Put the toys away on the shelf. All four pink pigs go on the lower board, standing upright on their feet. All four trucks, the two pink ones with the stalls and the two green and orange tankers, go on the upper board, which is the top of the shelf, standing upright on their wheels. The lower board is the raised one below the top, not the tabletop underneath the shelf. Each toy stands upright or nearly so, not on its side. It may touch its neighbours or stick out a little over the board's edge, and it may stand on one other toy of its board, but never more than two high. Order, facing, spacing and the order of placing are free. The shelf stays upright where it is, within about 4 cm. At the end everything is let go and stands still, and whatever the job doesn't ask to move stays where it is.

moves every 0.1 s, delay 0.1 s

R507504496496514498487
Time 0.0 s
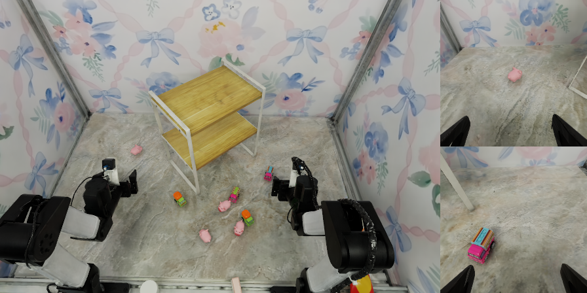C551 R564707379499547588600503499092 L415698381498529596600503501093

R514509492493528495487
R505505493493530495480
R497495498497527496487
R490487504500522498481
R486486505501518499487
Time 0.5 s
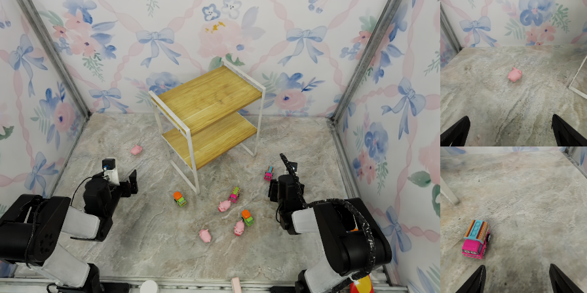C551 R561710377519553582598497479065 L415698381498529596600503501093

R483487506502514500493
R482490506501511500500
R480490509502505500500
R477488512503500501500
R485490510503500501500
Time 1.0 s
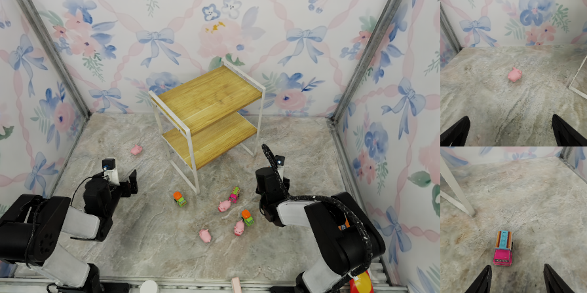C551 R551705380525552582596498472056 L415698381498529596600503501093

R493492507
R499495504
R500496503
R500496503
R499495503
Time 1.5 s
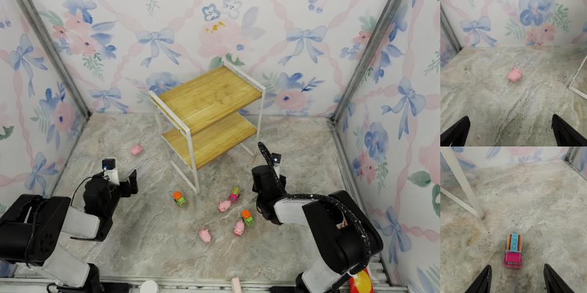C551 R548704382524551583596499473056 L415698381498529596600503501093

R499496503
R499497502
hold
hold
hold
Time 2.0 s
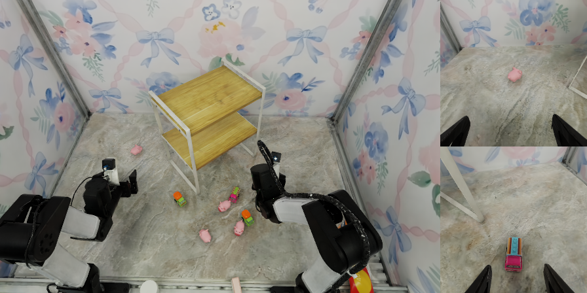C551 R548703383526550583596499471056 L415698381498529596600503501093

hold
R501502509503504501500
R503503518506509503500
R502510523506508503500
R500513523506505503500
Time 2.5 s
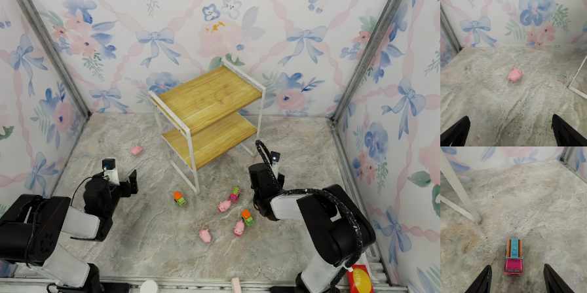C551 R548706385529550582594498467056 L415698381498529596600503501093

R502512518504503502500
R503511514503501501500
R504507510503501501500
R506506508502501501500
R506504506
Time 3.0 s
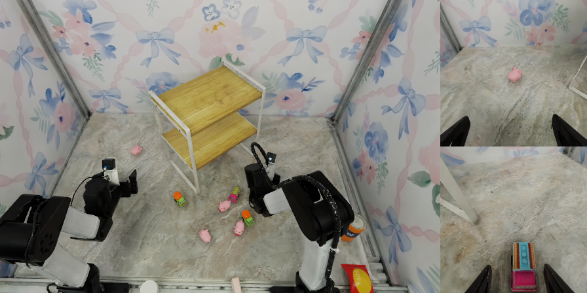C551 R547713389531550581594498465056 L415698381498529596600503501093

R505503505501501500500
R504500504
R504499503
R504498503501500501494
R504498503501500501494
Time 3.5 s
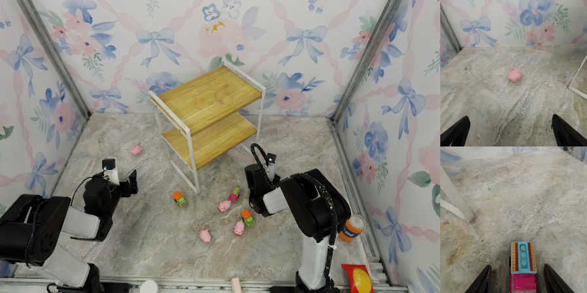C551 R548715390532551580593498465054 L415698381498529596600503501093

R504499503501500501491
R504499502501500501493
R502499502501500501489
R500500501501499500489
R499501500500499500489
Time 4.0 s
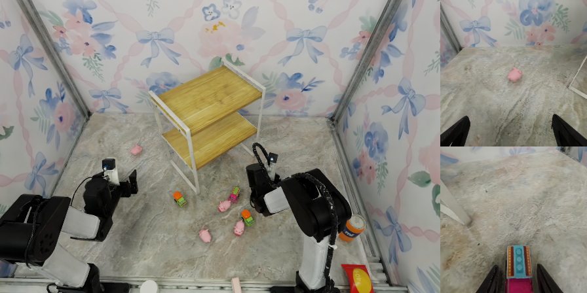C551 R549715390532550580593499463038 L415698381498529596600503501093

R499501500500499500489
R500503499499499500489
R500503499499499499489
R501503498499500499489
R501502498499500499489
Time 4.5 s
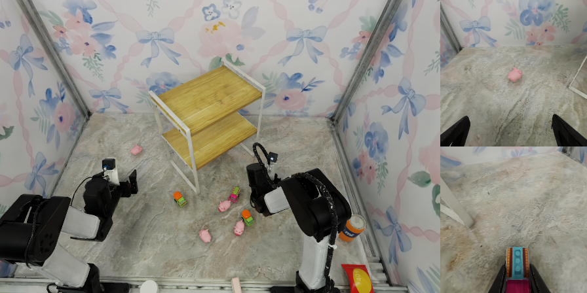C551 R549714391531549581593500464024 L415698381498529596600503501093

R501503498499500499494
R501502498499500499494
R504499491494500497494
R506496484489501495504
R505485483491501496500
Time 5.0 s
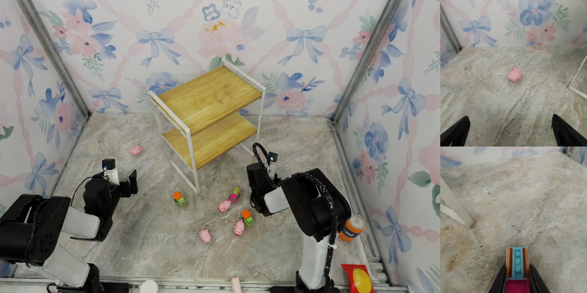C551 R549714391531550581593499464024 L415698381498529596600503501093

R503474486494501497500
R498464497502501501500
R494458505508501503500
R493466507508501503500
R494474506506501503500
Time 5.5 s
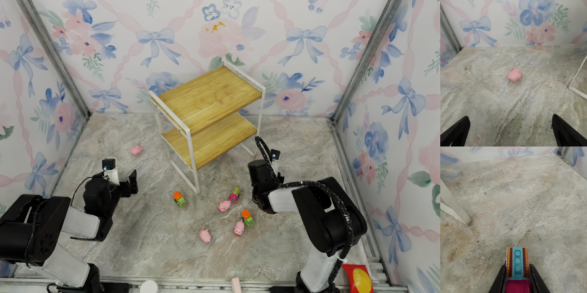C551 R550708387532553578593495465024 L415698381498529596600503501093

R496480504504501502500
R496481503504501502500
R496481504505501502500
R496480504505501502500
R496482504505501502500
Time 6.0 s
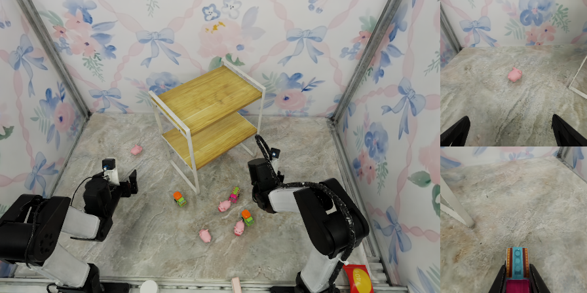C551 R550706388532553578593495465024 L415698381498529596600503501093

R498488503503501501500
R500497500
R501501499
R501502499
hold
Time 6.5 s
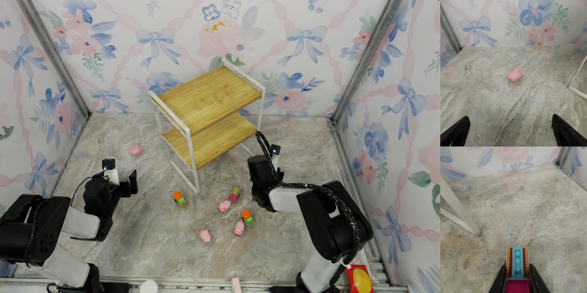C551 R549702389532550581593499464024 L415698381498529596600503501093

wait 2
R495499496495493498500
R490498491489486495500
R484485489487479495500
R480474490487475496500
R476459491489471498500
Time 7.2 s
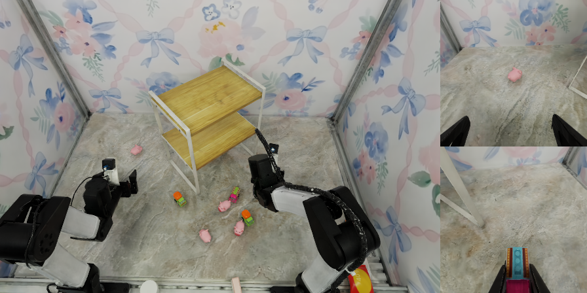C551 R547698387526555580596494474024 L415698381498529596600503501093

R474451491489469499500
R474444491491468501500
R475439491492469502500
R475438491493469502500
R474437490493469503500
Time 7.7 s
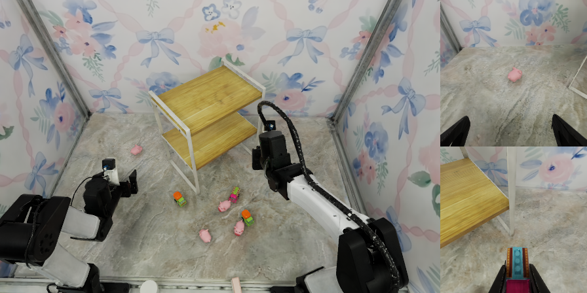C551 R538671387498557582600496506024 L415698381498529596600503501093

R474435494495470503500
R474432497497471504500
R473437508499475503500
R471448519500478503500
R469468533500483502500
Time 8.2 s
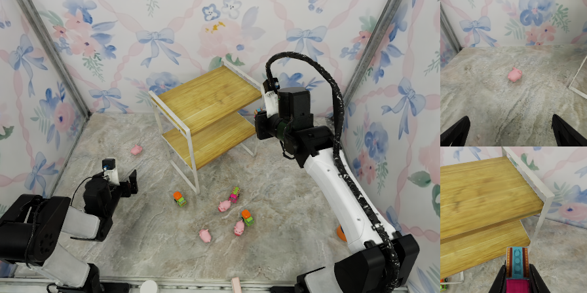C551 R530634390471550582594500533024 L415698381498529596600503501093

R469479542501486501500
R472491548501491501500
R474497549502495501500
R478503541502496501500
R481505535503497501500
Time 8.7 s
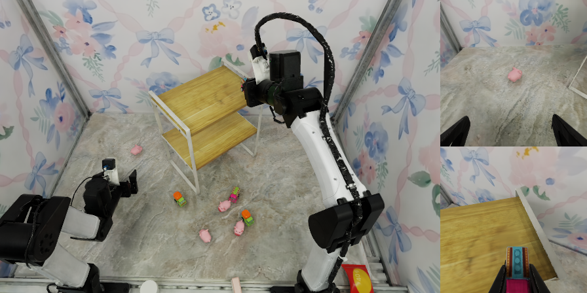C551 R521623408463545581591501541024 L415698381498529596600503501093

R483508526503497501500
R484507522504497501500
R487507518504497501500
R489506516504497501500
R491506513503497501500
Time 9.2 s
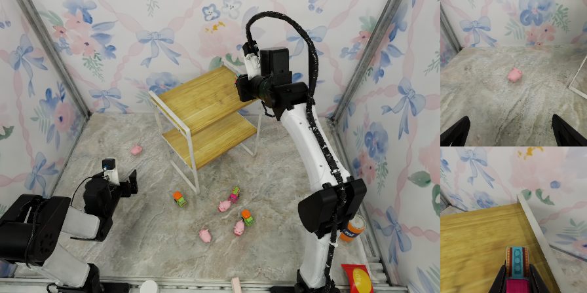C551 R517626416462545581591500542024 L415698381498529596600503501093

R491509510503497501500
R492514508501497500500
R492518507499497500500
R493512505500497500500
R493507505501497501500
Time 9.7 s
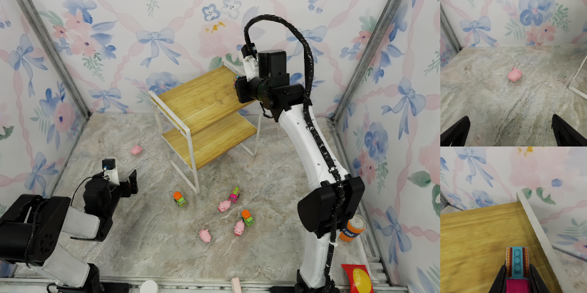C551 R516629417463545581591500542024 L415698381498529596600503501093

R493506505501497501500
R493504505501497501500
R493504505501497501500
R493504505501497501500
R494504505501497500500
R495505504
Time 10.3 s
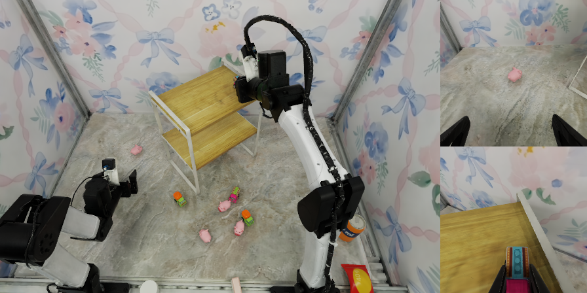C551 R516629417462545581591500542024 L415698381498529596600503501093

R496507503
R497505501
R498502500
hold
hold
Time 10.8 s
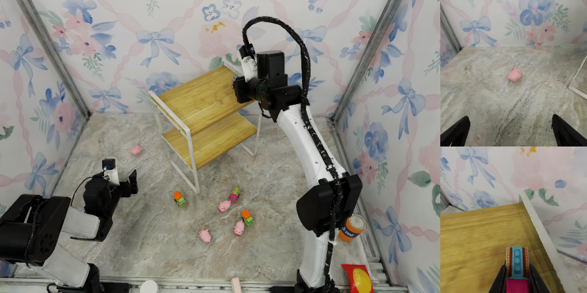C551 R515630418461544581590500544024 L415698381498529596600503501093

hold
hold
R500501500500500500521
R500501500500500500521
R500501500500500500513
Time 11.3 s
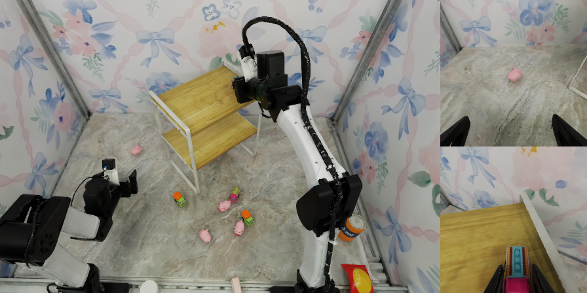C551 R515630418461544580590500544037 L415698381498529596600503501093

hold
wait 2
R504497491
R508492483499500500500
R518480471502503501500
R527458461507505503500
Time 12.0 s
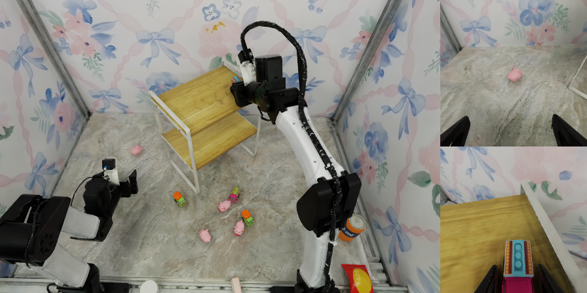C551 R515635418461547579590500544043 L415698381498529596600503501093

R535456451510513504507
R538455450515520506507
R536478446514526507508
R531495445513530509505
R525516442510531509500
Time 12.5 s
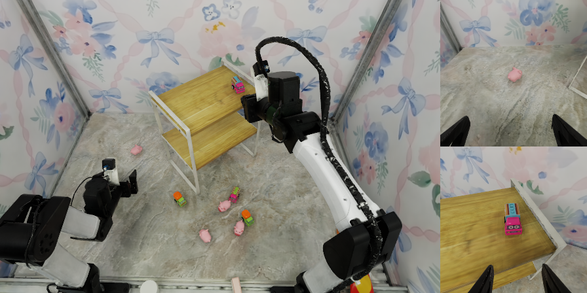C551 R523630397471541587595499532053 L415698381498529596600503501093

R525526442509534510500
R525534440508534510500
R526537439508535510500
R526541438508534510500
R525544437508533510500
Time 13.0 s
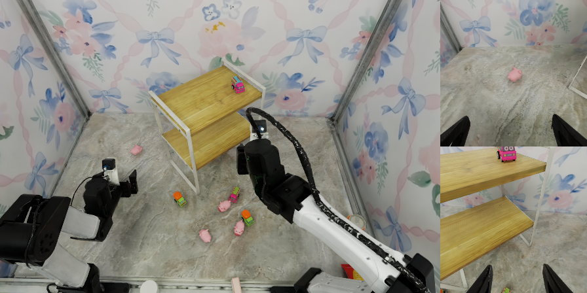C551 R523651369494538592600501506054 L415698381498529596600503501093

R520546439508528509500
R517547441508524507500
R516544449505519504500
R515541457503515501500
R517535466502514500500
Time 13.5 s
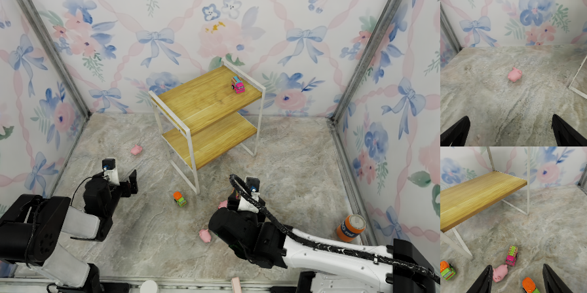C551 R519674343506537593599509490054 L415698381498529596600503501093

R518528471502512499500
R518521476504513500500
R514513479505512502500
R506513482506511503500
R501515483506509503500
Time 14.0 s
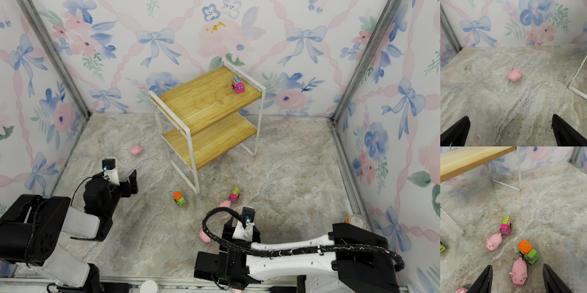C551 R517690331513542590598510481054 L415698381498529596600503501093

R495523489506505499500
R491528494504502496500
R494522502504499492500
R495515508503497491500
R505504510503498490500
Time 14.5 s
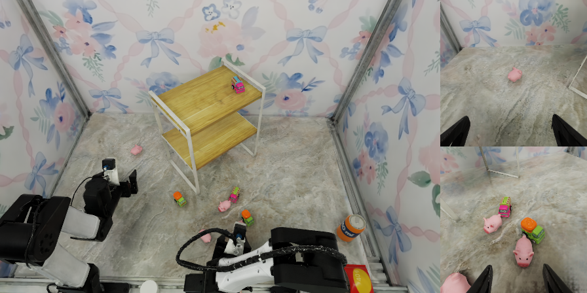C551 R513704326516541590597510478054 L415698381498529596600503501093

R518500511503500487500
R521497509504501486500
R518494507504500487500
R513492505504500489500
R513492505504500489500
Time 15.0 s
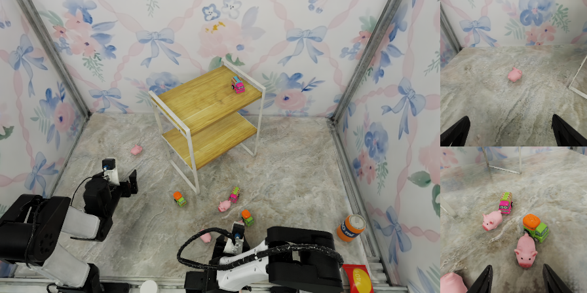C551 R513707328516541590597508479054 L415698381498529596600503501093

R513492505504500489500
R513492505504500489500
R513492505504500489500
R511492504504500491500
R509493503503499492500
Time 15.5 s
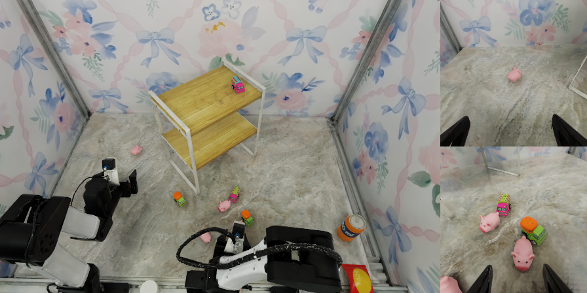C551 R514706328518539590597505478054 L415698381498529596600503501093

R506495501502499495500
R504497501501500497500
R502498500
hold
hold
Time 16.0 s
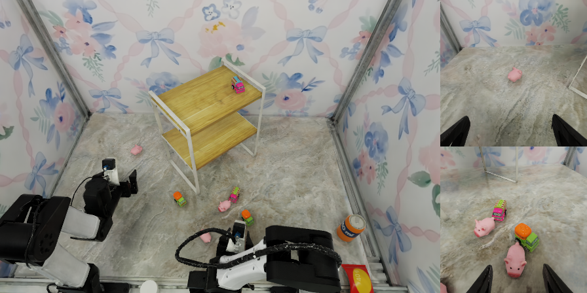C551 R517704329520536591598498479054 L415698381498529596600503501093

R498500500
R498500500
R498501500
R498500500
R498500500
R498500500
R498500500
R498501500
R498500500
R498500500
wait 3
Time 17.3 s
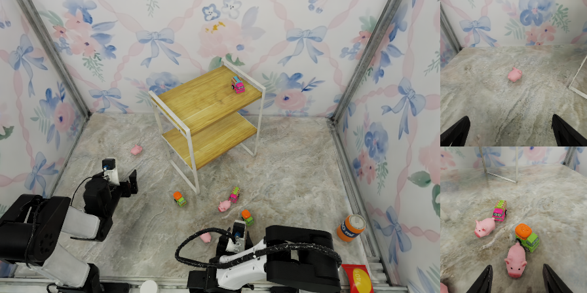C551 R516704329520536591598499479054 L415698381498529596600503501093

hold
R490506507500497503500
R481511514501495505500
R486515516501495504500
R493514515501496502500
R497512512502497501500
R499511512502498501500
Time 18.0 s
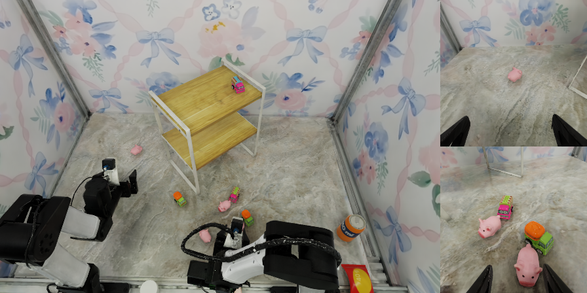C551 R514710334517538591598504480054 L415698381498529596600503501093

R501511510
R504513509502499498500
R506514506501499496500
R507515504500500495500
R509513501499500495500
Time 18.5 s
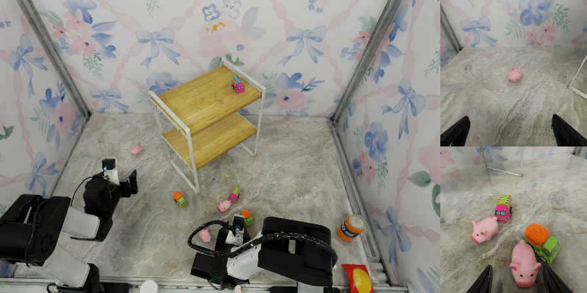C551 R515713337517537591598505479054 L415698381498529596600503501093

R509511500499500495500
R509508499499499495494
R508507499499499495494
R507506498499499496489
R506505499499499496492
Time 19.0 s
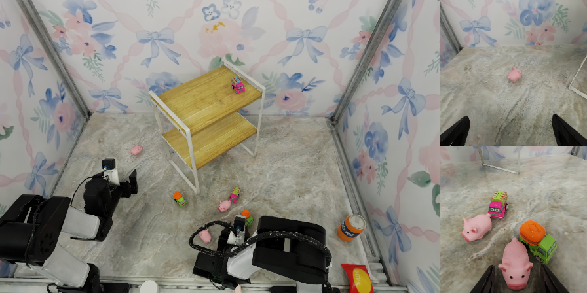C551 R517716338519537591598502479047 L415698381498529596600503501093

R505505498499499496489
R505505498499499496489
R505505498499499497489
R505505499500499497489
R504504499500499497489
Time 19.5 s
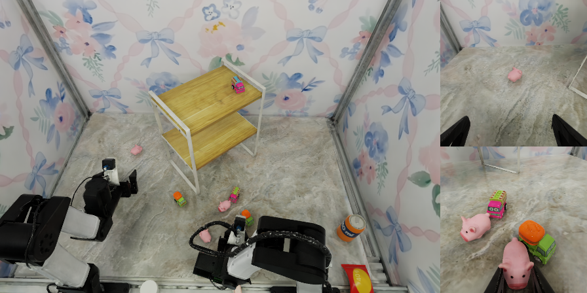C551 R518716338519537591598501479028 L415698381498529596600503501093

R502502499500500498489
R501501499500500499489
R501501499500500499494
R500501499499500500494
R509490497498501494494
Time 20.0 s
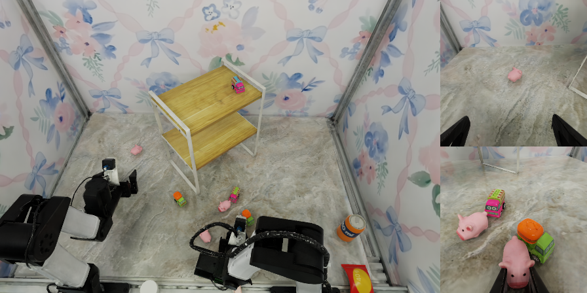C551 R518716338520536591598500479022 L415698381498529596600503501093

R519479494496501487504
R515470493497501491500
R505464494499502498500
R490468496501500507500
R482474497502499511500
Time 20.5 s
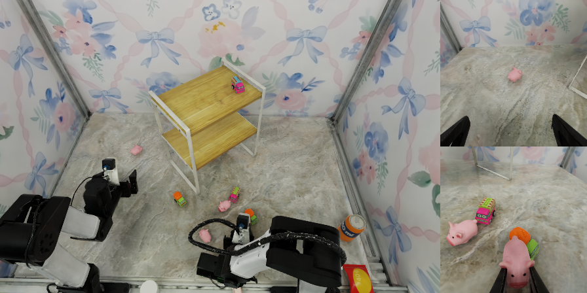C551 R522709336524536590597490478022 L415698381498529596600503501093

R486483498501499510500
R490488499501499508500
R493491499500500506500
R494493499500500505500
R494493498500500505500
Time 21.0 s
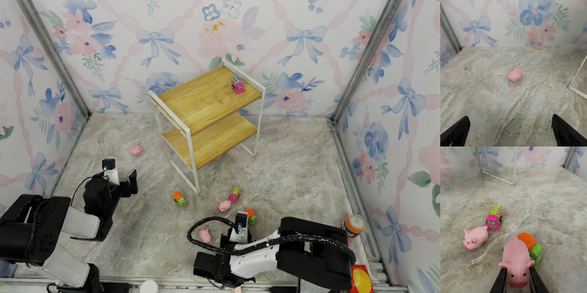C551 R520706336522536591598495478022 L415698381498529596600503501093

R493493499500500505500
R494494499500500505500
R496496499500500503500
R498499499
hold
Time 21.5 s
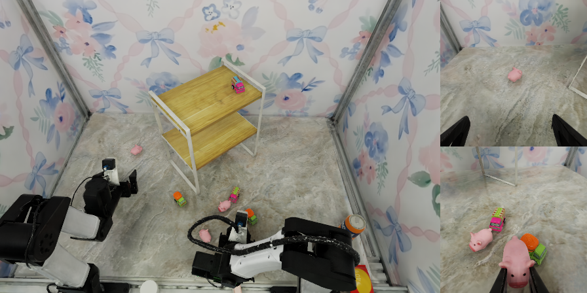C551 R518704336520536591598499478022 L415698381498529596600503501093

hold
hold
hold
R485491510502491499500
R470482519503483498500
R473476525504480499500
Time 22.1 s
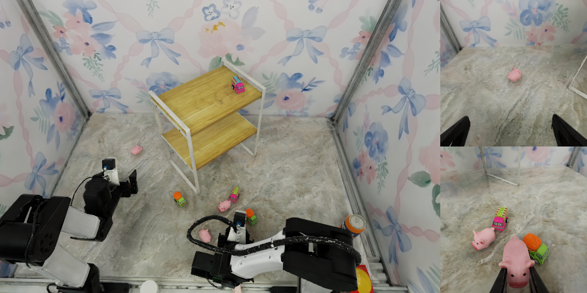C551 R516703336517536592598498482022 L415698381498529596600503501093

R479473527505481499500
R484473526505479498500
R483471526506475498500
R483470527506470498500
R482468528507465498500
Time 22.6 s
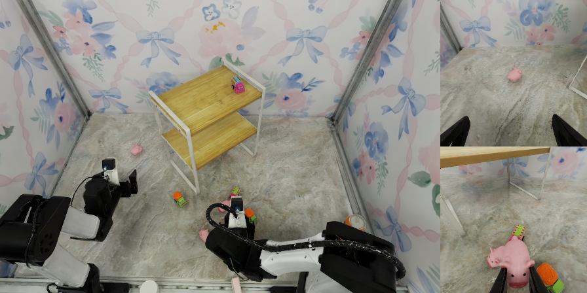C551 R514696346497535594600496504022 L415698381498529596600503501093

R485469530507463500500
R488471530506463501500
R490471529505465504500
R490471528504466506500
R490464531505467508500
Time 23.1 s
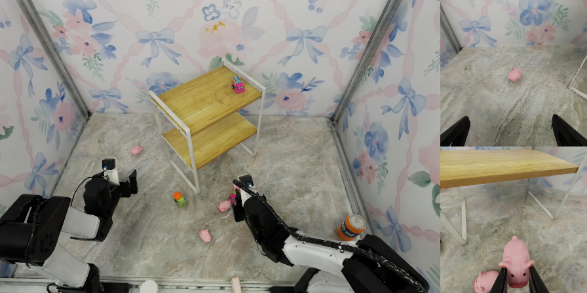C551 R518691360471538588594496533022 L415698381498529596600503501093

R490454535507467509500
R494450545509470508500
R500453551509474507500
R504458562509483505500
R506461570510491504500
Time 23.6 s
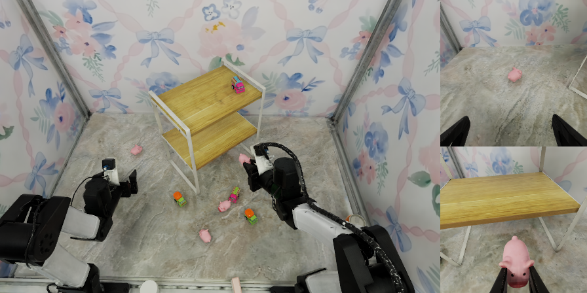C551 R525679381449533580585504552022 L415698381498529596600503501093

R498470566510498502500
R493478559510503501500
R487486544509503500500
R485488537509502501500
R483488528510500501500
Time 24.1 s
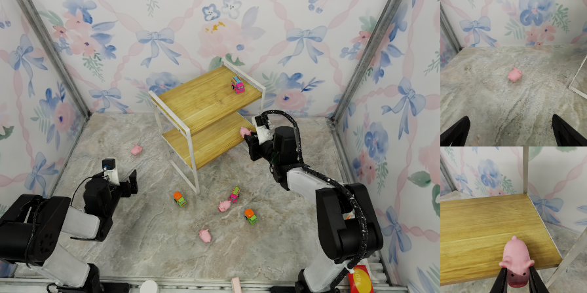C551 R525675404450531581586504552022 L415698381498529596600503501093

R485486524510499502500
R489488518510499502500
R491490515509498502500
R494493510508498502500
R495496508507498502500
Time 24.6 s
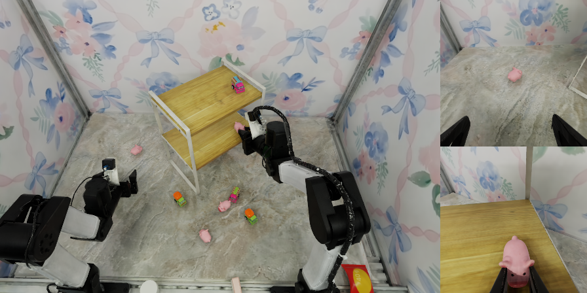C551 R521676410450529581585502552022 L415698381498529596600503501093

R496499506506499502500
R496501505505499501500
R496501503504499501500
R496501502503498501500
R496501502503498501500
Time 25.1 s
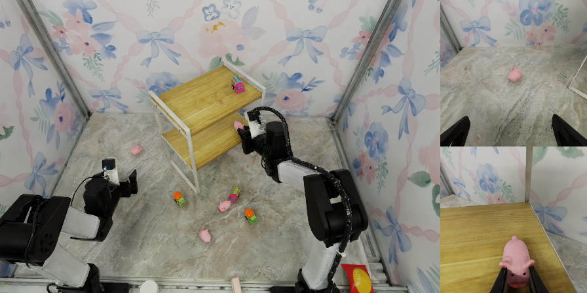C551 R520676412450527582585501552022 L415698381498529596600503501093

R497501502503498501500
R497501502503499501500
R497501502503499501500
R497501502503499501500
R498501501
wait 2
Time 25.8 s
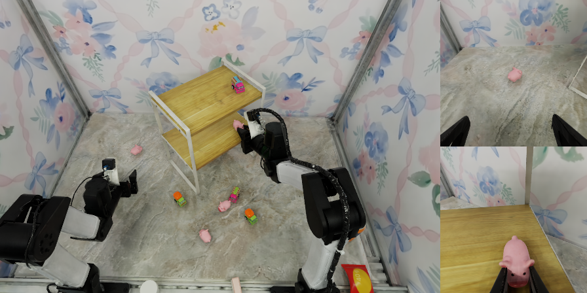C551 R520676413449524583585500552022 L415698381498529596600503501093

R499501498
R500501498
R500501498
hold
hold
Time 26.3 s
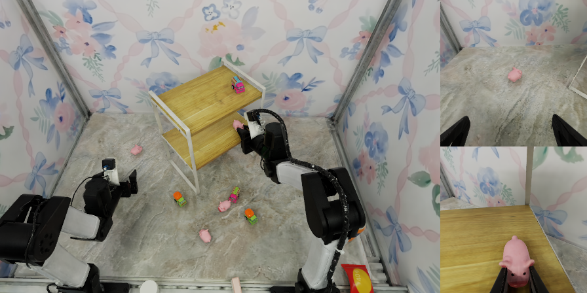C551 R520676413449524583585500552022 L415698381498529596600503501093

hold
R500501499499499500523
R500501499499499500523
R500501499499500500514
hold
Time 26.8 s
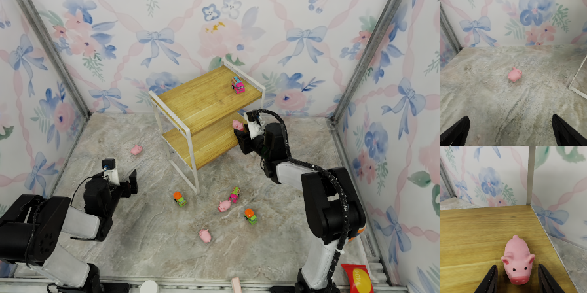C551 R519676412448524582585501553043 L415698381498529596600503501093

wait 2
R505500491499499499500
R508500483
R515499467496497498500
R521498457495496497500
R525503442492495495508
R528509431491494493508
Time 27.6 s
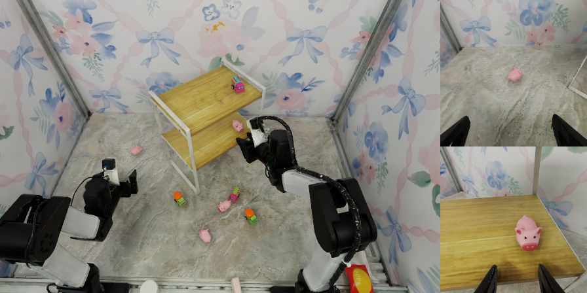C551 R522678401446529579583504556045 L415698381498529596600503501093

R525514421490493492507
R521517417490491491500
R519524415488490491500
R518531413486490490500
R517533414487491491500
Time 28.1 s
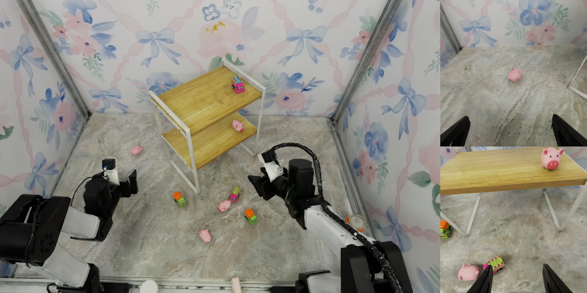C551 R531687367444548567579507561053 L415698381498529596600503501093

R516534415487491491500
R514526434494494492500
R512518451500497493500
R506509478507500496500
R502502498512502498500
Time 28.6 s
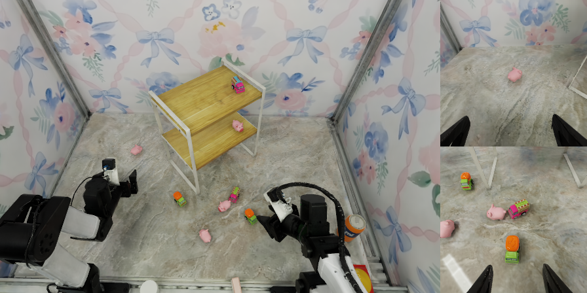C551 R536697339444557560575505565053 L415698381498529596600503501093

R497499512512502499500
R493495518513502500500
R492498514508500500500
R494506507502499500500
R497502506
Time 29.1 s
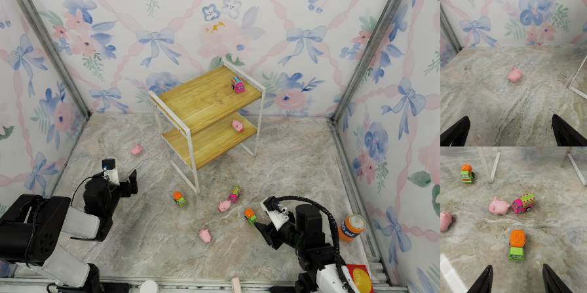C551 R534703338444556561574501567053 L415698381498529596600503501093

R499496506503501500500
R499489509506501501500
R499488509507501501500
R500488509507501501500
R500489509506501501500
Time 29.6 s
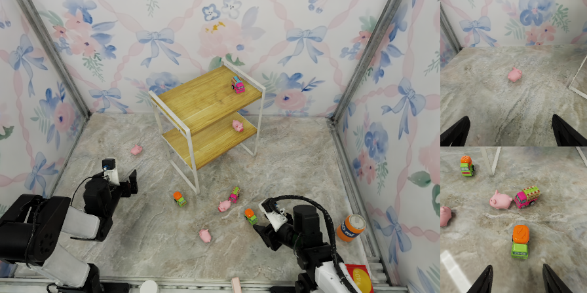C551 R534705337444558559574503567053 L415698381498529596600503501093

R500491508505501501500
R500493506504501500500
R500495504
R500497502
R500498501
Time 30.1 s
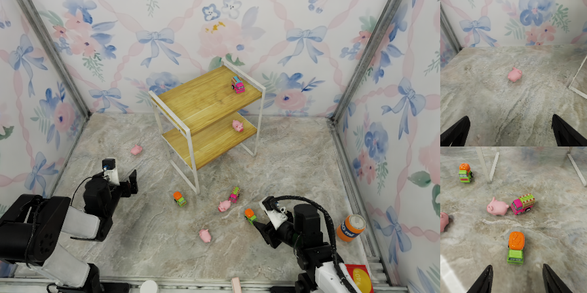C551 R534703339445555562575500567053 L415698381498529596600503501093

R500498501
R499498500
hold
hold
hold
hold
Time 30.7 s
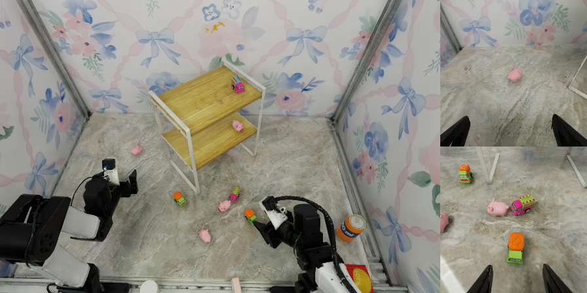C551 R534703339445555562575500567053 L415698381498529596600503501093

hold
R494489514508498502500
R488479529517497504500
R486487530515497504500
R486495525511497503500
R489501517508498502500
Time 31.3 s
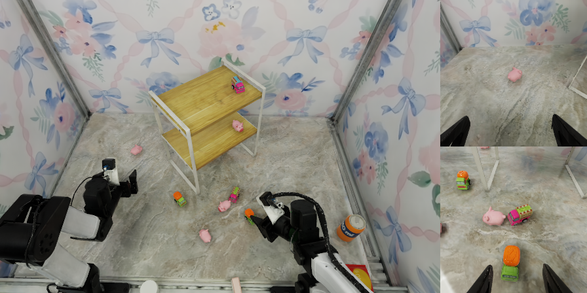C551 R531703345443551564573497568053 L415698381498529596600503501093

R491506512505499502500
R493509508503499501500
R495514504
R497517499499500500500
R499519496498500499500
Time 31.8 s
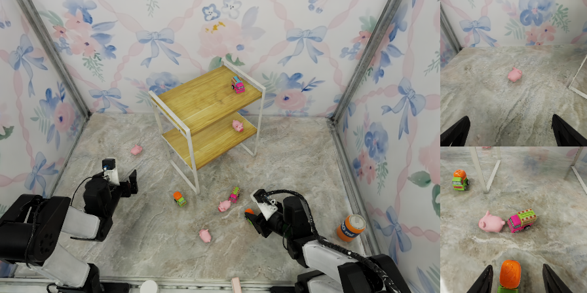C551 R528707349441550563571497570053 L415698381498529596600503501093

R500518494496500499500
R501518492495500499500
R502515491495500499495
R502513490496500499495
R502511491497500499491
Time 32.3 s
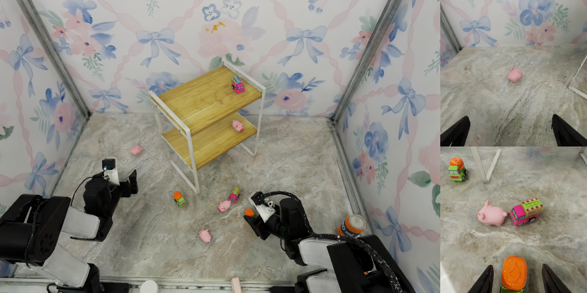C551 R527712348441554561571499570051 L415698381498529596600503501093

R502511491497500499494
R502510492497500499489
R502509493497500499489
R502508493497500499489
R502508493498500499489
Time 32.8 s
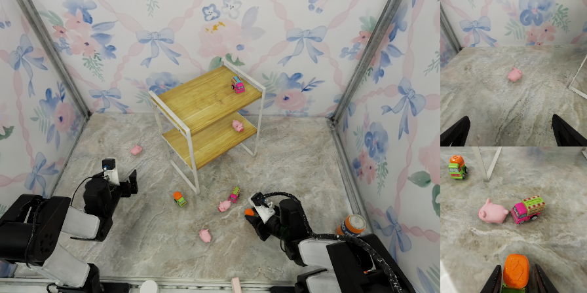C551 R527713348441554560571499570033 L415698381498529596600503501093

R502508494498500499489
R502505496498500500489
R501504497498500500489
R501504497498500499494
R501504497498500499494
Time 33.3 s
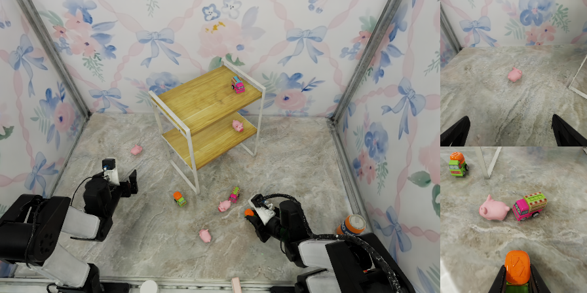C551 R527714347441555560571500570024 L415698381498529596600503501093

R505511484489500497494
R509518471480499494504
R508507473482499495500
R506497480486499496500
R504487488492498498500
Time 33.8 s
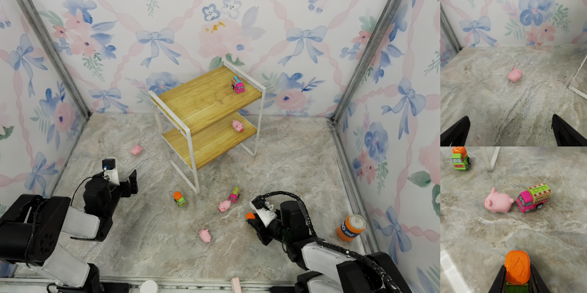C551 R529714342443560555571504570024 L415698381498529596600503501093

R502478498499498500500
R499467509506499502500
R497459517512499504500
R496466515511499503500
R497474512509499503500
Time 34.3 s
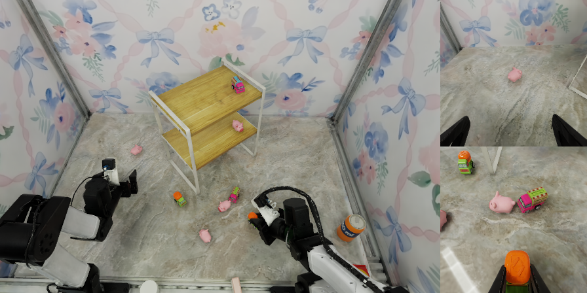C551 R529708342443561555572504570024 L415698381498529596600503501093

R497482508506498502500
R497484508505498502500
R497484508505498502500
R497484508505498501500
R497486507505498501500
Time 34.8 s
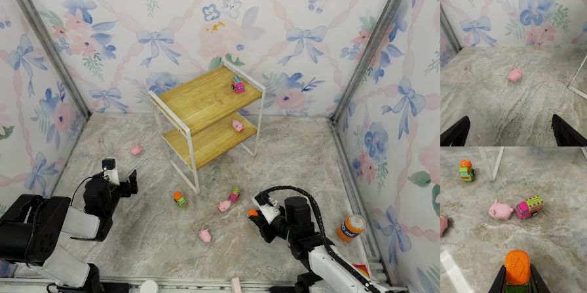C551 R529705343442559557572503570024 L415698381498529596600503501093

R498490504504499501500
R499495502
R500497501
hold
hold
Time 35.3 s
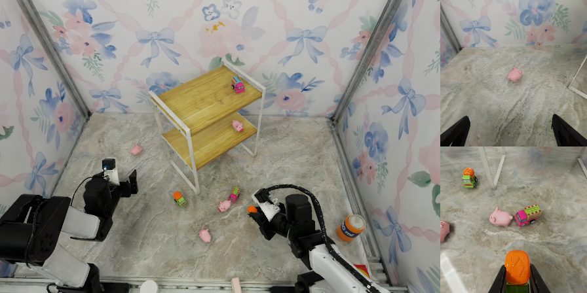C551 R529702344441556558571501571024 L415698381498529596600503501093

R502498500495503499500
R504498499490505497500
R503484506489507497500
R502475512489509497500
R500461519490510497500
R497454523491510497500
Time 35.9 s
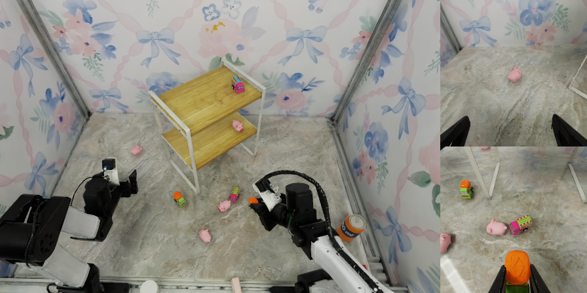C551 R529692349444558559574503567024 L415698381498529596600503501093

R496448527492510497500
R495446529493510497500
R495446529492510497500
R494447529492510497500
R494447530493510497500
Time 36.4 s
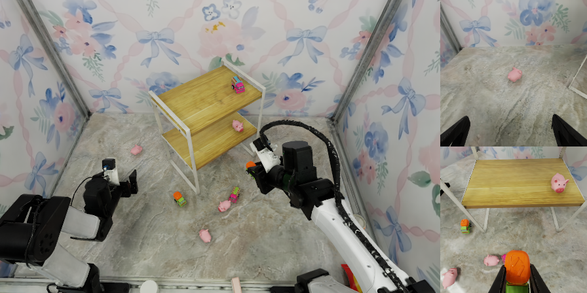C551 R525663364449558564579502561024 L415698381498529596600503501093

R493448531493510497500
R491450534494509498500
R488452537495509498500
R482461542497508499500
R477468547498507499500
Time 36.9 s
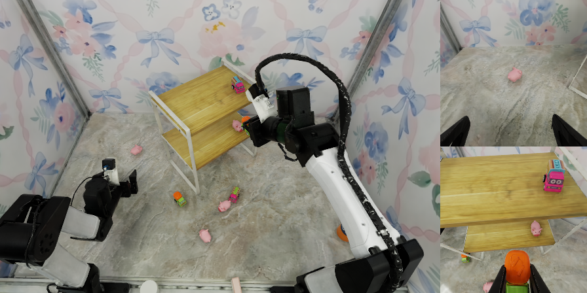C551 R520633382453555570583501555024 L415698381498529596600503501093

R473484549499506500500
R470494550500504500500
R473505541500503500500
R475507535501502501500
R481509526501502501500
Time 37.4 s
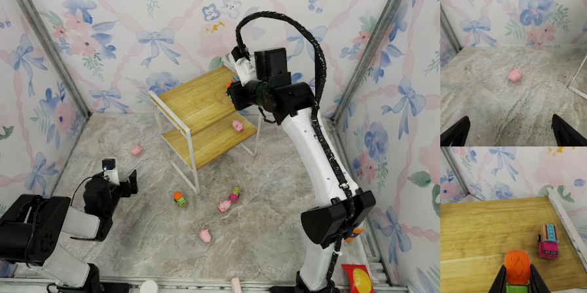C551 R509623402454550573584500554024 L415698381498529596600503501093

R484507521502502502500
R488507516502502502500
R489507514503502502500
R491509510502502501500
R492515508
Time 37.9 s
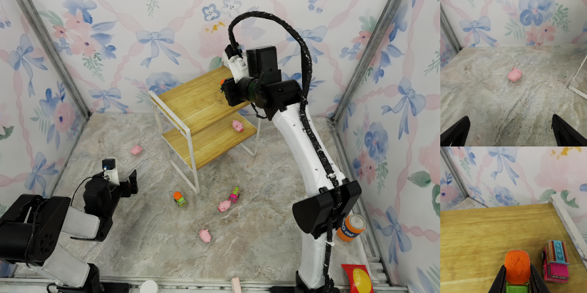C551 R505625408453548574584499554024 L415698381498529596600503501093

R494518504498502499500
R495516502497502499500
R496507501
R496506501
R496506501
R496506501
R496506501
R496506501
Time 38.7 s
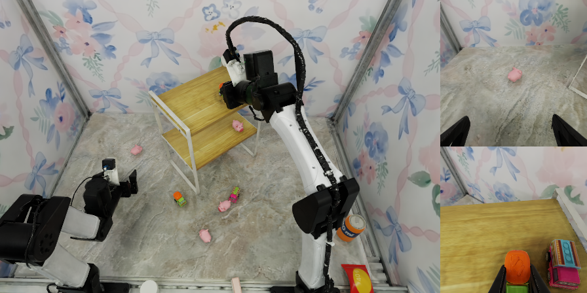C551 R505629409453550573584500554024 L415698381498529596600503501093

R497506501
R499504501
R500501502
hold
hold
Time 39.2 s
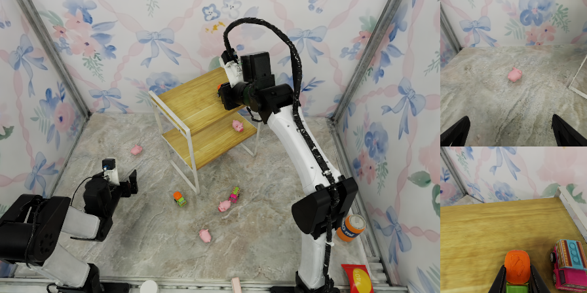C551 R503630409454550573585501553024 L415698381498529596600503501093

hold
hold
R500501500500500500521
R500501500500500500521
R500501500500500500513
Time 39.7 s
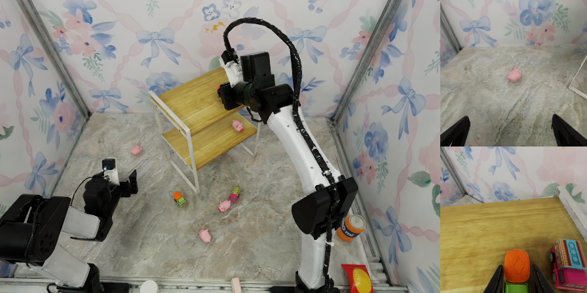C551 R503630409454551573585500553037 L415698381498529596600503501093

hold
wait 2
R504495491
R508492483500498500500
R515479473502498501500
R522461465507499503500
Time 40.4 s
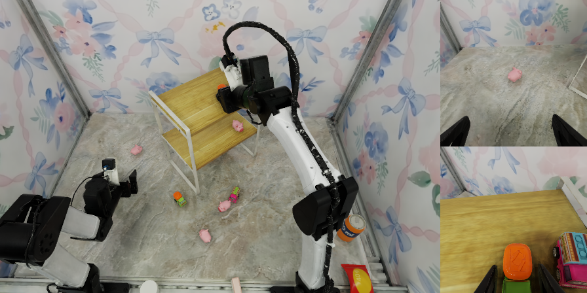C551 R504633408455553572585501553044 L415698381498529596600503501093

R523458457512499505505
R520463453515499507505
R513483453514500507509
R507498455514500507506
R500518453511501507500
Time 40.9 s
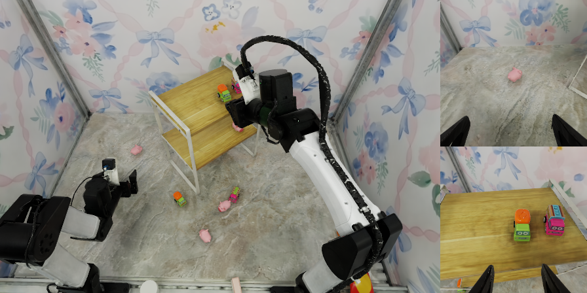C551 R511627389453544576585499553052 L415698381498529596600503501093

R497528451509501507500
R497532451508502507500
R498533452508503508500
R499535453508505508500
R500538453508506508500
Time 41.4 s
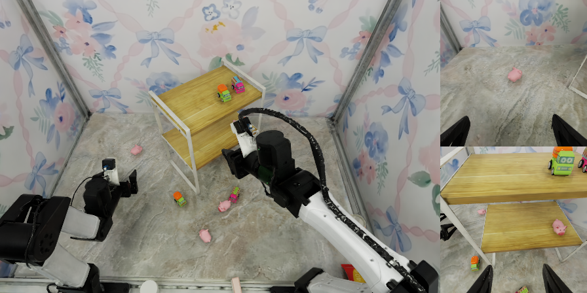C551 R509646367449540576583500556053 L415698381498529596600503501093

R500537455508507510500
R501535458508509512500
R497531459507508514500
R494529458507507516500
R489529460505502515500
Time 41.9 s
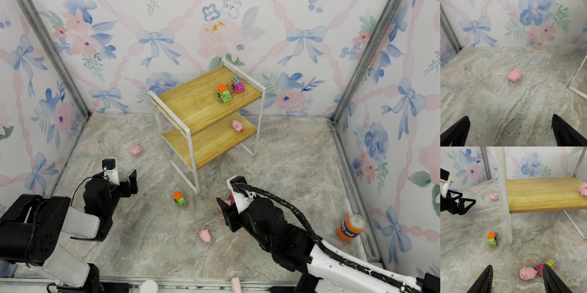C551 R505672340445533577582502558053 L415698381498529596600503501093

R486531462503499513500
R486526473502497509500
R485522480501496506500
R487517489501497504500
R488514492501497503500
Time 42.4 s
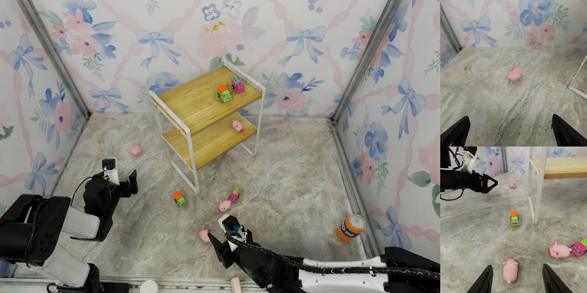C551 R498690324437531571575505566053 L415698381498529596600503501093

R490509497501498504500
R491508499501499503500
R491508502501499502500
R491509503501498501500
R497518504500499496500
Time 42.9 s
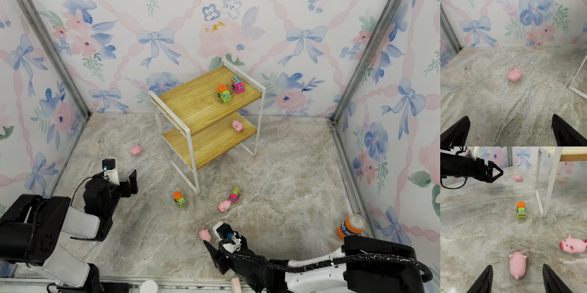C551 R495698322435532569573504568053 L415698381498529596600503501093

R503526505499501492500
R504519506500501493500
R503511505500501495500
R501502504
R501500503
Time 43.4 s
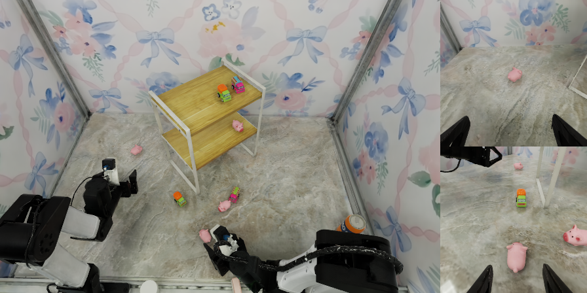C551 R495705323437537568574501568053 L415698381498529596600503501093

R501500503
R501500503
R500500502
hold
hold
hold
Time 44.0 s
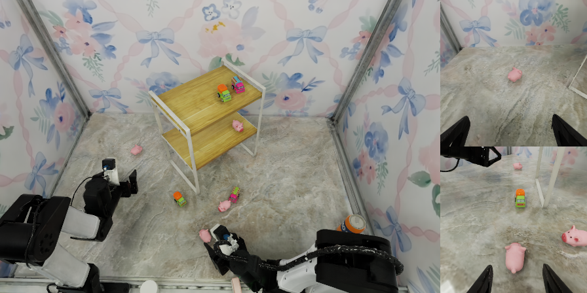C551 R495705323437537568574500568053 L415698381498529596600503501093

hold
hold
hold
hold
hold
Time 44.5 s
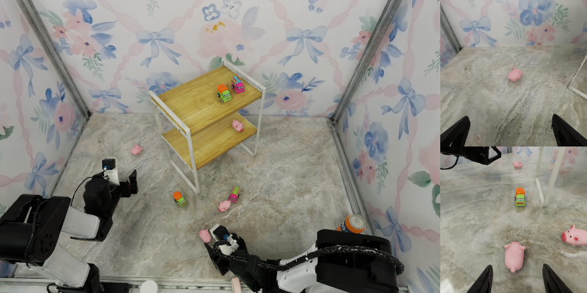C551 R495705323438538568574499568053 L415698381498529596600503501093

hold
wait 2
R492494508502505508500
R484487515503511515500
R480497517503510513500
R479503516502507511500
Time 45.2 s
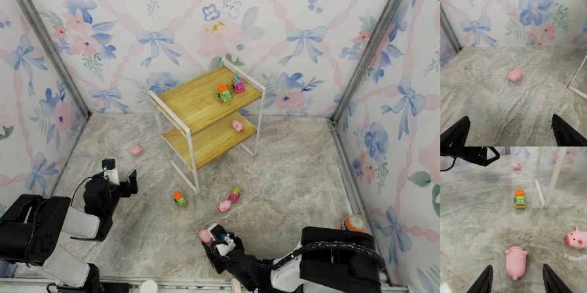C551 R492706325439536571576499565053 L415698381498529596600503501093

R486510512501504507500
R493514510500503503500
R498513506500502501500
R500513504499502500500
R501512502499501499500
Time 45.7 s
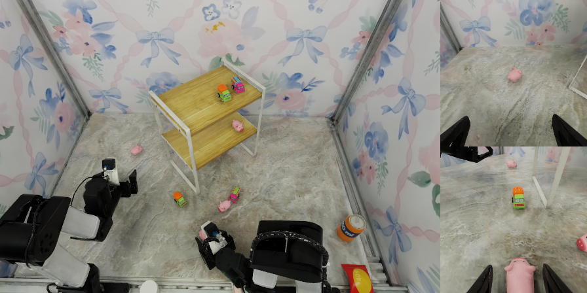C551 R488713330442535574579500562053 L415698381498529596600503501093

R502511501
R503508500499501499494
R503507499499501499494
R503505499499501500490
R503505499499501499493
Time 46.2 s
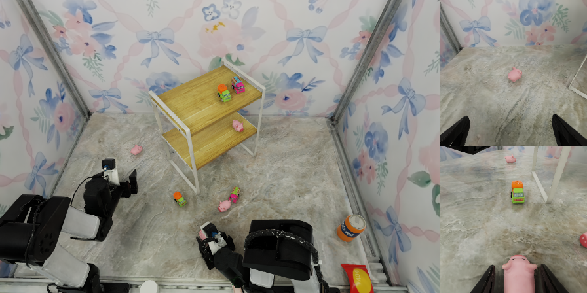C551 R488715330443537574579499561047 L415698381498529596600503501093

R504505499499501499489
R503505499499501499489
R504506499499501499489
R504506499499500499489
R504506499499501499489
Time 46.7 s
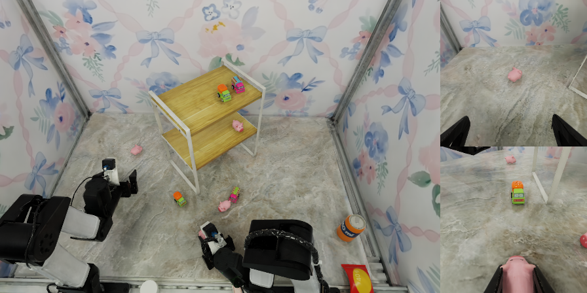C551 R488715330443536574579499561028 L415698381498529596600503501093

R504505499499500499489
R504505499499500499489
R504505499499500499494
R504505499499500498494
R514510496497501488494
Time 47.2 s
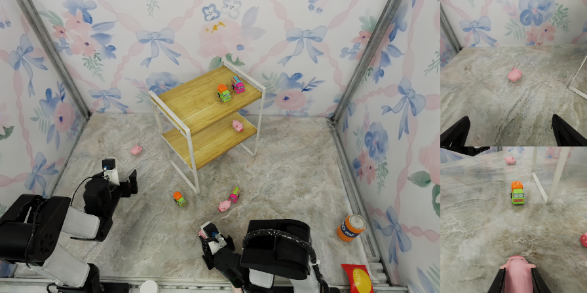C551 R488715330443536574579500561025 L415698381498529596600503501093

R524515494495501479504
R523502493496501481500
R517489494498501488500
R504472497501501500500
R492459498503500510500
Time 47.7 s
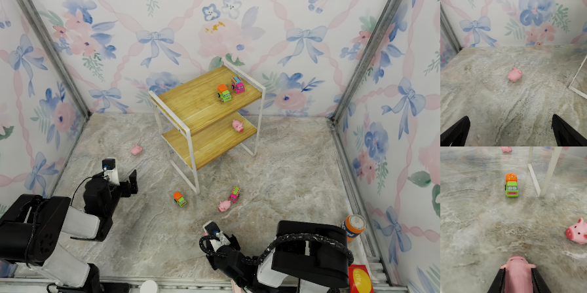C551 R493713329448544573580494560025 L415698381498529596600503501093

R491468499503500510500
R492478500503500507500
R494486500502500504500
R495487500502500503500
R494487500502500503500
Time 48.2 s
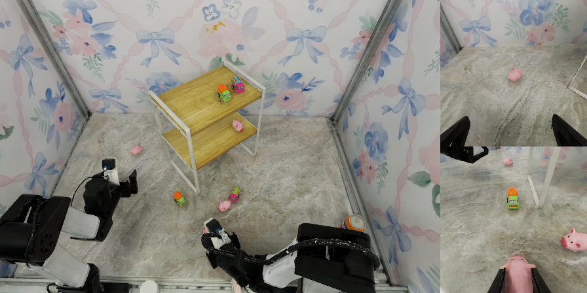C551 R492707329446541573580498560025 L415698381498529596600503501093

R494486500502500504500
R494486500502500504500
R495489501502500503500
R496493501
R498498501
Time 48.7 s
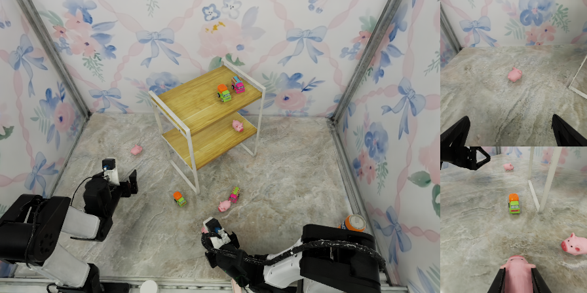C551 R491704329445538574580499560025 L415698381498529596600503501093

hold
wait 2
R497501499499491495500
R495503497498482491500
R495494504497477492500
R498486512496476494500
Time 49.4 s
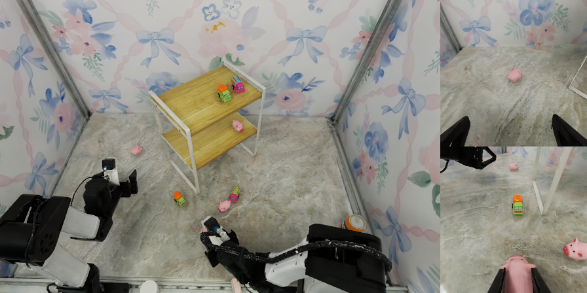C551 R490703330441540570575497566025 L415698381498529596600503501093

R500471524497477499500
R500461531497478503500
R503451544500483506500
R504445552502488508500
R502447559504494508500
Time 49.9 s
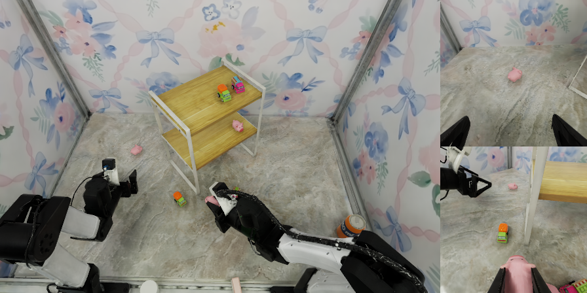C551 R494685350431535564568499573025 L415698381498529596600503501093

R500450564505499508500
R489472558503502505500
R483488551502504503500
R477500538
R476502531
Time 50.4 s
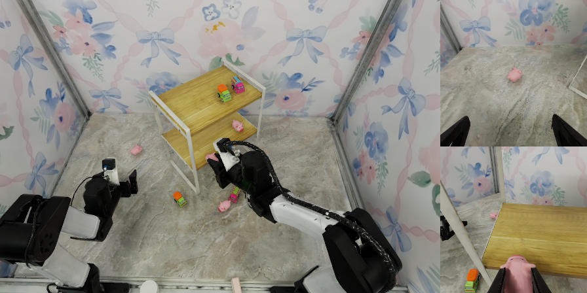C551 R493669376433525570572499570025 L415698381498529596600503501093

R478499523502500503500
R479497517502499504500
R484499512502498504500
R487501509502498503500
R491503505501498503500
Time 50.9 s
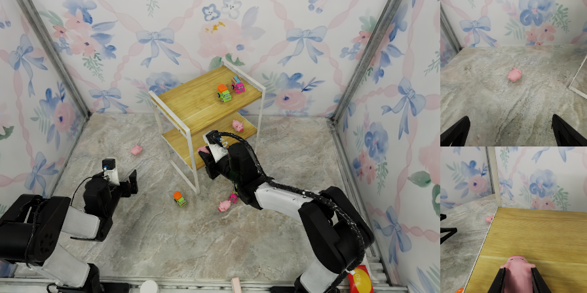C551 R487672384433525570572499569025 L415698381498529596600503501093

R493504503501498503500
R494504501500498502500
R495506500
R496505499
R496504499
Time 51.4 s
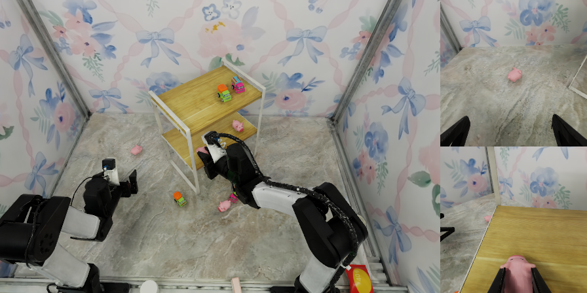C551 R486674385433525570572499569025 L415698381498529596600503501093

R496504499
R497504499
R497504499
R497504499
R497504499
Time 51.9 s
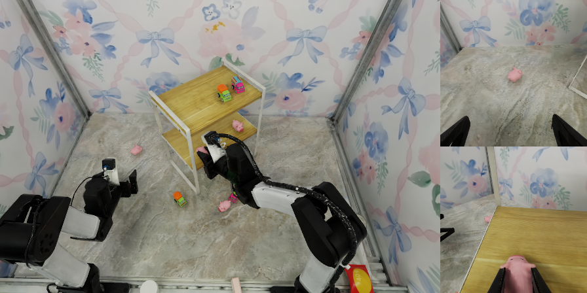C551 R485674386433524570572499569025 L415698381498529596600503501093

R498504498
R499504498
R499504497
R500504498
R500504498
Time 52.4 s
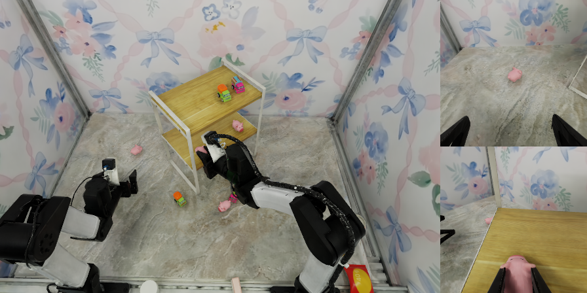C551 R485674386433523570572499569025 L415698381498529596600503501093

R500504498
R501504499
R501504499
R501504499
R501503499
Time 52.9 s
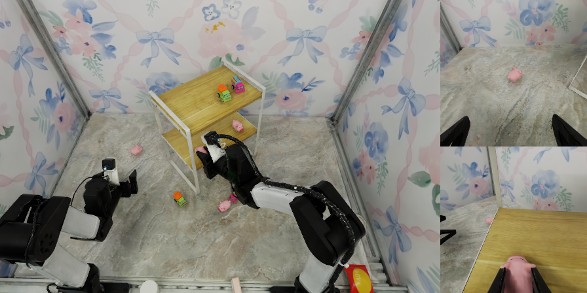C551 R485674386432523570572500570025 L415698381498529596600503501093

R501503499
R501503499
R501503499
R501503499
R501503499
R500503499
R501503499
R500503499
R500503499498500499520
R501503500498500499520
R500501500499500500513
R499495502
R500495502
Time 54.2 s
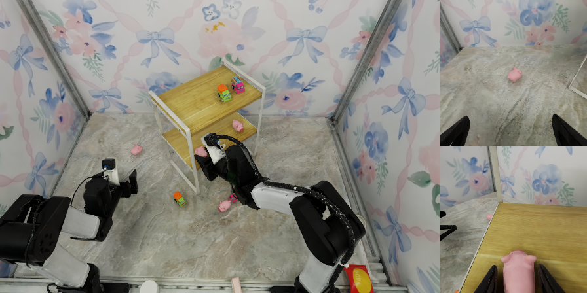C551 R485676385432526569571500570044 L415698381498529596600503501093

R500494502
R506495495500500501500
R511496488500499500500
R524494478498501499500
R535492472498503498500
R538493473497509497500
R539493479499516497500
R527502482498523496506
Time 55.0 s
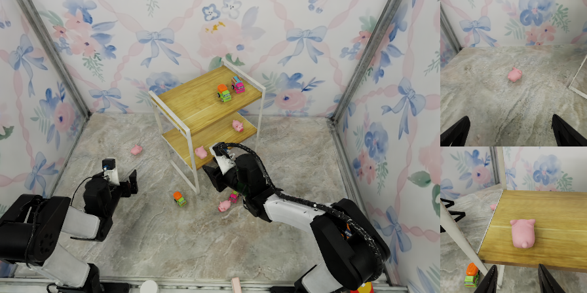C551 R492677375433531567571502570044 L415698381498529596600503501093

R517512480497527495506
R491524472494524495508
R478530469493522495505
R462533472494514496500
R452535476494508497500
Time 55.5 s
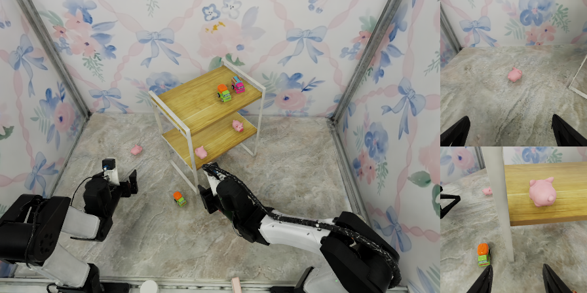C551 R489687359451543575584501555053 L415698381498529596600503501093

R453522491498503500500
R456511501501499503500
R470503510503499504500
R477499514504499505500
R483497513504500505500
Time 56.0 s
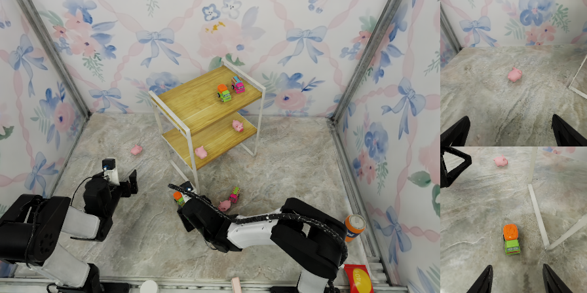C551 R474703352453554570583498556053 L415698381498529596600503501093

R487496513504500504500
R490492512504501504500
R491488511504501504500
R491485510505501504500
R491484510505500505500
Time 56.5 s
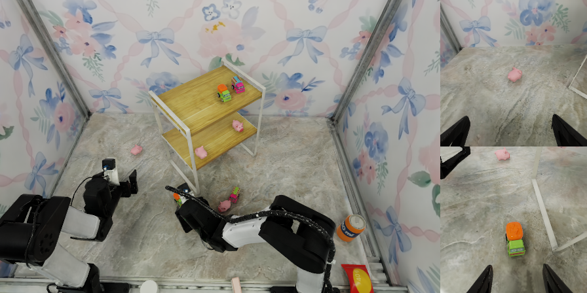C551 R472707353453555569582498557053 L415698381498529596600503501093

R492486509504501504500
R492486509504501504500
R494488508504501503500
R497492506503501502500
R501497504
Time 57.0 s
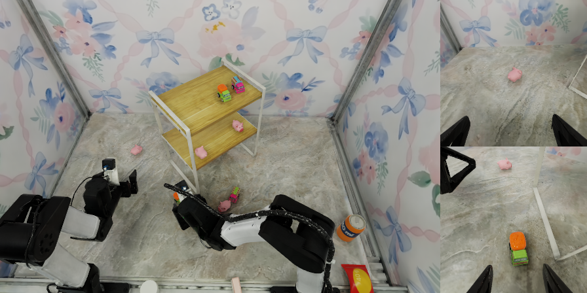C551 R469704354451551571582500557053 L415698381498529596600503501093

R502499503
R502499502
hold
hold
hold
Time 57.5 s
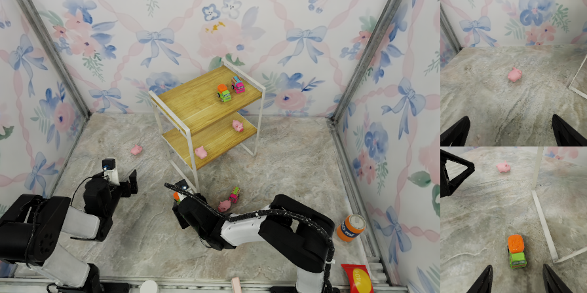C551 R470703355452550572583499556053 L415698381498529596600503501093

hold
R494502507501501502500
R488505514502502504500
R485513518502502503500
R486518517501501503500
R490518513501501501500
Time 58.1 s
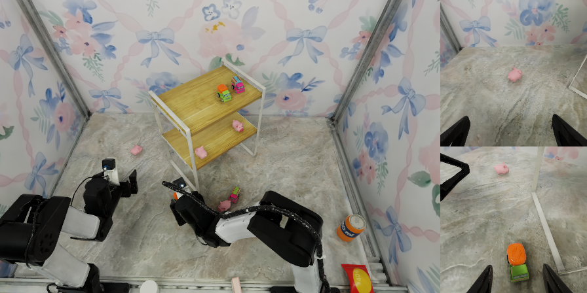C551 R467707360453549573584500554053 L415698381498529596600503501093

R493515509
R495512505500499501500
R497510503500499501500
R498508502499499500500
R498507500
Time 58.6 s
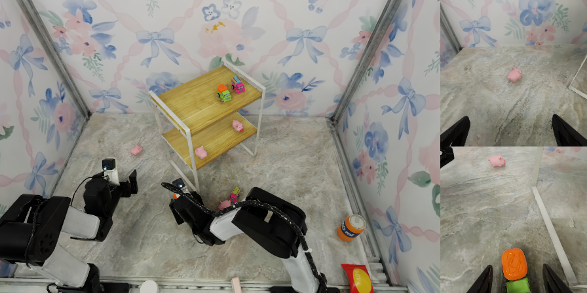C551 R465713363454549574585499553053 L415698381498529596600503501093

R498504499499499500495
R498504498499499500495
R498504498499499500491
R499504498499499500494
R499504497499499500489
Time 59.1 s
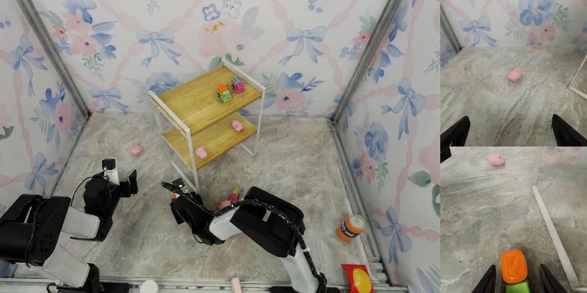C551 R465714364455549574585499553045 L415698381498529596600503501093

R499503497499499500489
R499503497499499500489
R499503497499499500489
R499502498499499500489
R499502498499499500489
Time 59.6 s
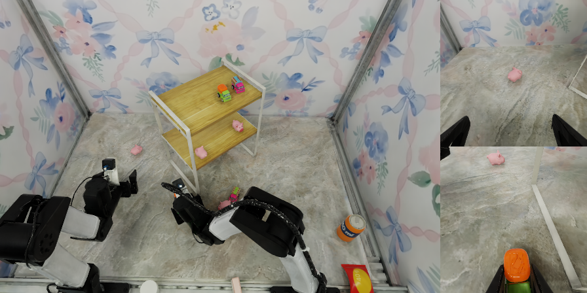C551 R465714364455550574585499553026 L415698381498529596600503501093

R499501498499499500489
R500502498499499500494
R500501499499499500494
R506499495498500497494
R512496490497501495504
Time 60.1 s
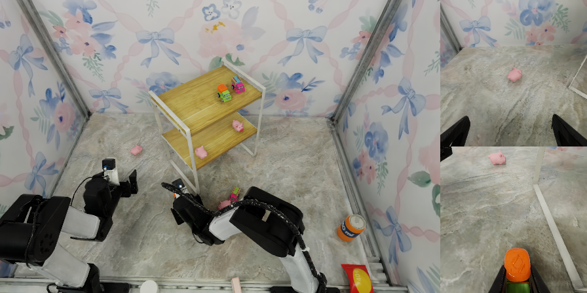C551 R465714363454550573584499554024 L415698381498529596600503501093

R516487485497502495500
R521479482498502496500
R518473481
R513471484501502501500
R509474488502502502500
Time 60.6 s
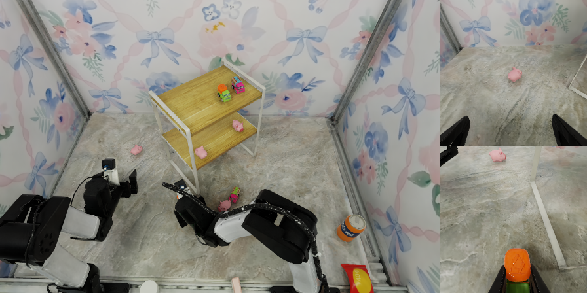C551 R468711359455553572584498554024 L415698381498529596600503501093

R508478490502501502500
R508485493
R507488495
R506491497
R506492497
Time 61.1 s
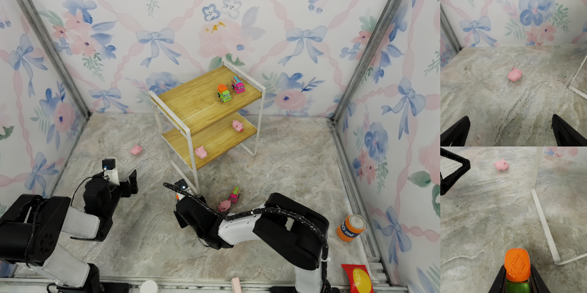C551 R469705357453551572584499555024 L415698381498529596600503501093

R506492497
R506492497
R505492498
R503495499
R502499500
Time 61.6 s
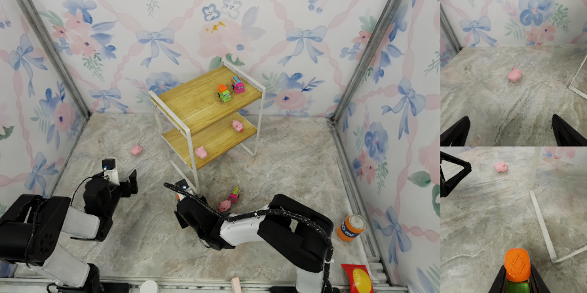C551 R470703356453550573584499554024 L415698381498529596600503501093

R502502500
hold
hold
hold
hold
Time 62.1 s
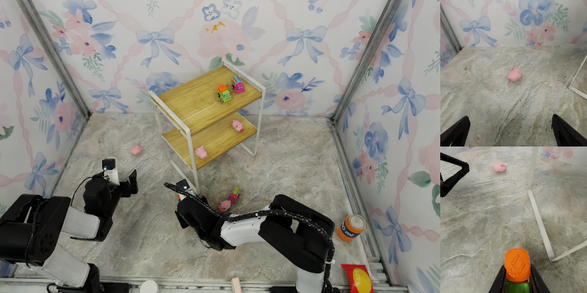C551 R471703356454550573584499554024 L415698381498529596600503501093

R508501493497496495500
R516503486493493489500
R525492481491489486500
R529481480490487486500
R533467479489484487500
R537460479489483488500
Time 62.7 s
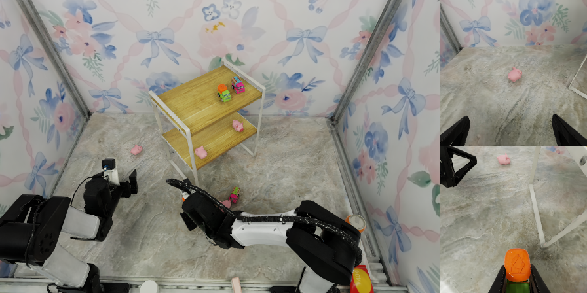C551 R477696350453558566580496560024 L415698381498529596600503501093

R534449484490483492500
R527437489491482496500
R522430498492482499500
R520429502492482500500
R518429507493483500500
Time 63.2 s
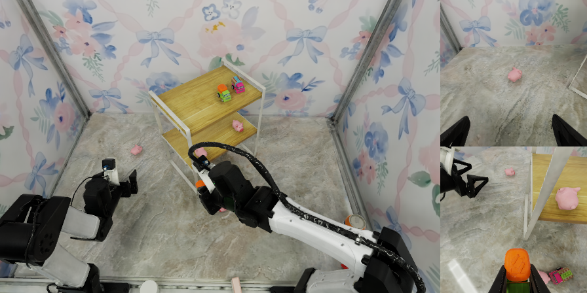C551 R489668350445562556571499570024 L415698381498529596600503501093

R516428510494484501500
R509430520497486503500
R503437531499488503500
R493455544500492502500
R486465553501495502500
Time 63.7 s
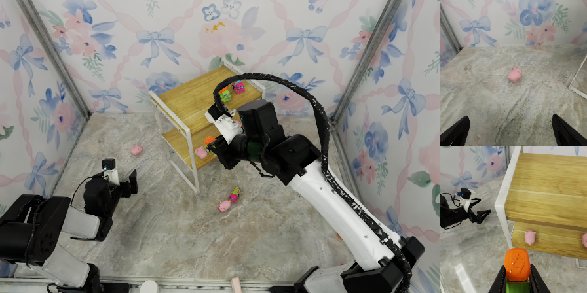C551 R496633363437556554566502575024 L415698381498529596600503501093

R476480554502497502500
R470488555503499502500
R468496544503499502500
R469499537504499502500
R476502526504498502500
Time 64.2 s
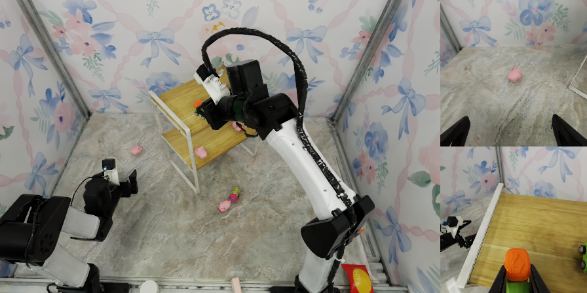C551 R487624385436552557566501575024 L415698381498529596600503501093

R478502520504498503500
R481502514504497503500
R483502512504497503500
R486504510503497503500
R488508508502498502500
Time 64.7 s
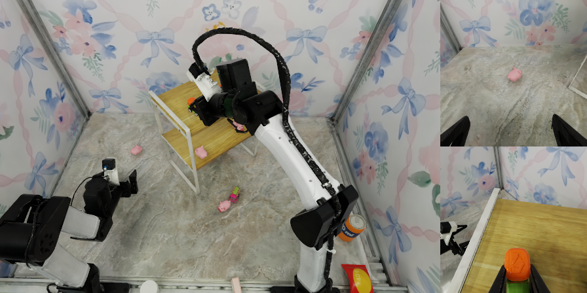C551 R483626389435550557566500575024 L415698381498529596600503501093

R490514506500498500500
R492514503499498500500
R493507503
R494503504
R495500503
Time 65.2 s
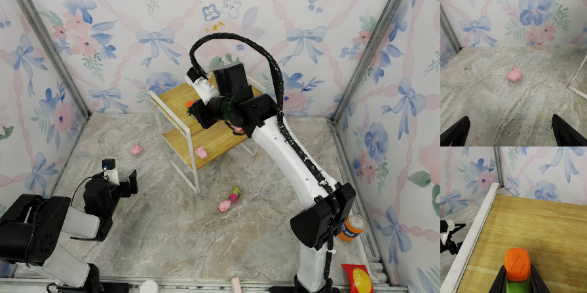C551 R482631390436552557566500575024 L415698381498529596600503501093

R495500502
R495500502
R495500502
R496500502
R496501502
R496501501
R497502501
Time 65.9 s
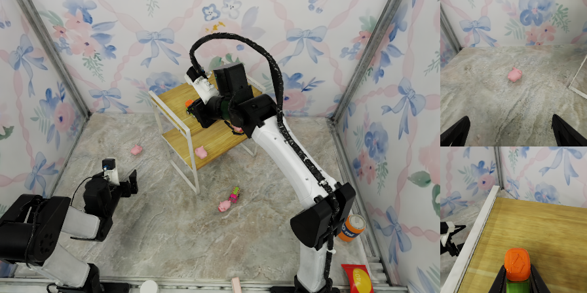C551 R481630391435550557566500575024 L415698381498529596600503501093

R498503501
R498503501
R499503501
R500503501
hold
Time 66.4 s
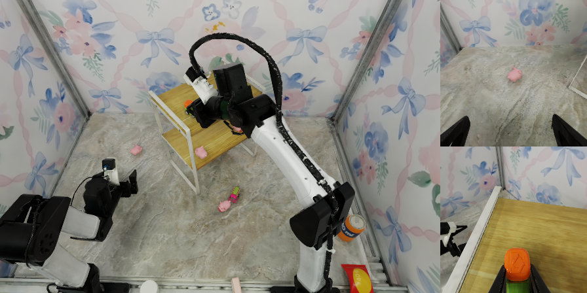C551 R480630391434550556565500576024 L415698381498529596600503501093

hold
hold
R500500500500500499521
R500500500500500499521
R501500500500500500513
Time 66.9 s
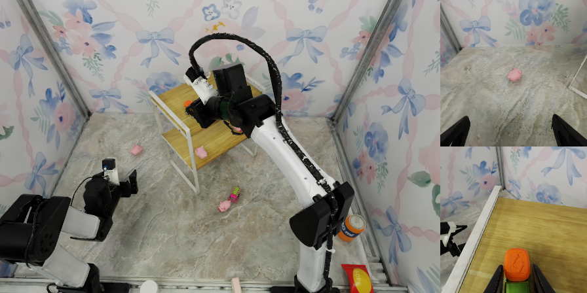C551 R480631391434550556565500576037 L415698381498529596600503501093

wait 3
R508497492499499499500
R514495484
R529487479499503499500
R543477474501507500500
R556469479505520503506
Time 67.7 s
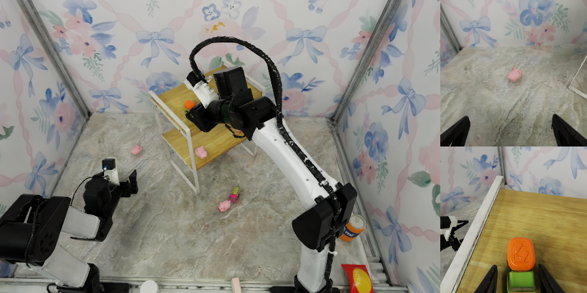C551 R483633388435553554564502576043 L415698381498529596600503501093

R565472485507532505506
R562496486506543507508
R558516487504551509505
R547543481500552509500
R539554477499551510500
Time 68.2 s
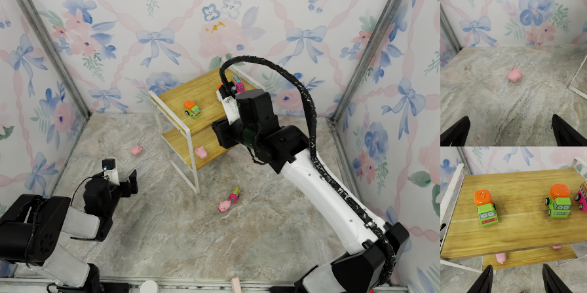C551 R503635377459551575588501548053 L415698381498529596600503501093

R534564475498549510500
R532567473498547511500
R526568474498544512500
R522569474498540512500
R514571481497533509500
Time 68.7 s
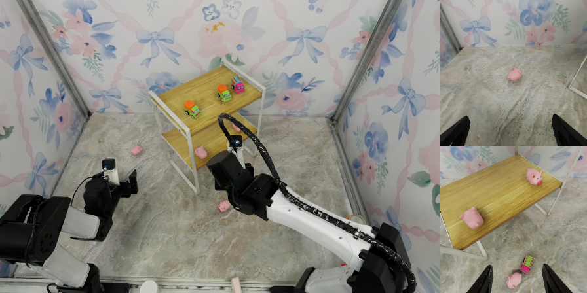C551 R509668362494559580600507502053 L415698381498529596600503501093

R508577486495526504500
R506566496496516499500
R504552503498508496500
R506533509500503496500
R508523511501501495500
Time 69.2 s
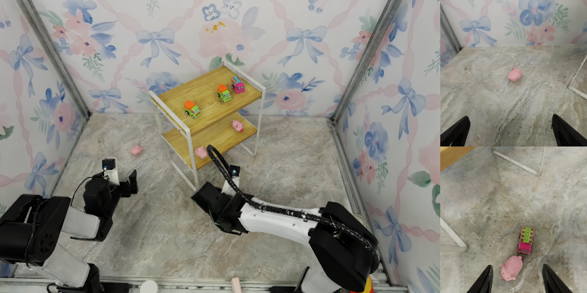C551 R509696357510567573598506481053 L415698381498529596600503501093

R514518508500501493500
R519518505498502491500
R517514501498502492500
R515510499498502493500
R512507498499502494500
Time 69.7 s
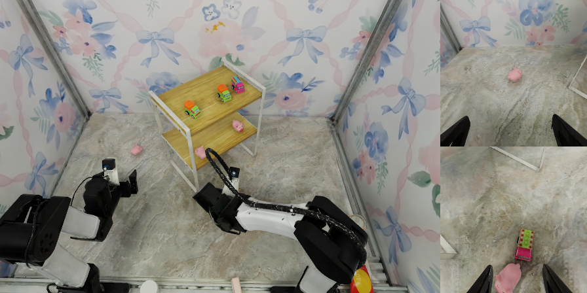C551 R510702360512568573598504481053 L415698381498529596600503501093

R512506498499501494500
R512505498499502494500
R512505498499502494500
R511505499499502495500
R511504499499501495500
R509502499500501496500
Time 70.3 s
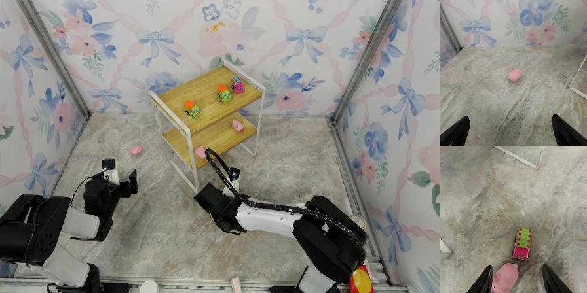C551 R512703360513568572598502480053 L415698381498529596600503501093

R505499500500501497500
R502498500
R501497501
R499497501
R498497502
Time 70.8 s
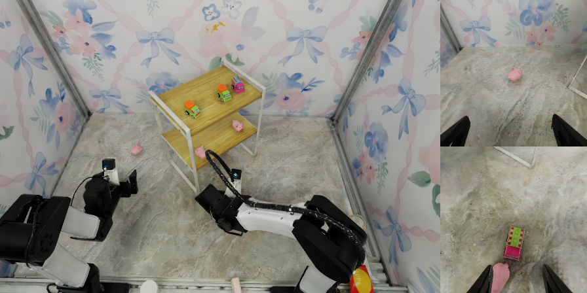C551 R514704359517568571598498479053 L415698381498529596600503501093

R497497502
R497497502
R497497502
R497498501
R498498501
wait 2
R495503510503501503500
R492506521505503506500
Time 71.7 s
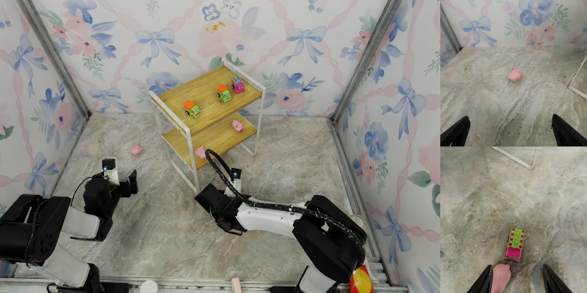C551 R514703359516568571598498479053 L415698381498529596600503501093

R493514525504503505500
R495518525504502504500
R497517518502501503500
R499516512501500502500
R501514507500500501500
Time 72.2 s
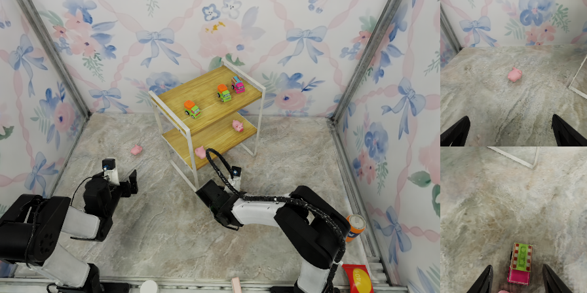C551 R514710367519567572597500475053 L415698381498529596600503501093

R501513503499499500500
R502512500
R503511498498499499500
R503510498498499500495
R504510496498499499495
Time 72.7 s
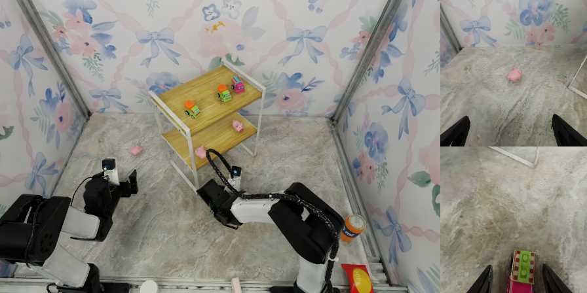C551 R514712368520566572597500474052 L415698381498529596600503501093

R503509496498499499492
R503509496498499499495
R503509496498499499489
R503508496498499500489
R502507497498499500489
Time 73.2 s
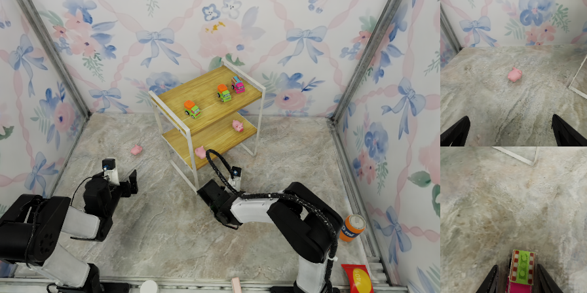C551 R515713368520567572596499474038 L415698381498529596600503501093

R501505498498499500489
R499503499499499501489
R499502499499499501489
R499502499499500501489
R500502498499500500489
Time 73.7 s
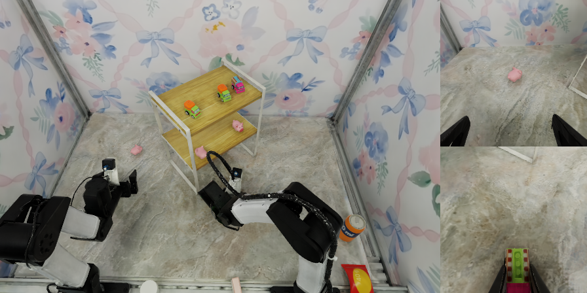C551 R515714368520567572597499474024 L415698381498529596600503501093

R500502498499500500494
R500502498499500500494
R506495492496500497494
R513487486492501493504
R511477485493501494500
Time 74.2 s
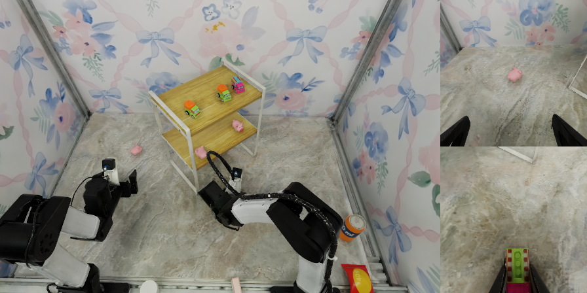C551 R516714367521567571597498474023 L415698381498529596600503501093

R506467488496501496500
R495461498503501502500
R487457506508500507500
R487466506507500507500
R490474505506500505500
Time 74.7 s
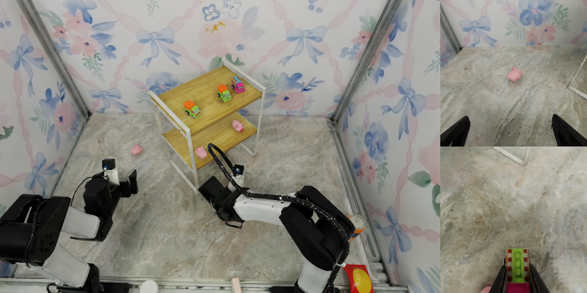C551 R518708365523570567596494474023 L415698381498529596600503501093

R492479504505500504500
R493481503505500503500
R493481503505500503500
R493481503505500503500
R494482503504501503500
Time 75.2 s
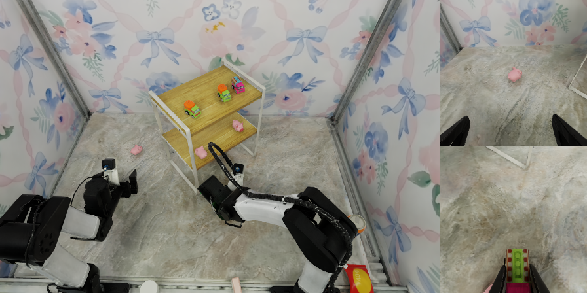C551 R517706365521570568597495475023 L415698381498529596600503501093

R496487503504501502500
R500493502
R503499501
R503500501
R502501500
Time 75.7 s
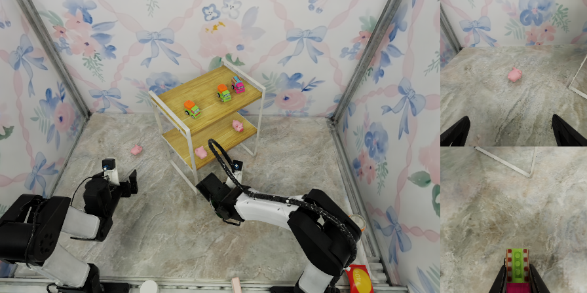C551 R515702366519568571597499475023 L415698381498529596600503501093

R502501500
R501502500
hold
R501502499
R500502499
R501502499
R501502499
R501502499
R501502499
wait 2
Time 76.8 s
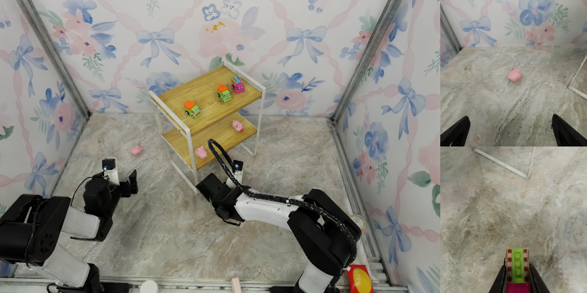C551 R515702366520568571597498474023 L415698381498529596600503501093

hold
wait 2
R498492499497492496500
R496484498495483491500
R494468497493475490500
R492456497493471491500
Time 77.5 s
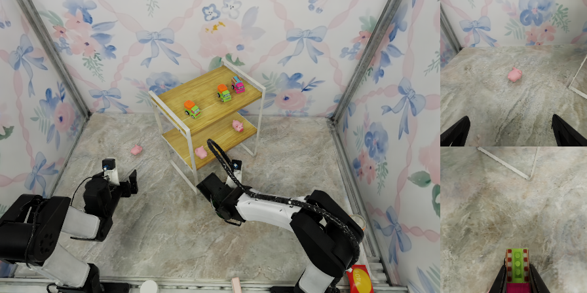C551 R515700365518568571598494481023 L415698381498529596600503501093

R489442497493467494500
R487432499494465496500
R486425499495464499500
R486424497495464501500
R485424496495464502500
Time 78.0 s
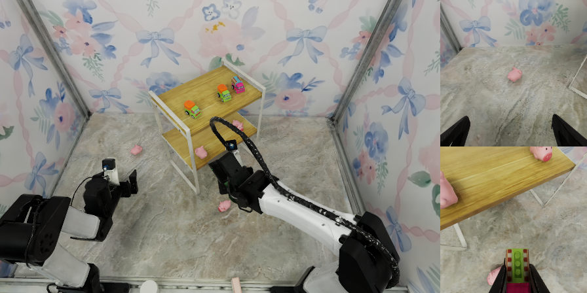C551 R512674366495569572598490516023 L415698381498529596600503501093

R484425495495464504500
R483423500497466505500
R482421505498469507500
R478433520500475507500
R474447531501481506500
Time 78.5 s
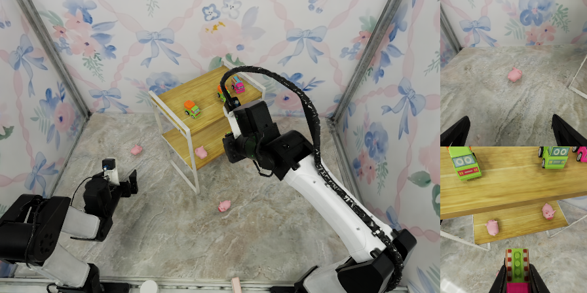C551 R509638371466564569589497546023 L415698381498529596600503501093

R472469541501488504500
R471479548502493504500
R474489545503496504500
R477493540504498505500
R481496530505498505500
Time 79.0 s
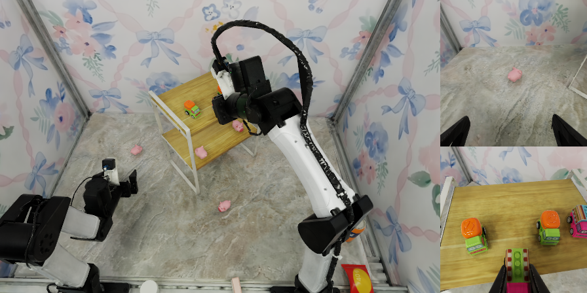C551 R500626390459559569585499552023 L415698381498529596600503501093

R483495525506498505500
R486495519506497505500
R487494517506497505500
R490497512505497505500
R491502510503497504500
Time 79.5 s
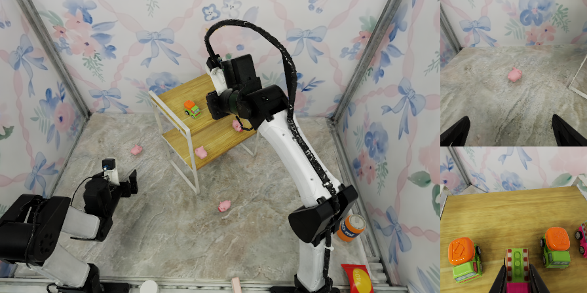C551 R496628396458557570585499552023 L415698381498529596600503501093

R493507506501497502500
R495501503501497502500
R497501501500497502500
R498501500499497502500
R498501499499497501500
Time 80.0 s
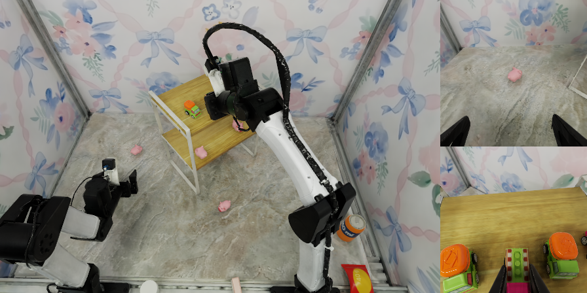C551 R495630398458556571585499552023 L415698381498529596600503501093

R498501498499497501500
R498501499499497501500
R499501499499497501500
R499501499
hold
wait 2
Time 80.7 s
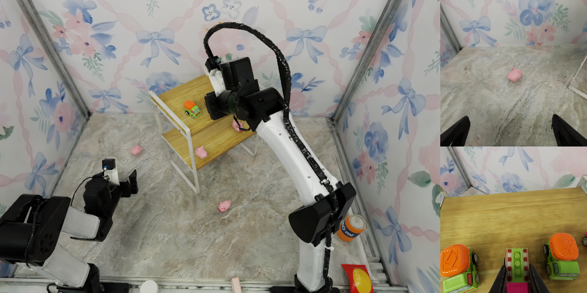C551 R495630398457556570585499553023 L415698381498529596600503501093

hold
hold
hold
hold
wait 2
R500501499499500500521
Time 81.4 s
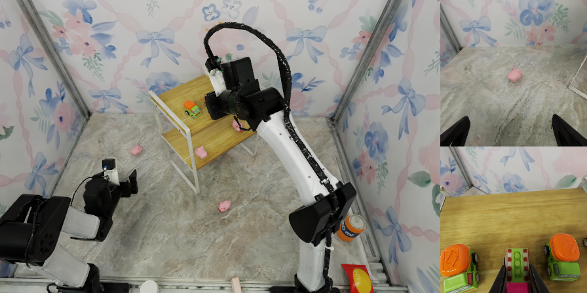C551 R495630398456556570584500554023 L415698381498529596600503501093

R500501499499500500521
R500499500500500500514
R500495502
R499495502
R499495503
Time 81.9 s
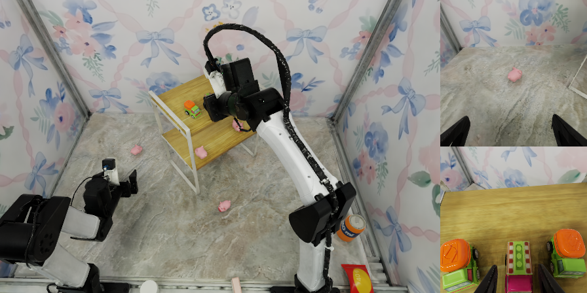C551 R495632397456558568584500554043 L415698381498529596600503501093

R505492495
R510489487
R516477478504501503500
R520460473509501505500
R521457471514502509513
R519463472518502511513
R516487474517503511519
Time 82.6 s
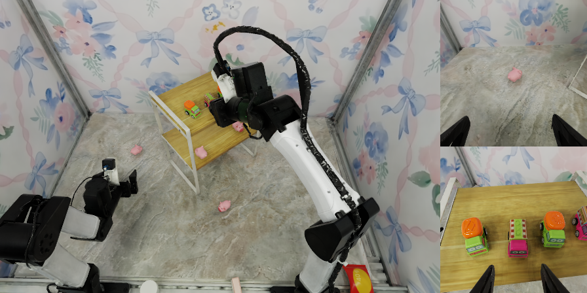C551 R501627387454554571584500554053 L415698381498529596600503501093

R511501478517503511513
R509516480515504511514
R506523478515504512508
R505527475515504513505
R506529474516505513500
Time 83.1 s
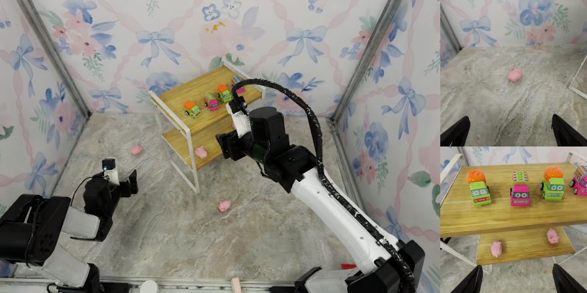C551 R507641373453544576585499553075 L415698381498529596600503501093

R506531474517505514500
R507533473517506515500
R506538473515505515500
R505539473513504515500
R503535479511503512500
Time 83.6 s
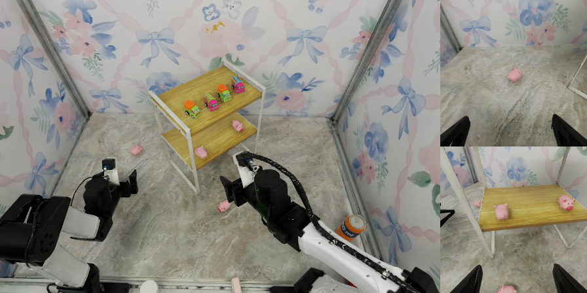C551 R511669357451534580585500552076 L415698381498529596600503501093

R500531483509502510500
R497520490508502509500
R496518494506501508500
R496513499505501507500
R495510501504501506500
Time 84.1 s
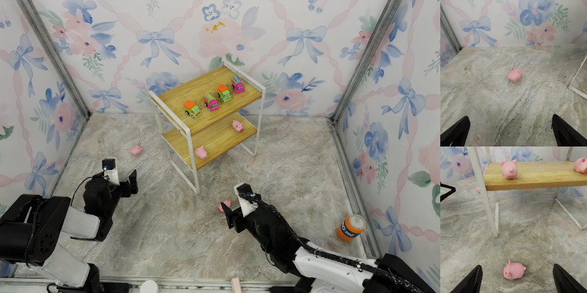C551 R511689349449531580585500553076 L415698381498529596600503501093

R493506503504501506500
R493506503504500505500
R494509505503501504500
R495510505502501503500
R497516504499501500500
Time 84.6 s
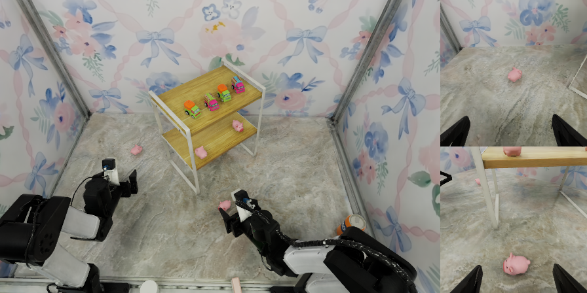C551 R510699349449533580584500554076 L415698381498529596600503501093

R501522503496501497500
R501515502497501498500
R500507502
R499498502
R499496503
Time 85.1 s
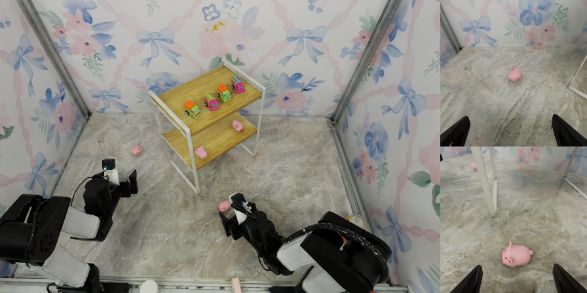C551 R510706349451539578584498554076 L415698381498529596600503501093

R499497502
R499497502
R499498502
hold
hold
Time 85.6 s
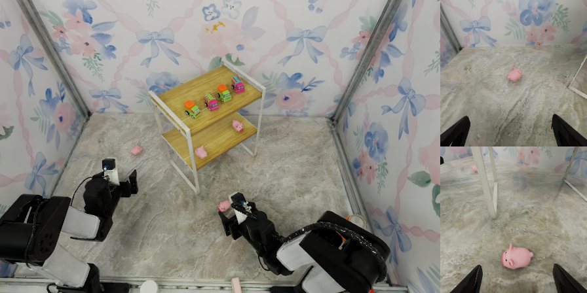C551 R509705350450538578584499554076 L415698381498529596600503501093

hold
hold
hold
hold
R488492504505491504500
R475483508511482508500
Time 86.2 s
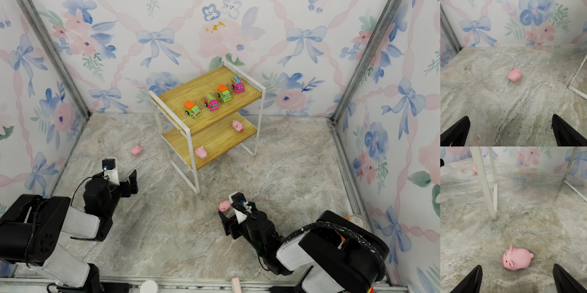C551 R509705350450537578584500554076 L415698381498529596600503501093

R477494516509485506500
R481501520508490504500
R488507517505496502500
R495513513502499500500
R497512507501500499500
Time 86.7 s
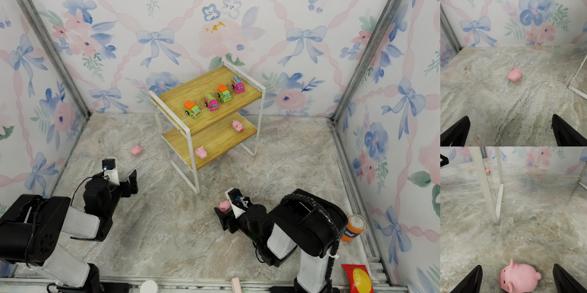C551 R505711356442535574579502561076 L415698381498529596600503501093

R498511505501500498500
R498508503501499498500
R499507502500499498500
R500504502501499498494
R500503501501499498494
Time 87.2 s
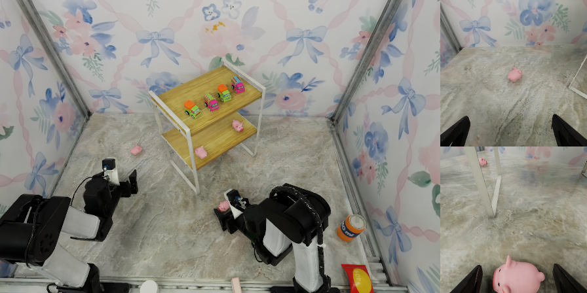C551 R505716357443537574580502560075 L415698381498529596600503501093

R499502500501499498491
R499502500501499498494
R499501500501499498489
R499501500501499498489
R499501500501499498489
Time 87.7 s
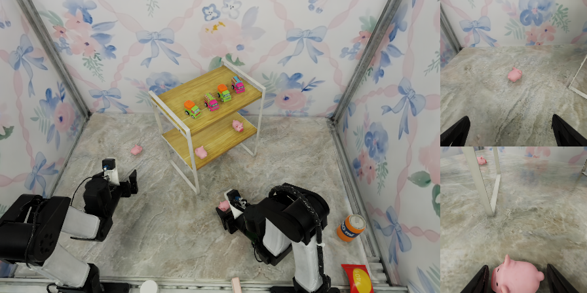C551 R505716358444538574580502560059 L415698381498529596600503501093

R499501500501499498489
R499501500501499498489
R500502500500499499489
R500502499500500499489
R500502499500500499489
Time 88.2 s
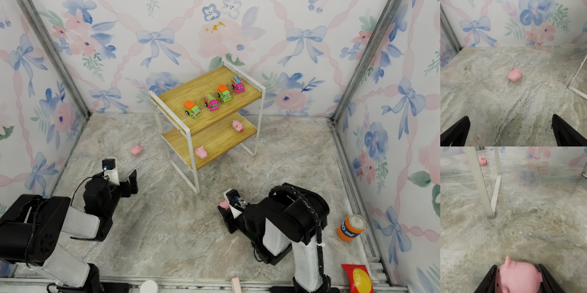C551 R505716358443537574579500561043 L415698381498529596600503501093

R500502499500500499494
R501501500499500500494
R507509492492500494494
R513516485485500488504
R512503485487500490500
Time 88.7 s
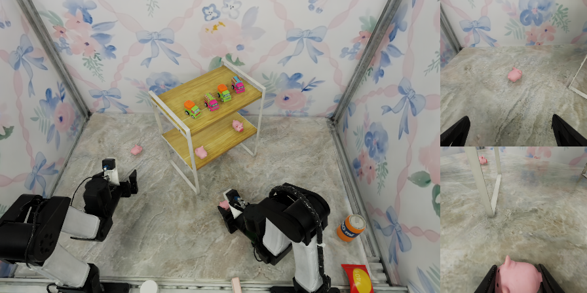C551 R505716358444539573579500561043 L415698381498529596600503501093

R510489487492500494500
R504473494500500500500
R500464499505500505500
R500476499504500504500
R501489498
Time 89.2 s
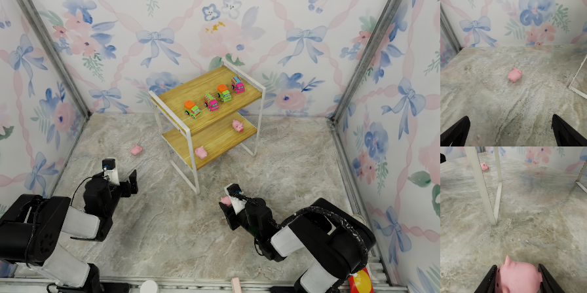C551 R506705357444539573579500561043 L415698381498529596600503501093

R502498497
R502499497
R502498497
R502498497
R502498498
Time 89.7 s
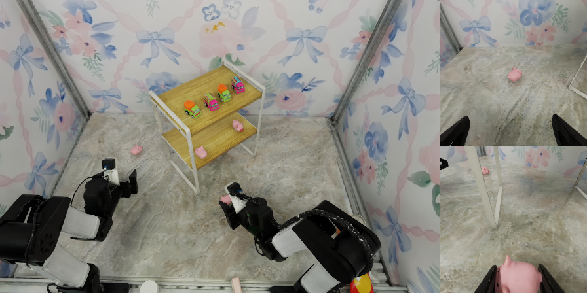C551 R506704357444538573579500561043 L415698381498529596600503501093

R502499498
hold
hold
hold
hold
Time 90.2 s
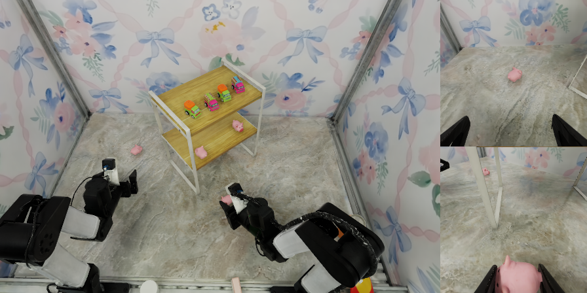C551 R506704356444538573579500561043 L415698381498529596600503501093

hold
R500504497496495498500
R501508494491490495500
R505496503492488497500
R507482513494488500500
R510461529498491504500
R511448538501492506500
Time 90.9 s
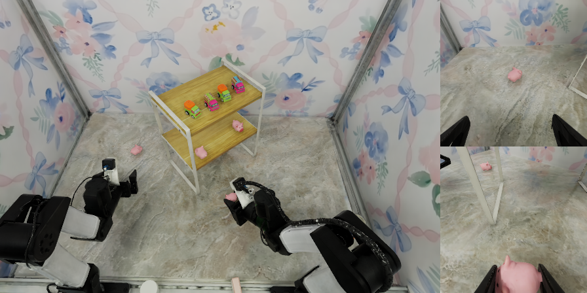C551 R511701359440543567576504565043 L415698381498529596600503501093

R515438550505496506500
R517433558507499506500
R513441560509502505500
R508452561509504504500
R494477554505504501500
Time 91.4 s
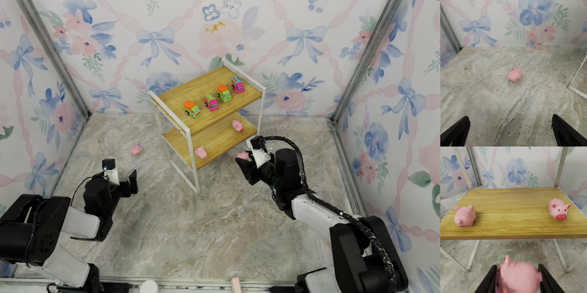C551 R519673383439527574578503563043 L415698381498529596600503501093

R484489549503504501500
R479496541503503500500
R477498534503501501500
R478497526503500501500
R481495523504500502500
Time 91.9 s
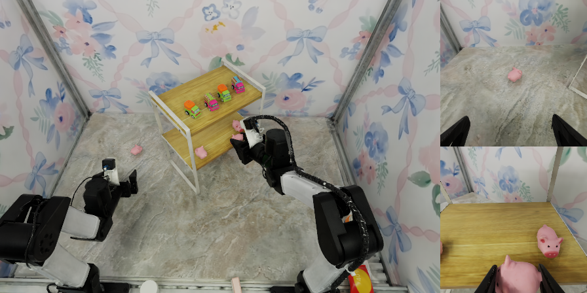C551 R514672399441527576579501561043 L415698381498529596600503501093

R485495519505500502500
R488497516505500502500
R491499512504500502500
R492499510503500502500
R493498508503500502500
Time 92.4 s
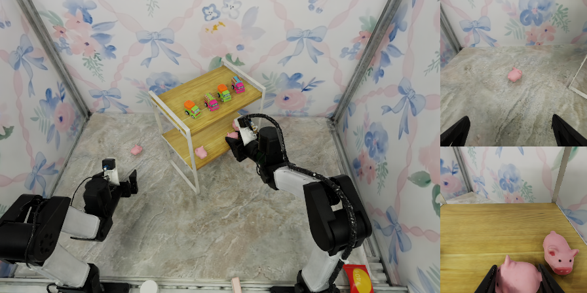C551 R511675403441527576579501561043 L415698381498529596600503501093

R493501507501500501500
R494501507
R494501506
R494501506
R494501506
R494501506
R494501506
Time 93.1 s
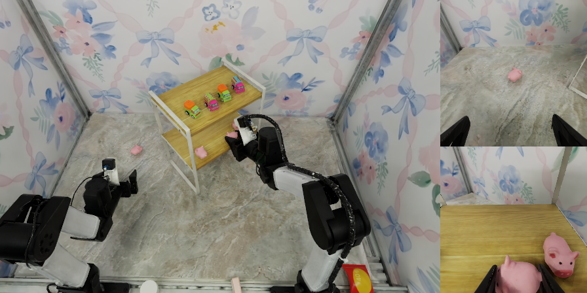C551 R511675403440526576579501562043 L415698381498529596600503501093

R496501505
R498501503
hold
hold
hold
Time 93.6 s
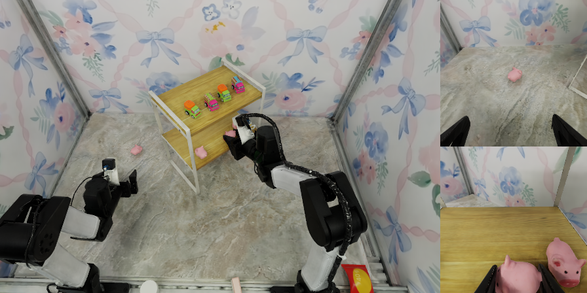C551 R509675405440525576578501562043 L415698381498529596600503501093

hold
R500501500500500500521
R500501500500500500521
R500501500500500500513
R500498499
R500497499
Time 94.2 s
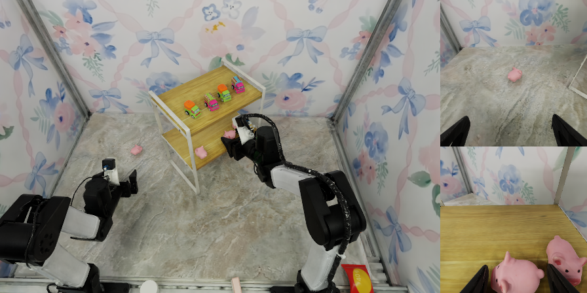C551 R509676405440526576579501562063 L415698381498529596600503501093

R500497499
R504497492500499500500 L520508500495522498487
R507497484499497500500 L540515499491544495487
R515495472498497499500 L535515503489551494480
R522493463496496499500 L528513505489552494486
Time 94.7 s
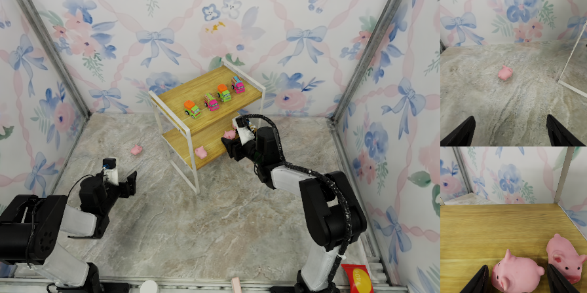C551 R510676403440526576578501562063 L417700383516532593599500483078

R527486459497497499512 L515511507490547494480
R532482460498498499512 L507510507491543494486
R529484465499499499514 L499509510492536495493
R525487470499499499509 L495507513493531496500
R519492477499499499510 L495507514495525497500
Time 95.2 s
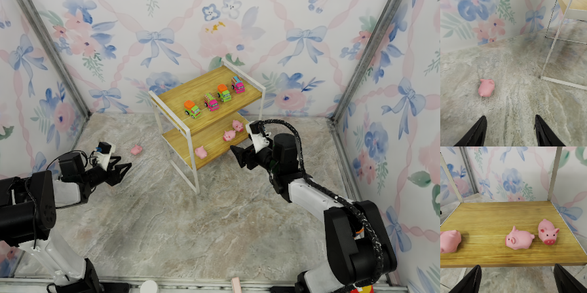C551 R519668390439526575578503562080 L414699394556536575581495442055

R516496481499499498506 L495508513495520498500
R513497485500499498508 L498510511495517498500
R512496488501500499506 L498510511496515499500
R509499491 L499511516498512499500
R506502492 L500512520499510499500
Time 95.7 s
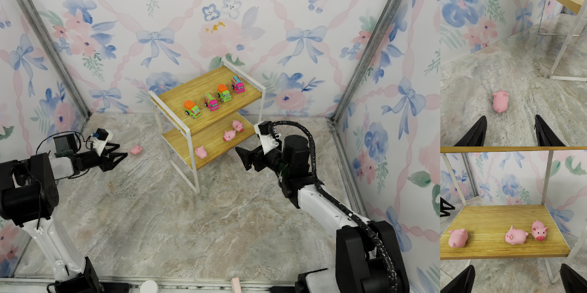C551 R523663386440524577579502561092 L410699406568538563569499427055

R504504494 L503514519500506498500
R504505494 L506513516500503497500
R504505494 L510514506498503496500
R504505494 L513512503497503496500
R504503495 L511508501497503496500
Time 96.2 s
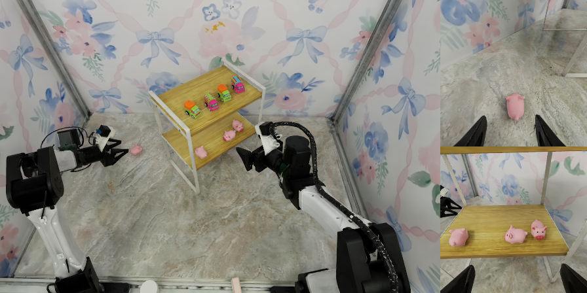C551 R524663385440524577579502561092 L408704414569538562566501425055

R502500496 L508505499497503497500
R501500498 L505504499498502497500
L504504498498502497500
R500502500 L505505497497502497500
L505505497497502497500
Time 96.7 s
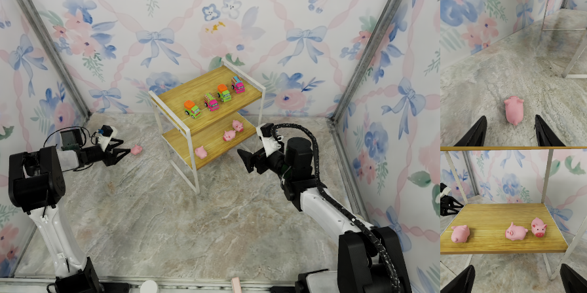C551 R525664384440524576579501562092 L410704414570537561565502424055

L505504497497502497500
L504502497497502497500
L504500498498501497500
L503499498
L502500498
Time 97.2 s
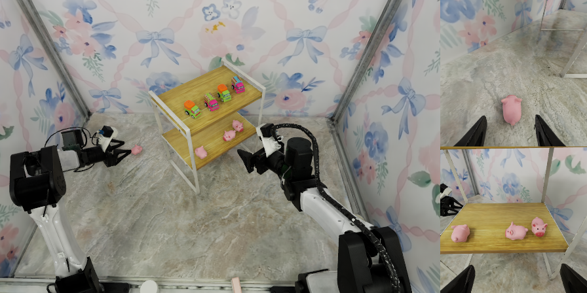C551 R525664384440524576578501562092 L410705414571538560565499424055

hold
hold
hold
L499500512504494501500
L499499525508487502500
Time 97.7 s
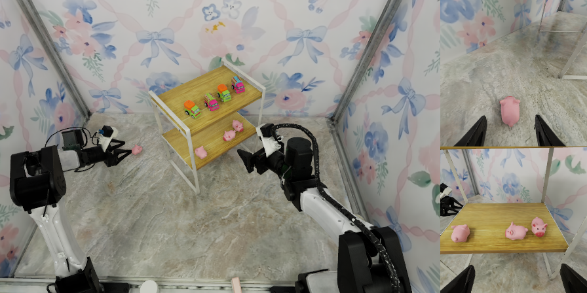C551 R525664384440524576578501562092 L411705414572537559565497424055

L505510524506488502500
L508522520503491502500
L506526513500494502500
L503525508499496503500
L500519506500497503500
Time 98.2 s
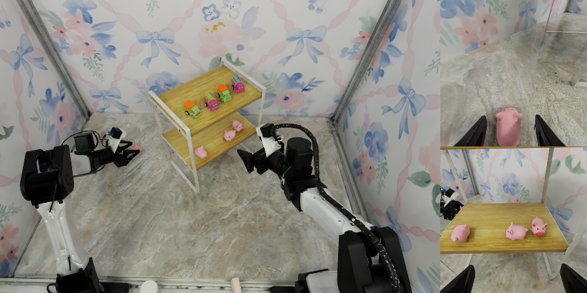C551 R525664384440524576578501562092 L417712418569535563568497427055

L498514505500497503500
L497510506501497503500
L496508506501497503500
L496505506501497503494
L496503506501497504494
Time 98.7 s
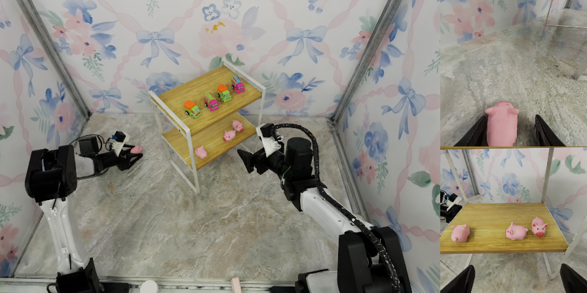C551 R525664384440524576578501562092 L418717418570536562568495426053

L495501506502497504489
L495501506502497504492
L494501506502496504489
L494501506502496503489
L495501506502497503489
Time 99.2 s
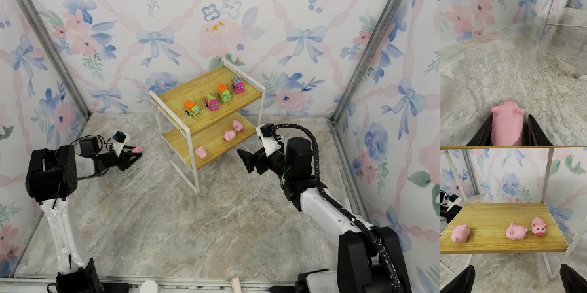C551 R525664384440524576578501562092 L418717418569537562568495427036

L497500504501498502489
L498501502501499501489
L499501502500499501489
L499501501500500500494
L500500500500500500494
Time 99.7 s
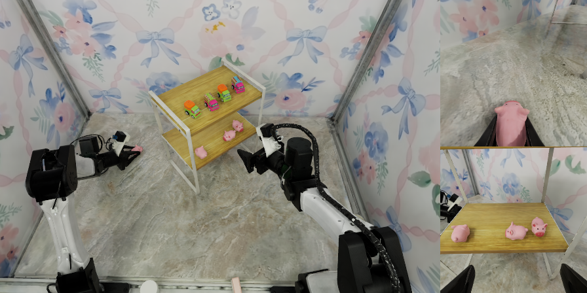C551 R525664384440524576578501562092 L417717419567537564570498428027

L500494496496500499494
L501487491493501498504
L500477491494501498500
L498467490496501499500
L496459496502501500500
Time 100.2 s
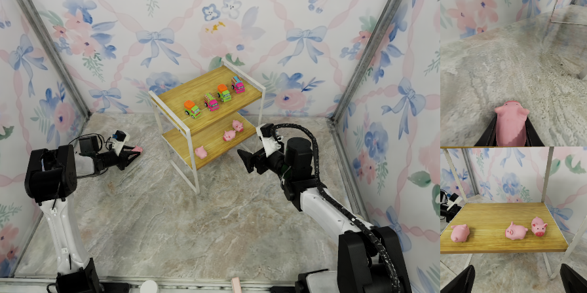C551 R525664384440524576579501562092 L417717418568540562570493429027

L495454501507500502500
L496462502507501502500
L496472500505501501500
L497479499504501501500
L497480499503501501500
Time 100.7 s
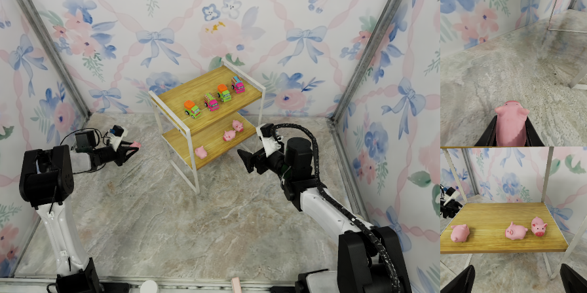C551 R525664384440524576579501562092 L417710418567539563570495428027

L497480499504501501500
L497480500504501501500
L496481501504500500500
L497486500
L499493500
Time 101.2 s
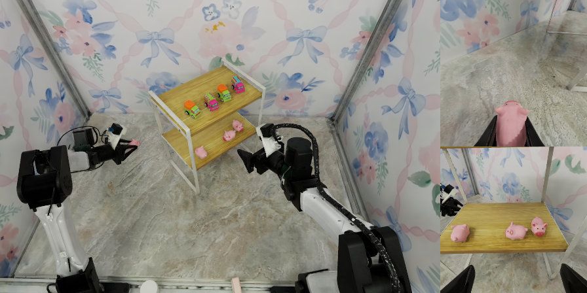C551 R525664384440524576579501562092 L416706418567538564570497428027

hold
L502501499
L502501499
L502501499
hold
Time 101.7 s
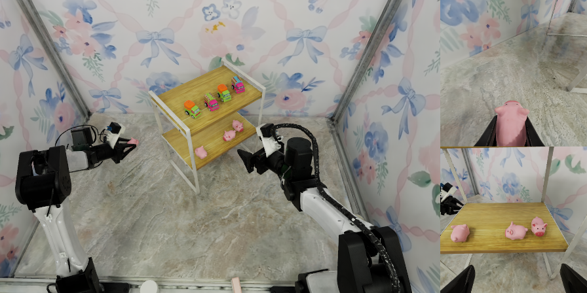C551 R525664384440524576579501562092 L416705418567538564570498428027

hold
hold
L505492496501499499500
L510483492502498498500
L520473482503498497500
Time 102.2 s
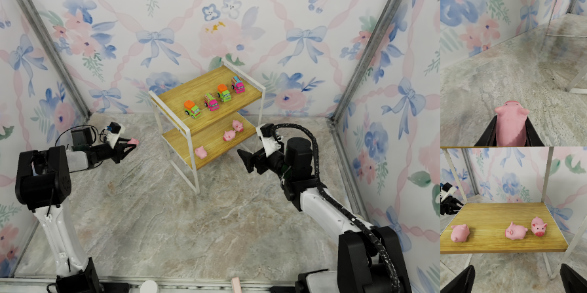C551 R525664384440524576579501562092 L416704417567537564570497428027

L526464476504497497500
L537458468503497496500
L542458463502496496500
L544460461500495496500
L542462461499493497500
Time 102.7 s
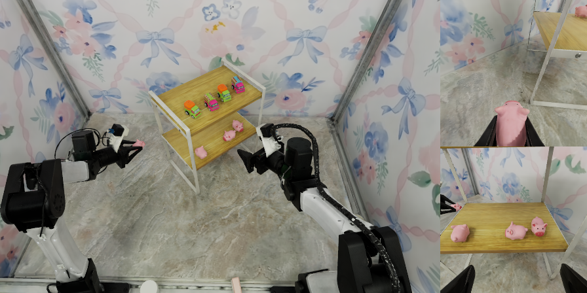C551 R525664384440524576579501562092 L430689403570531564569494428027

L543463464500493498500
L545463466501492498500
L544469479503494499500
L541477491504495500500
L535492510502495501500
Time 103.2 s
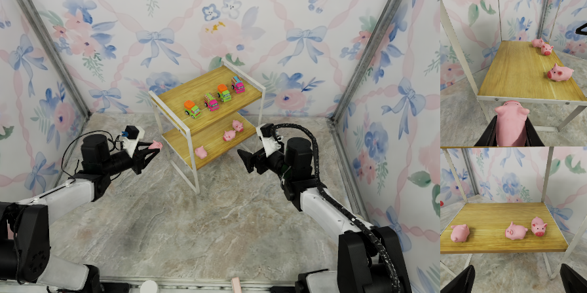C551 R525664384440524576579501562092 L452670386573524564567497426027

L533499523502496501500
L529501531503496501500
L526504532503497501500
L520506527503497500500
L517504523503497500500
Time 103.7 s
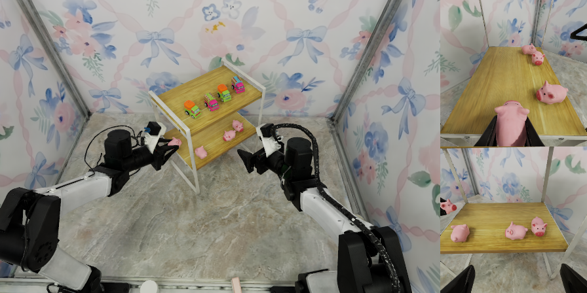C551 R525664384440524576579501562092 L466670390575525562564498423027

L512505519503497500500
L510505516503497500500
L506507513503497500500
L503509511502497500500
L502509509501496501500
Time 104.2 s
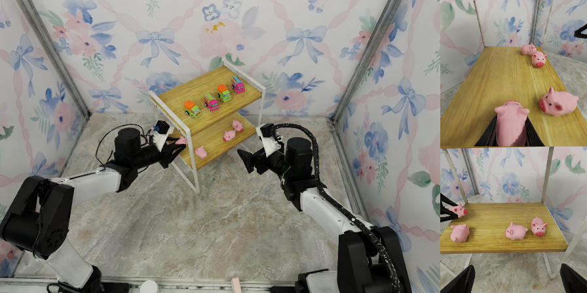C551 R525664384440524576579501562092 L471673393576524561563498422027

L501510508500496501500
L501509507500496501500
L500509507500497501500
L500508507500497501500
L500508507501497501500
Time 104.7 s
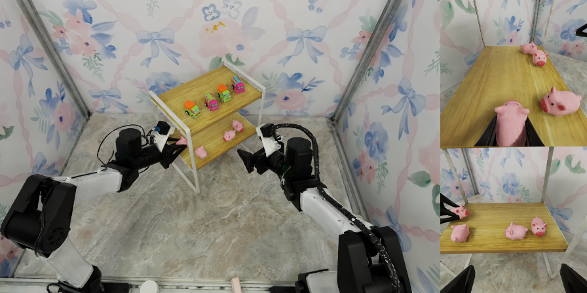C551 R525664384440524576579501562092 L471674394576525560563498422027

L500507507501497501500
L500507507501497501500
L500506506500497501500
L500502504
L500499502
hold
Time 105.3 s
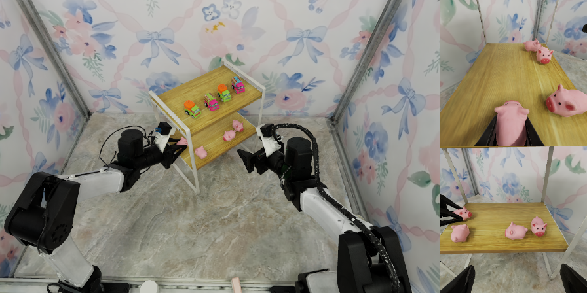C551 R525664384440524576579501562092 L471676395574525562565498424027

hold
hold
hold
hold
L501500500500500500518
L501500500500500500518
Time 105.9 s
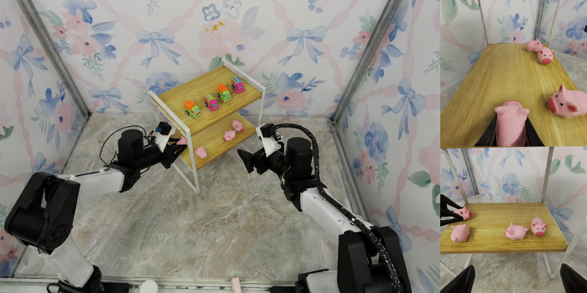C551 R525664384440524576579501562092 L471676395574525563565499424030

L501500500500500500512
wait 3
L496502492499502500500
L492503483497505501500
L483502472495506501500
L476500460493507501500
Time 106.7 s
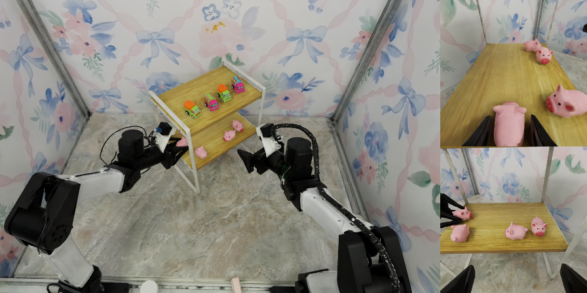C551 R525664384440524576579501562092 L471676394574525562564498423044

L468493457494505501519
L466487458496505501519
L471485464498504501524
L475488470498503501514
L482494476498502501515
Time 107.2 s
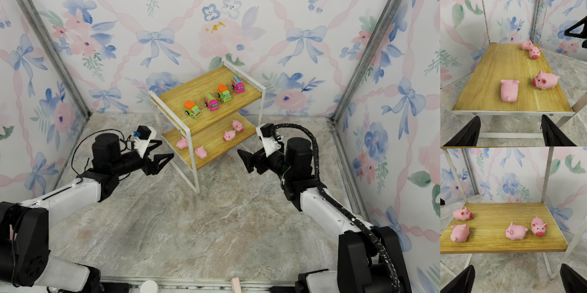C551 R525664384440524576579501562092 L458668384575525561564497423072

L485499479498502501509
L488500483499501501513
L489498487500500501509
L492500489500501501505
L495502490
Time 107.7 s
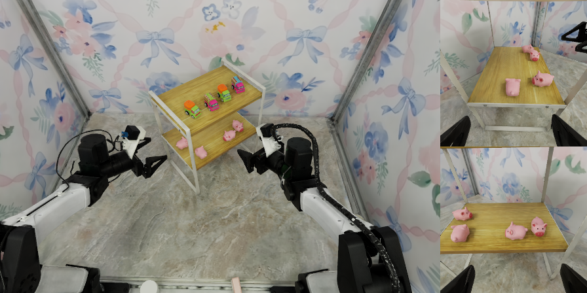C551 R525664384440524576579501562092 L453664380574524563565499424092

L497506490
L498506490
L498506490
L498506491
L499504492
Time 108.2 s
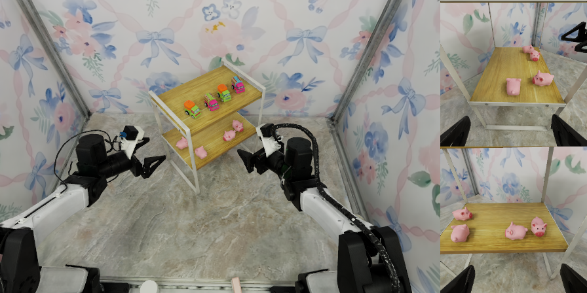C551 R525664384440524576579501562092 L452664380574524563565499424092

L500503495
L500502497
hold
hold
hold
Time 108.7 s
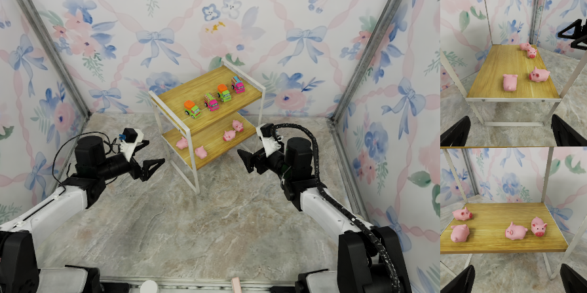C551 R525664384440524576579501562092 L452665378575525562564498423092

hold
hold
hold
hold
hold
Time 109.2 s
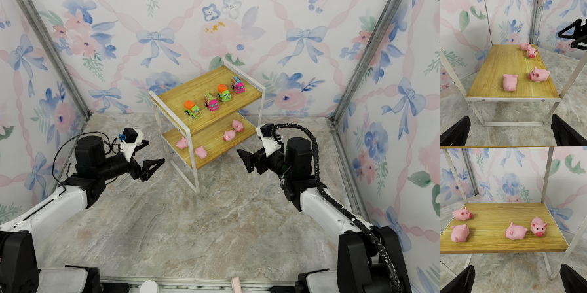C551 R525664384440524576579501562092 L452665378575525562564498423092

hold
hold
hold
hold
hold
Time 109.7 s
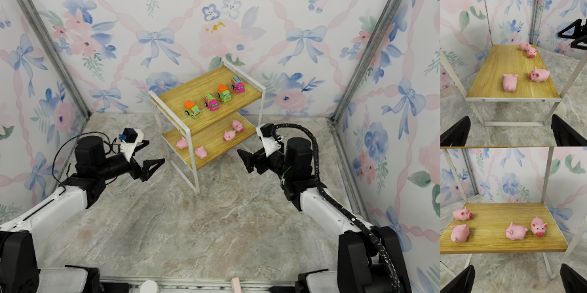C551 R525664384440524576579501562092 L452665378575525562564498423092

hold
hold
hold
hold
hold
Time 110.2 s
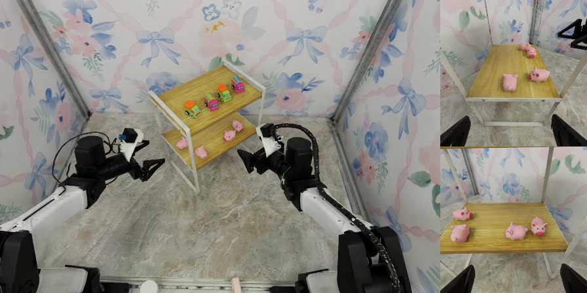C551 R525664384440524576579501562092 L452665378575525562564498423092

done
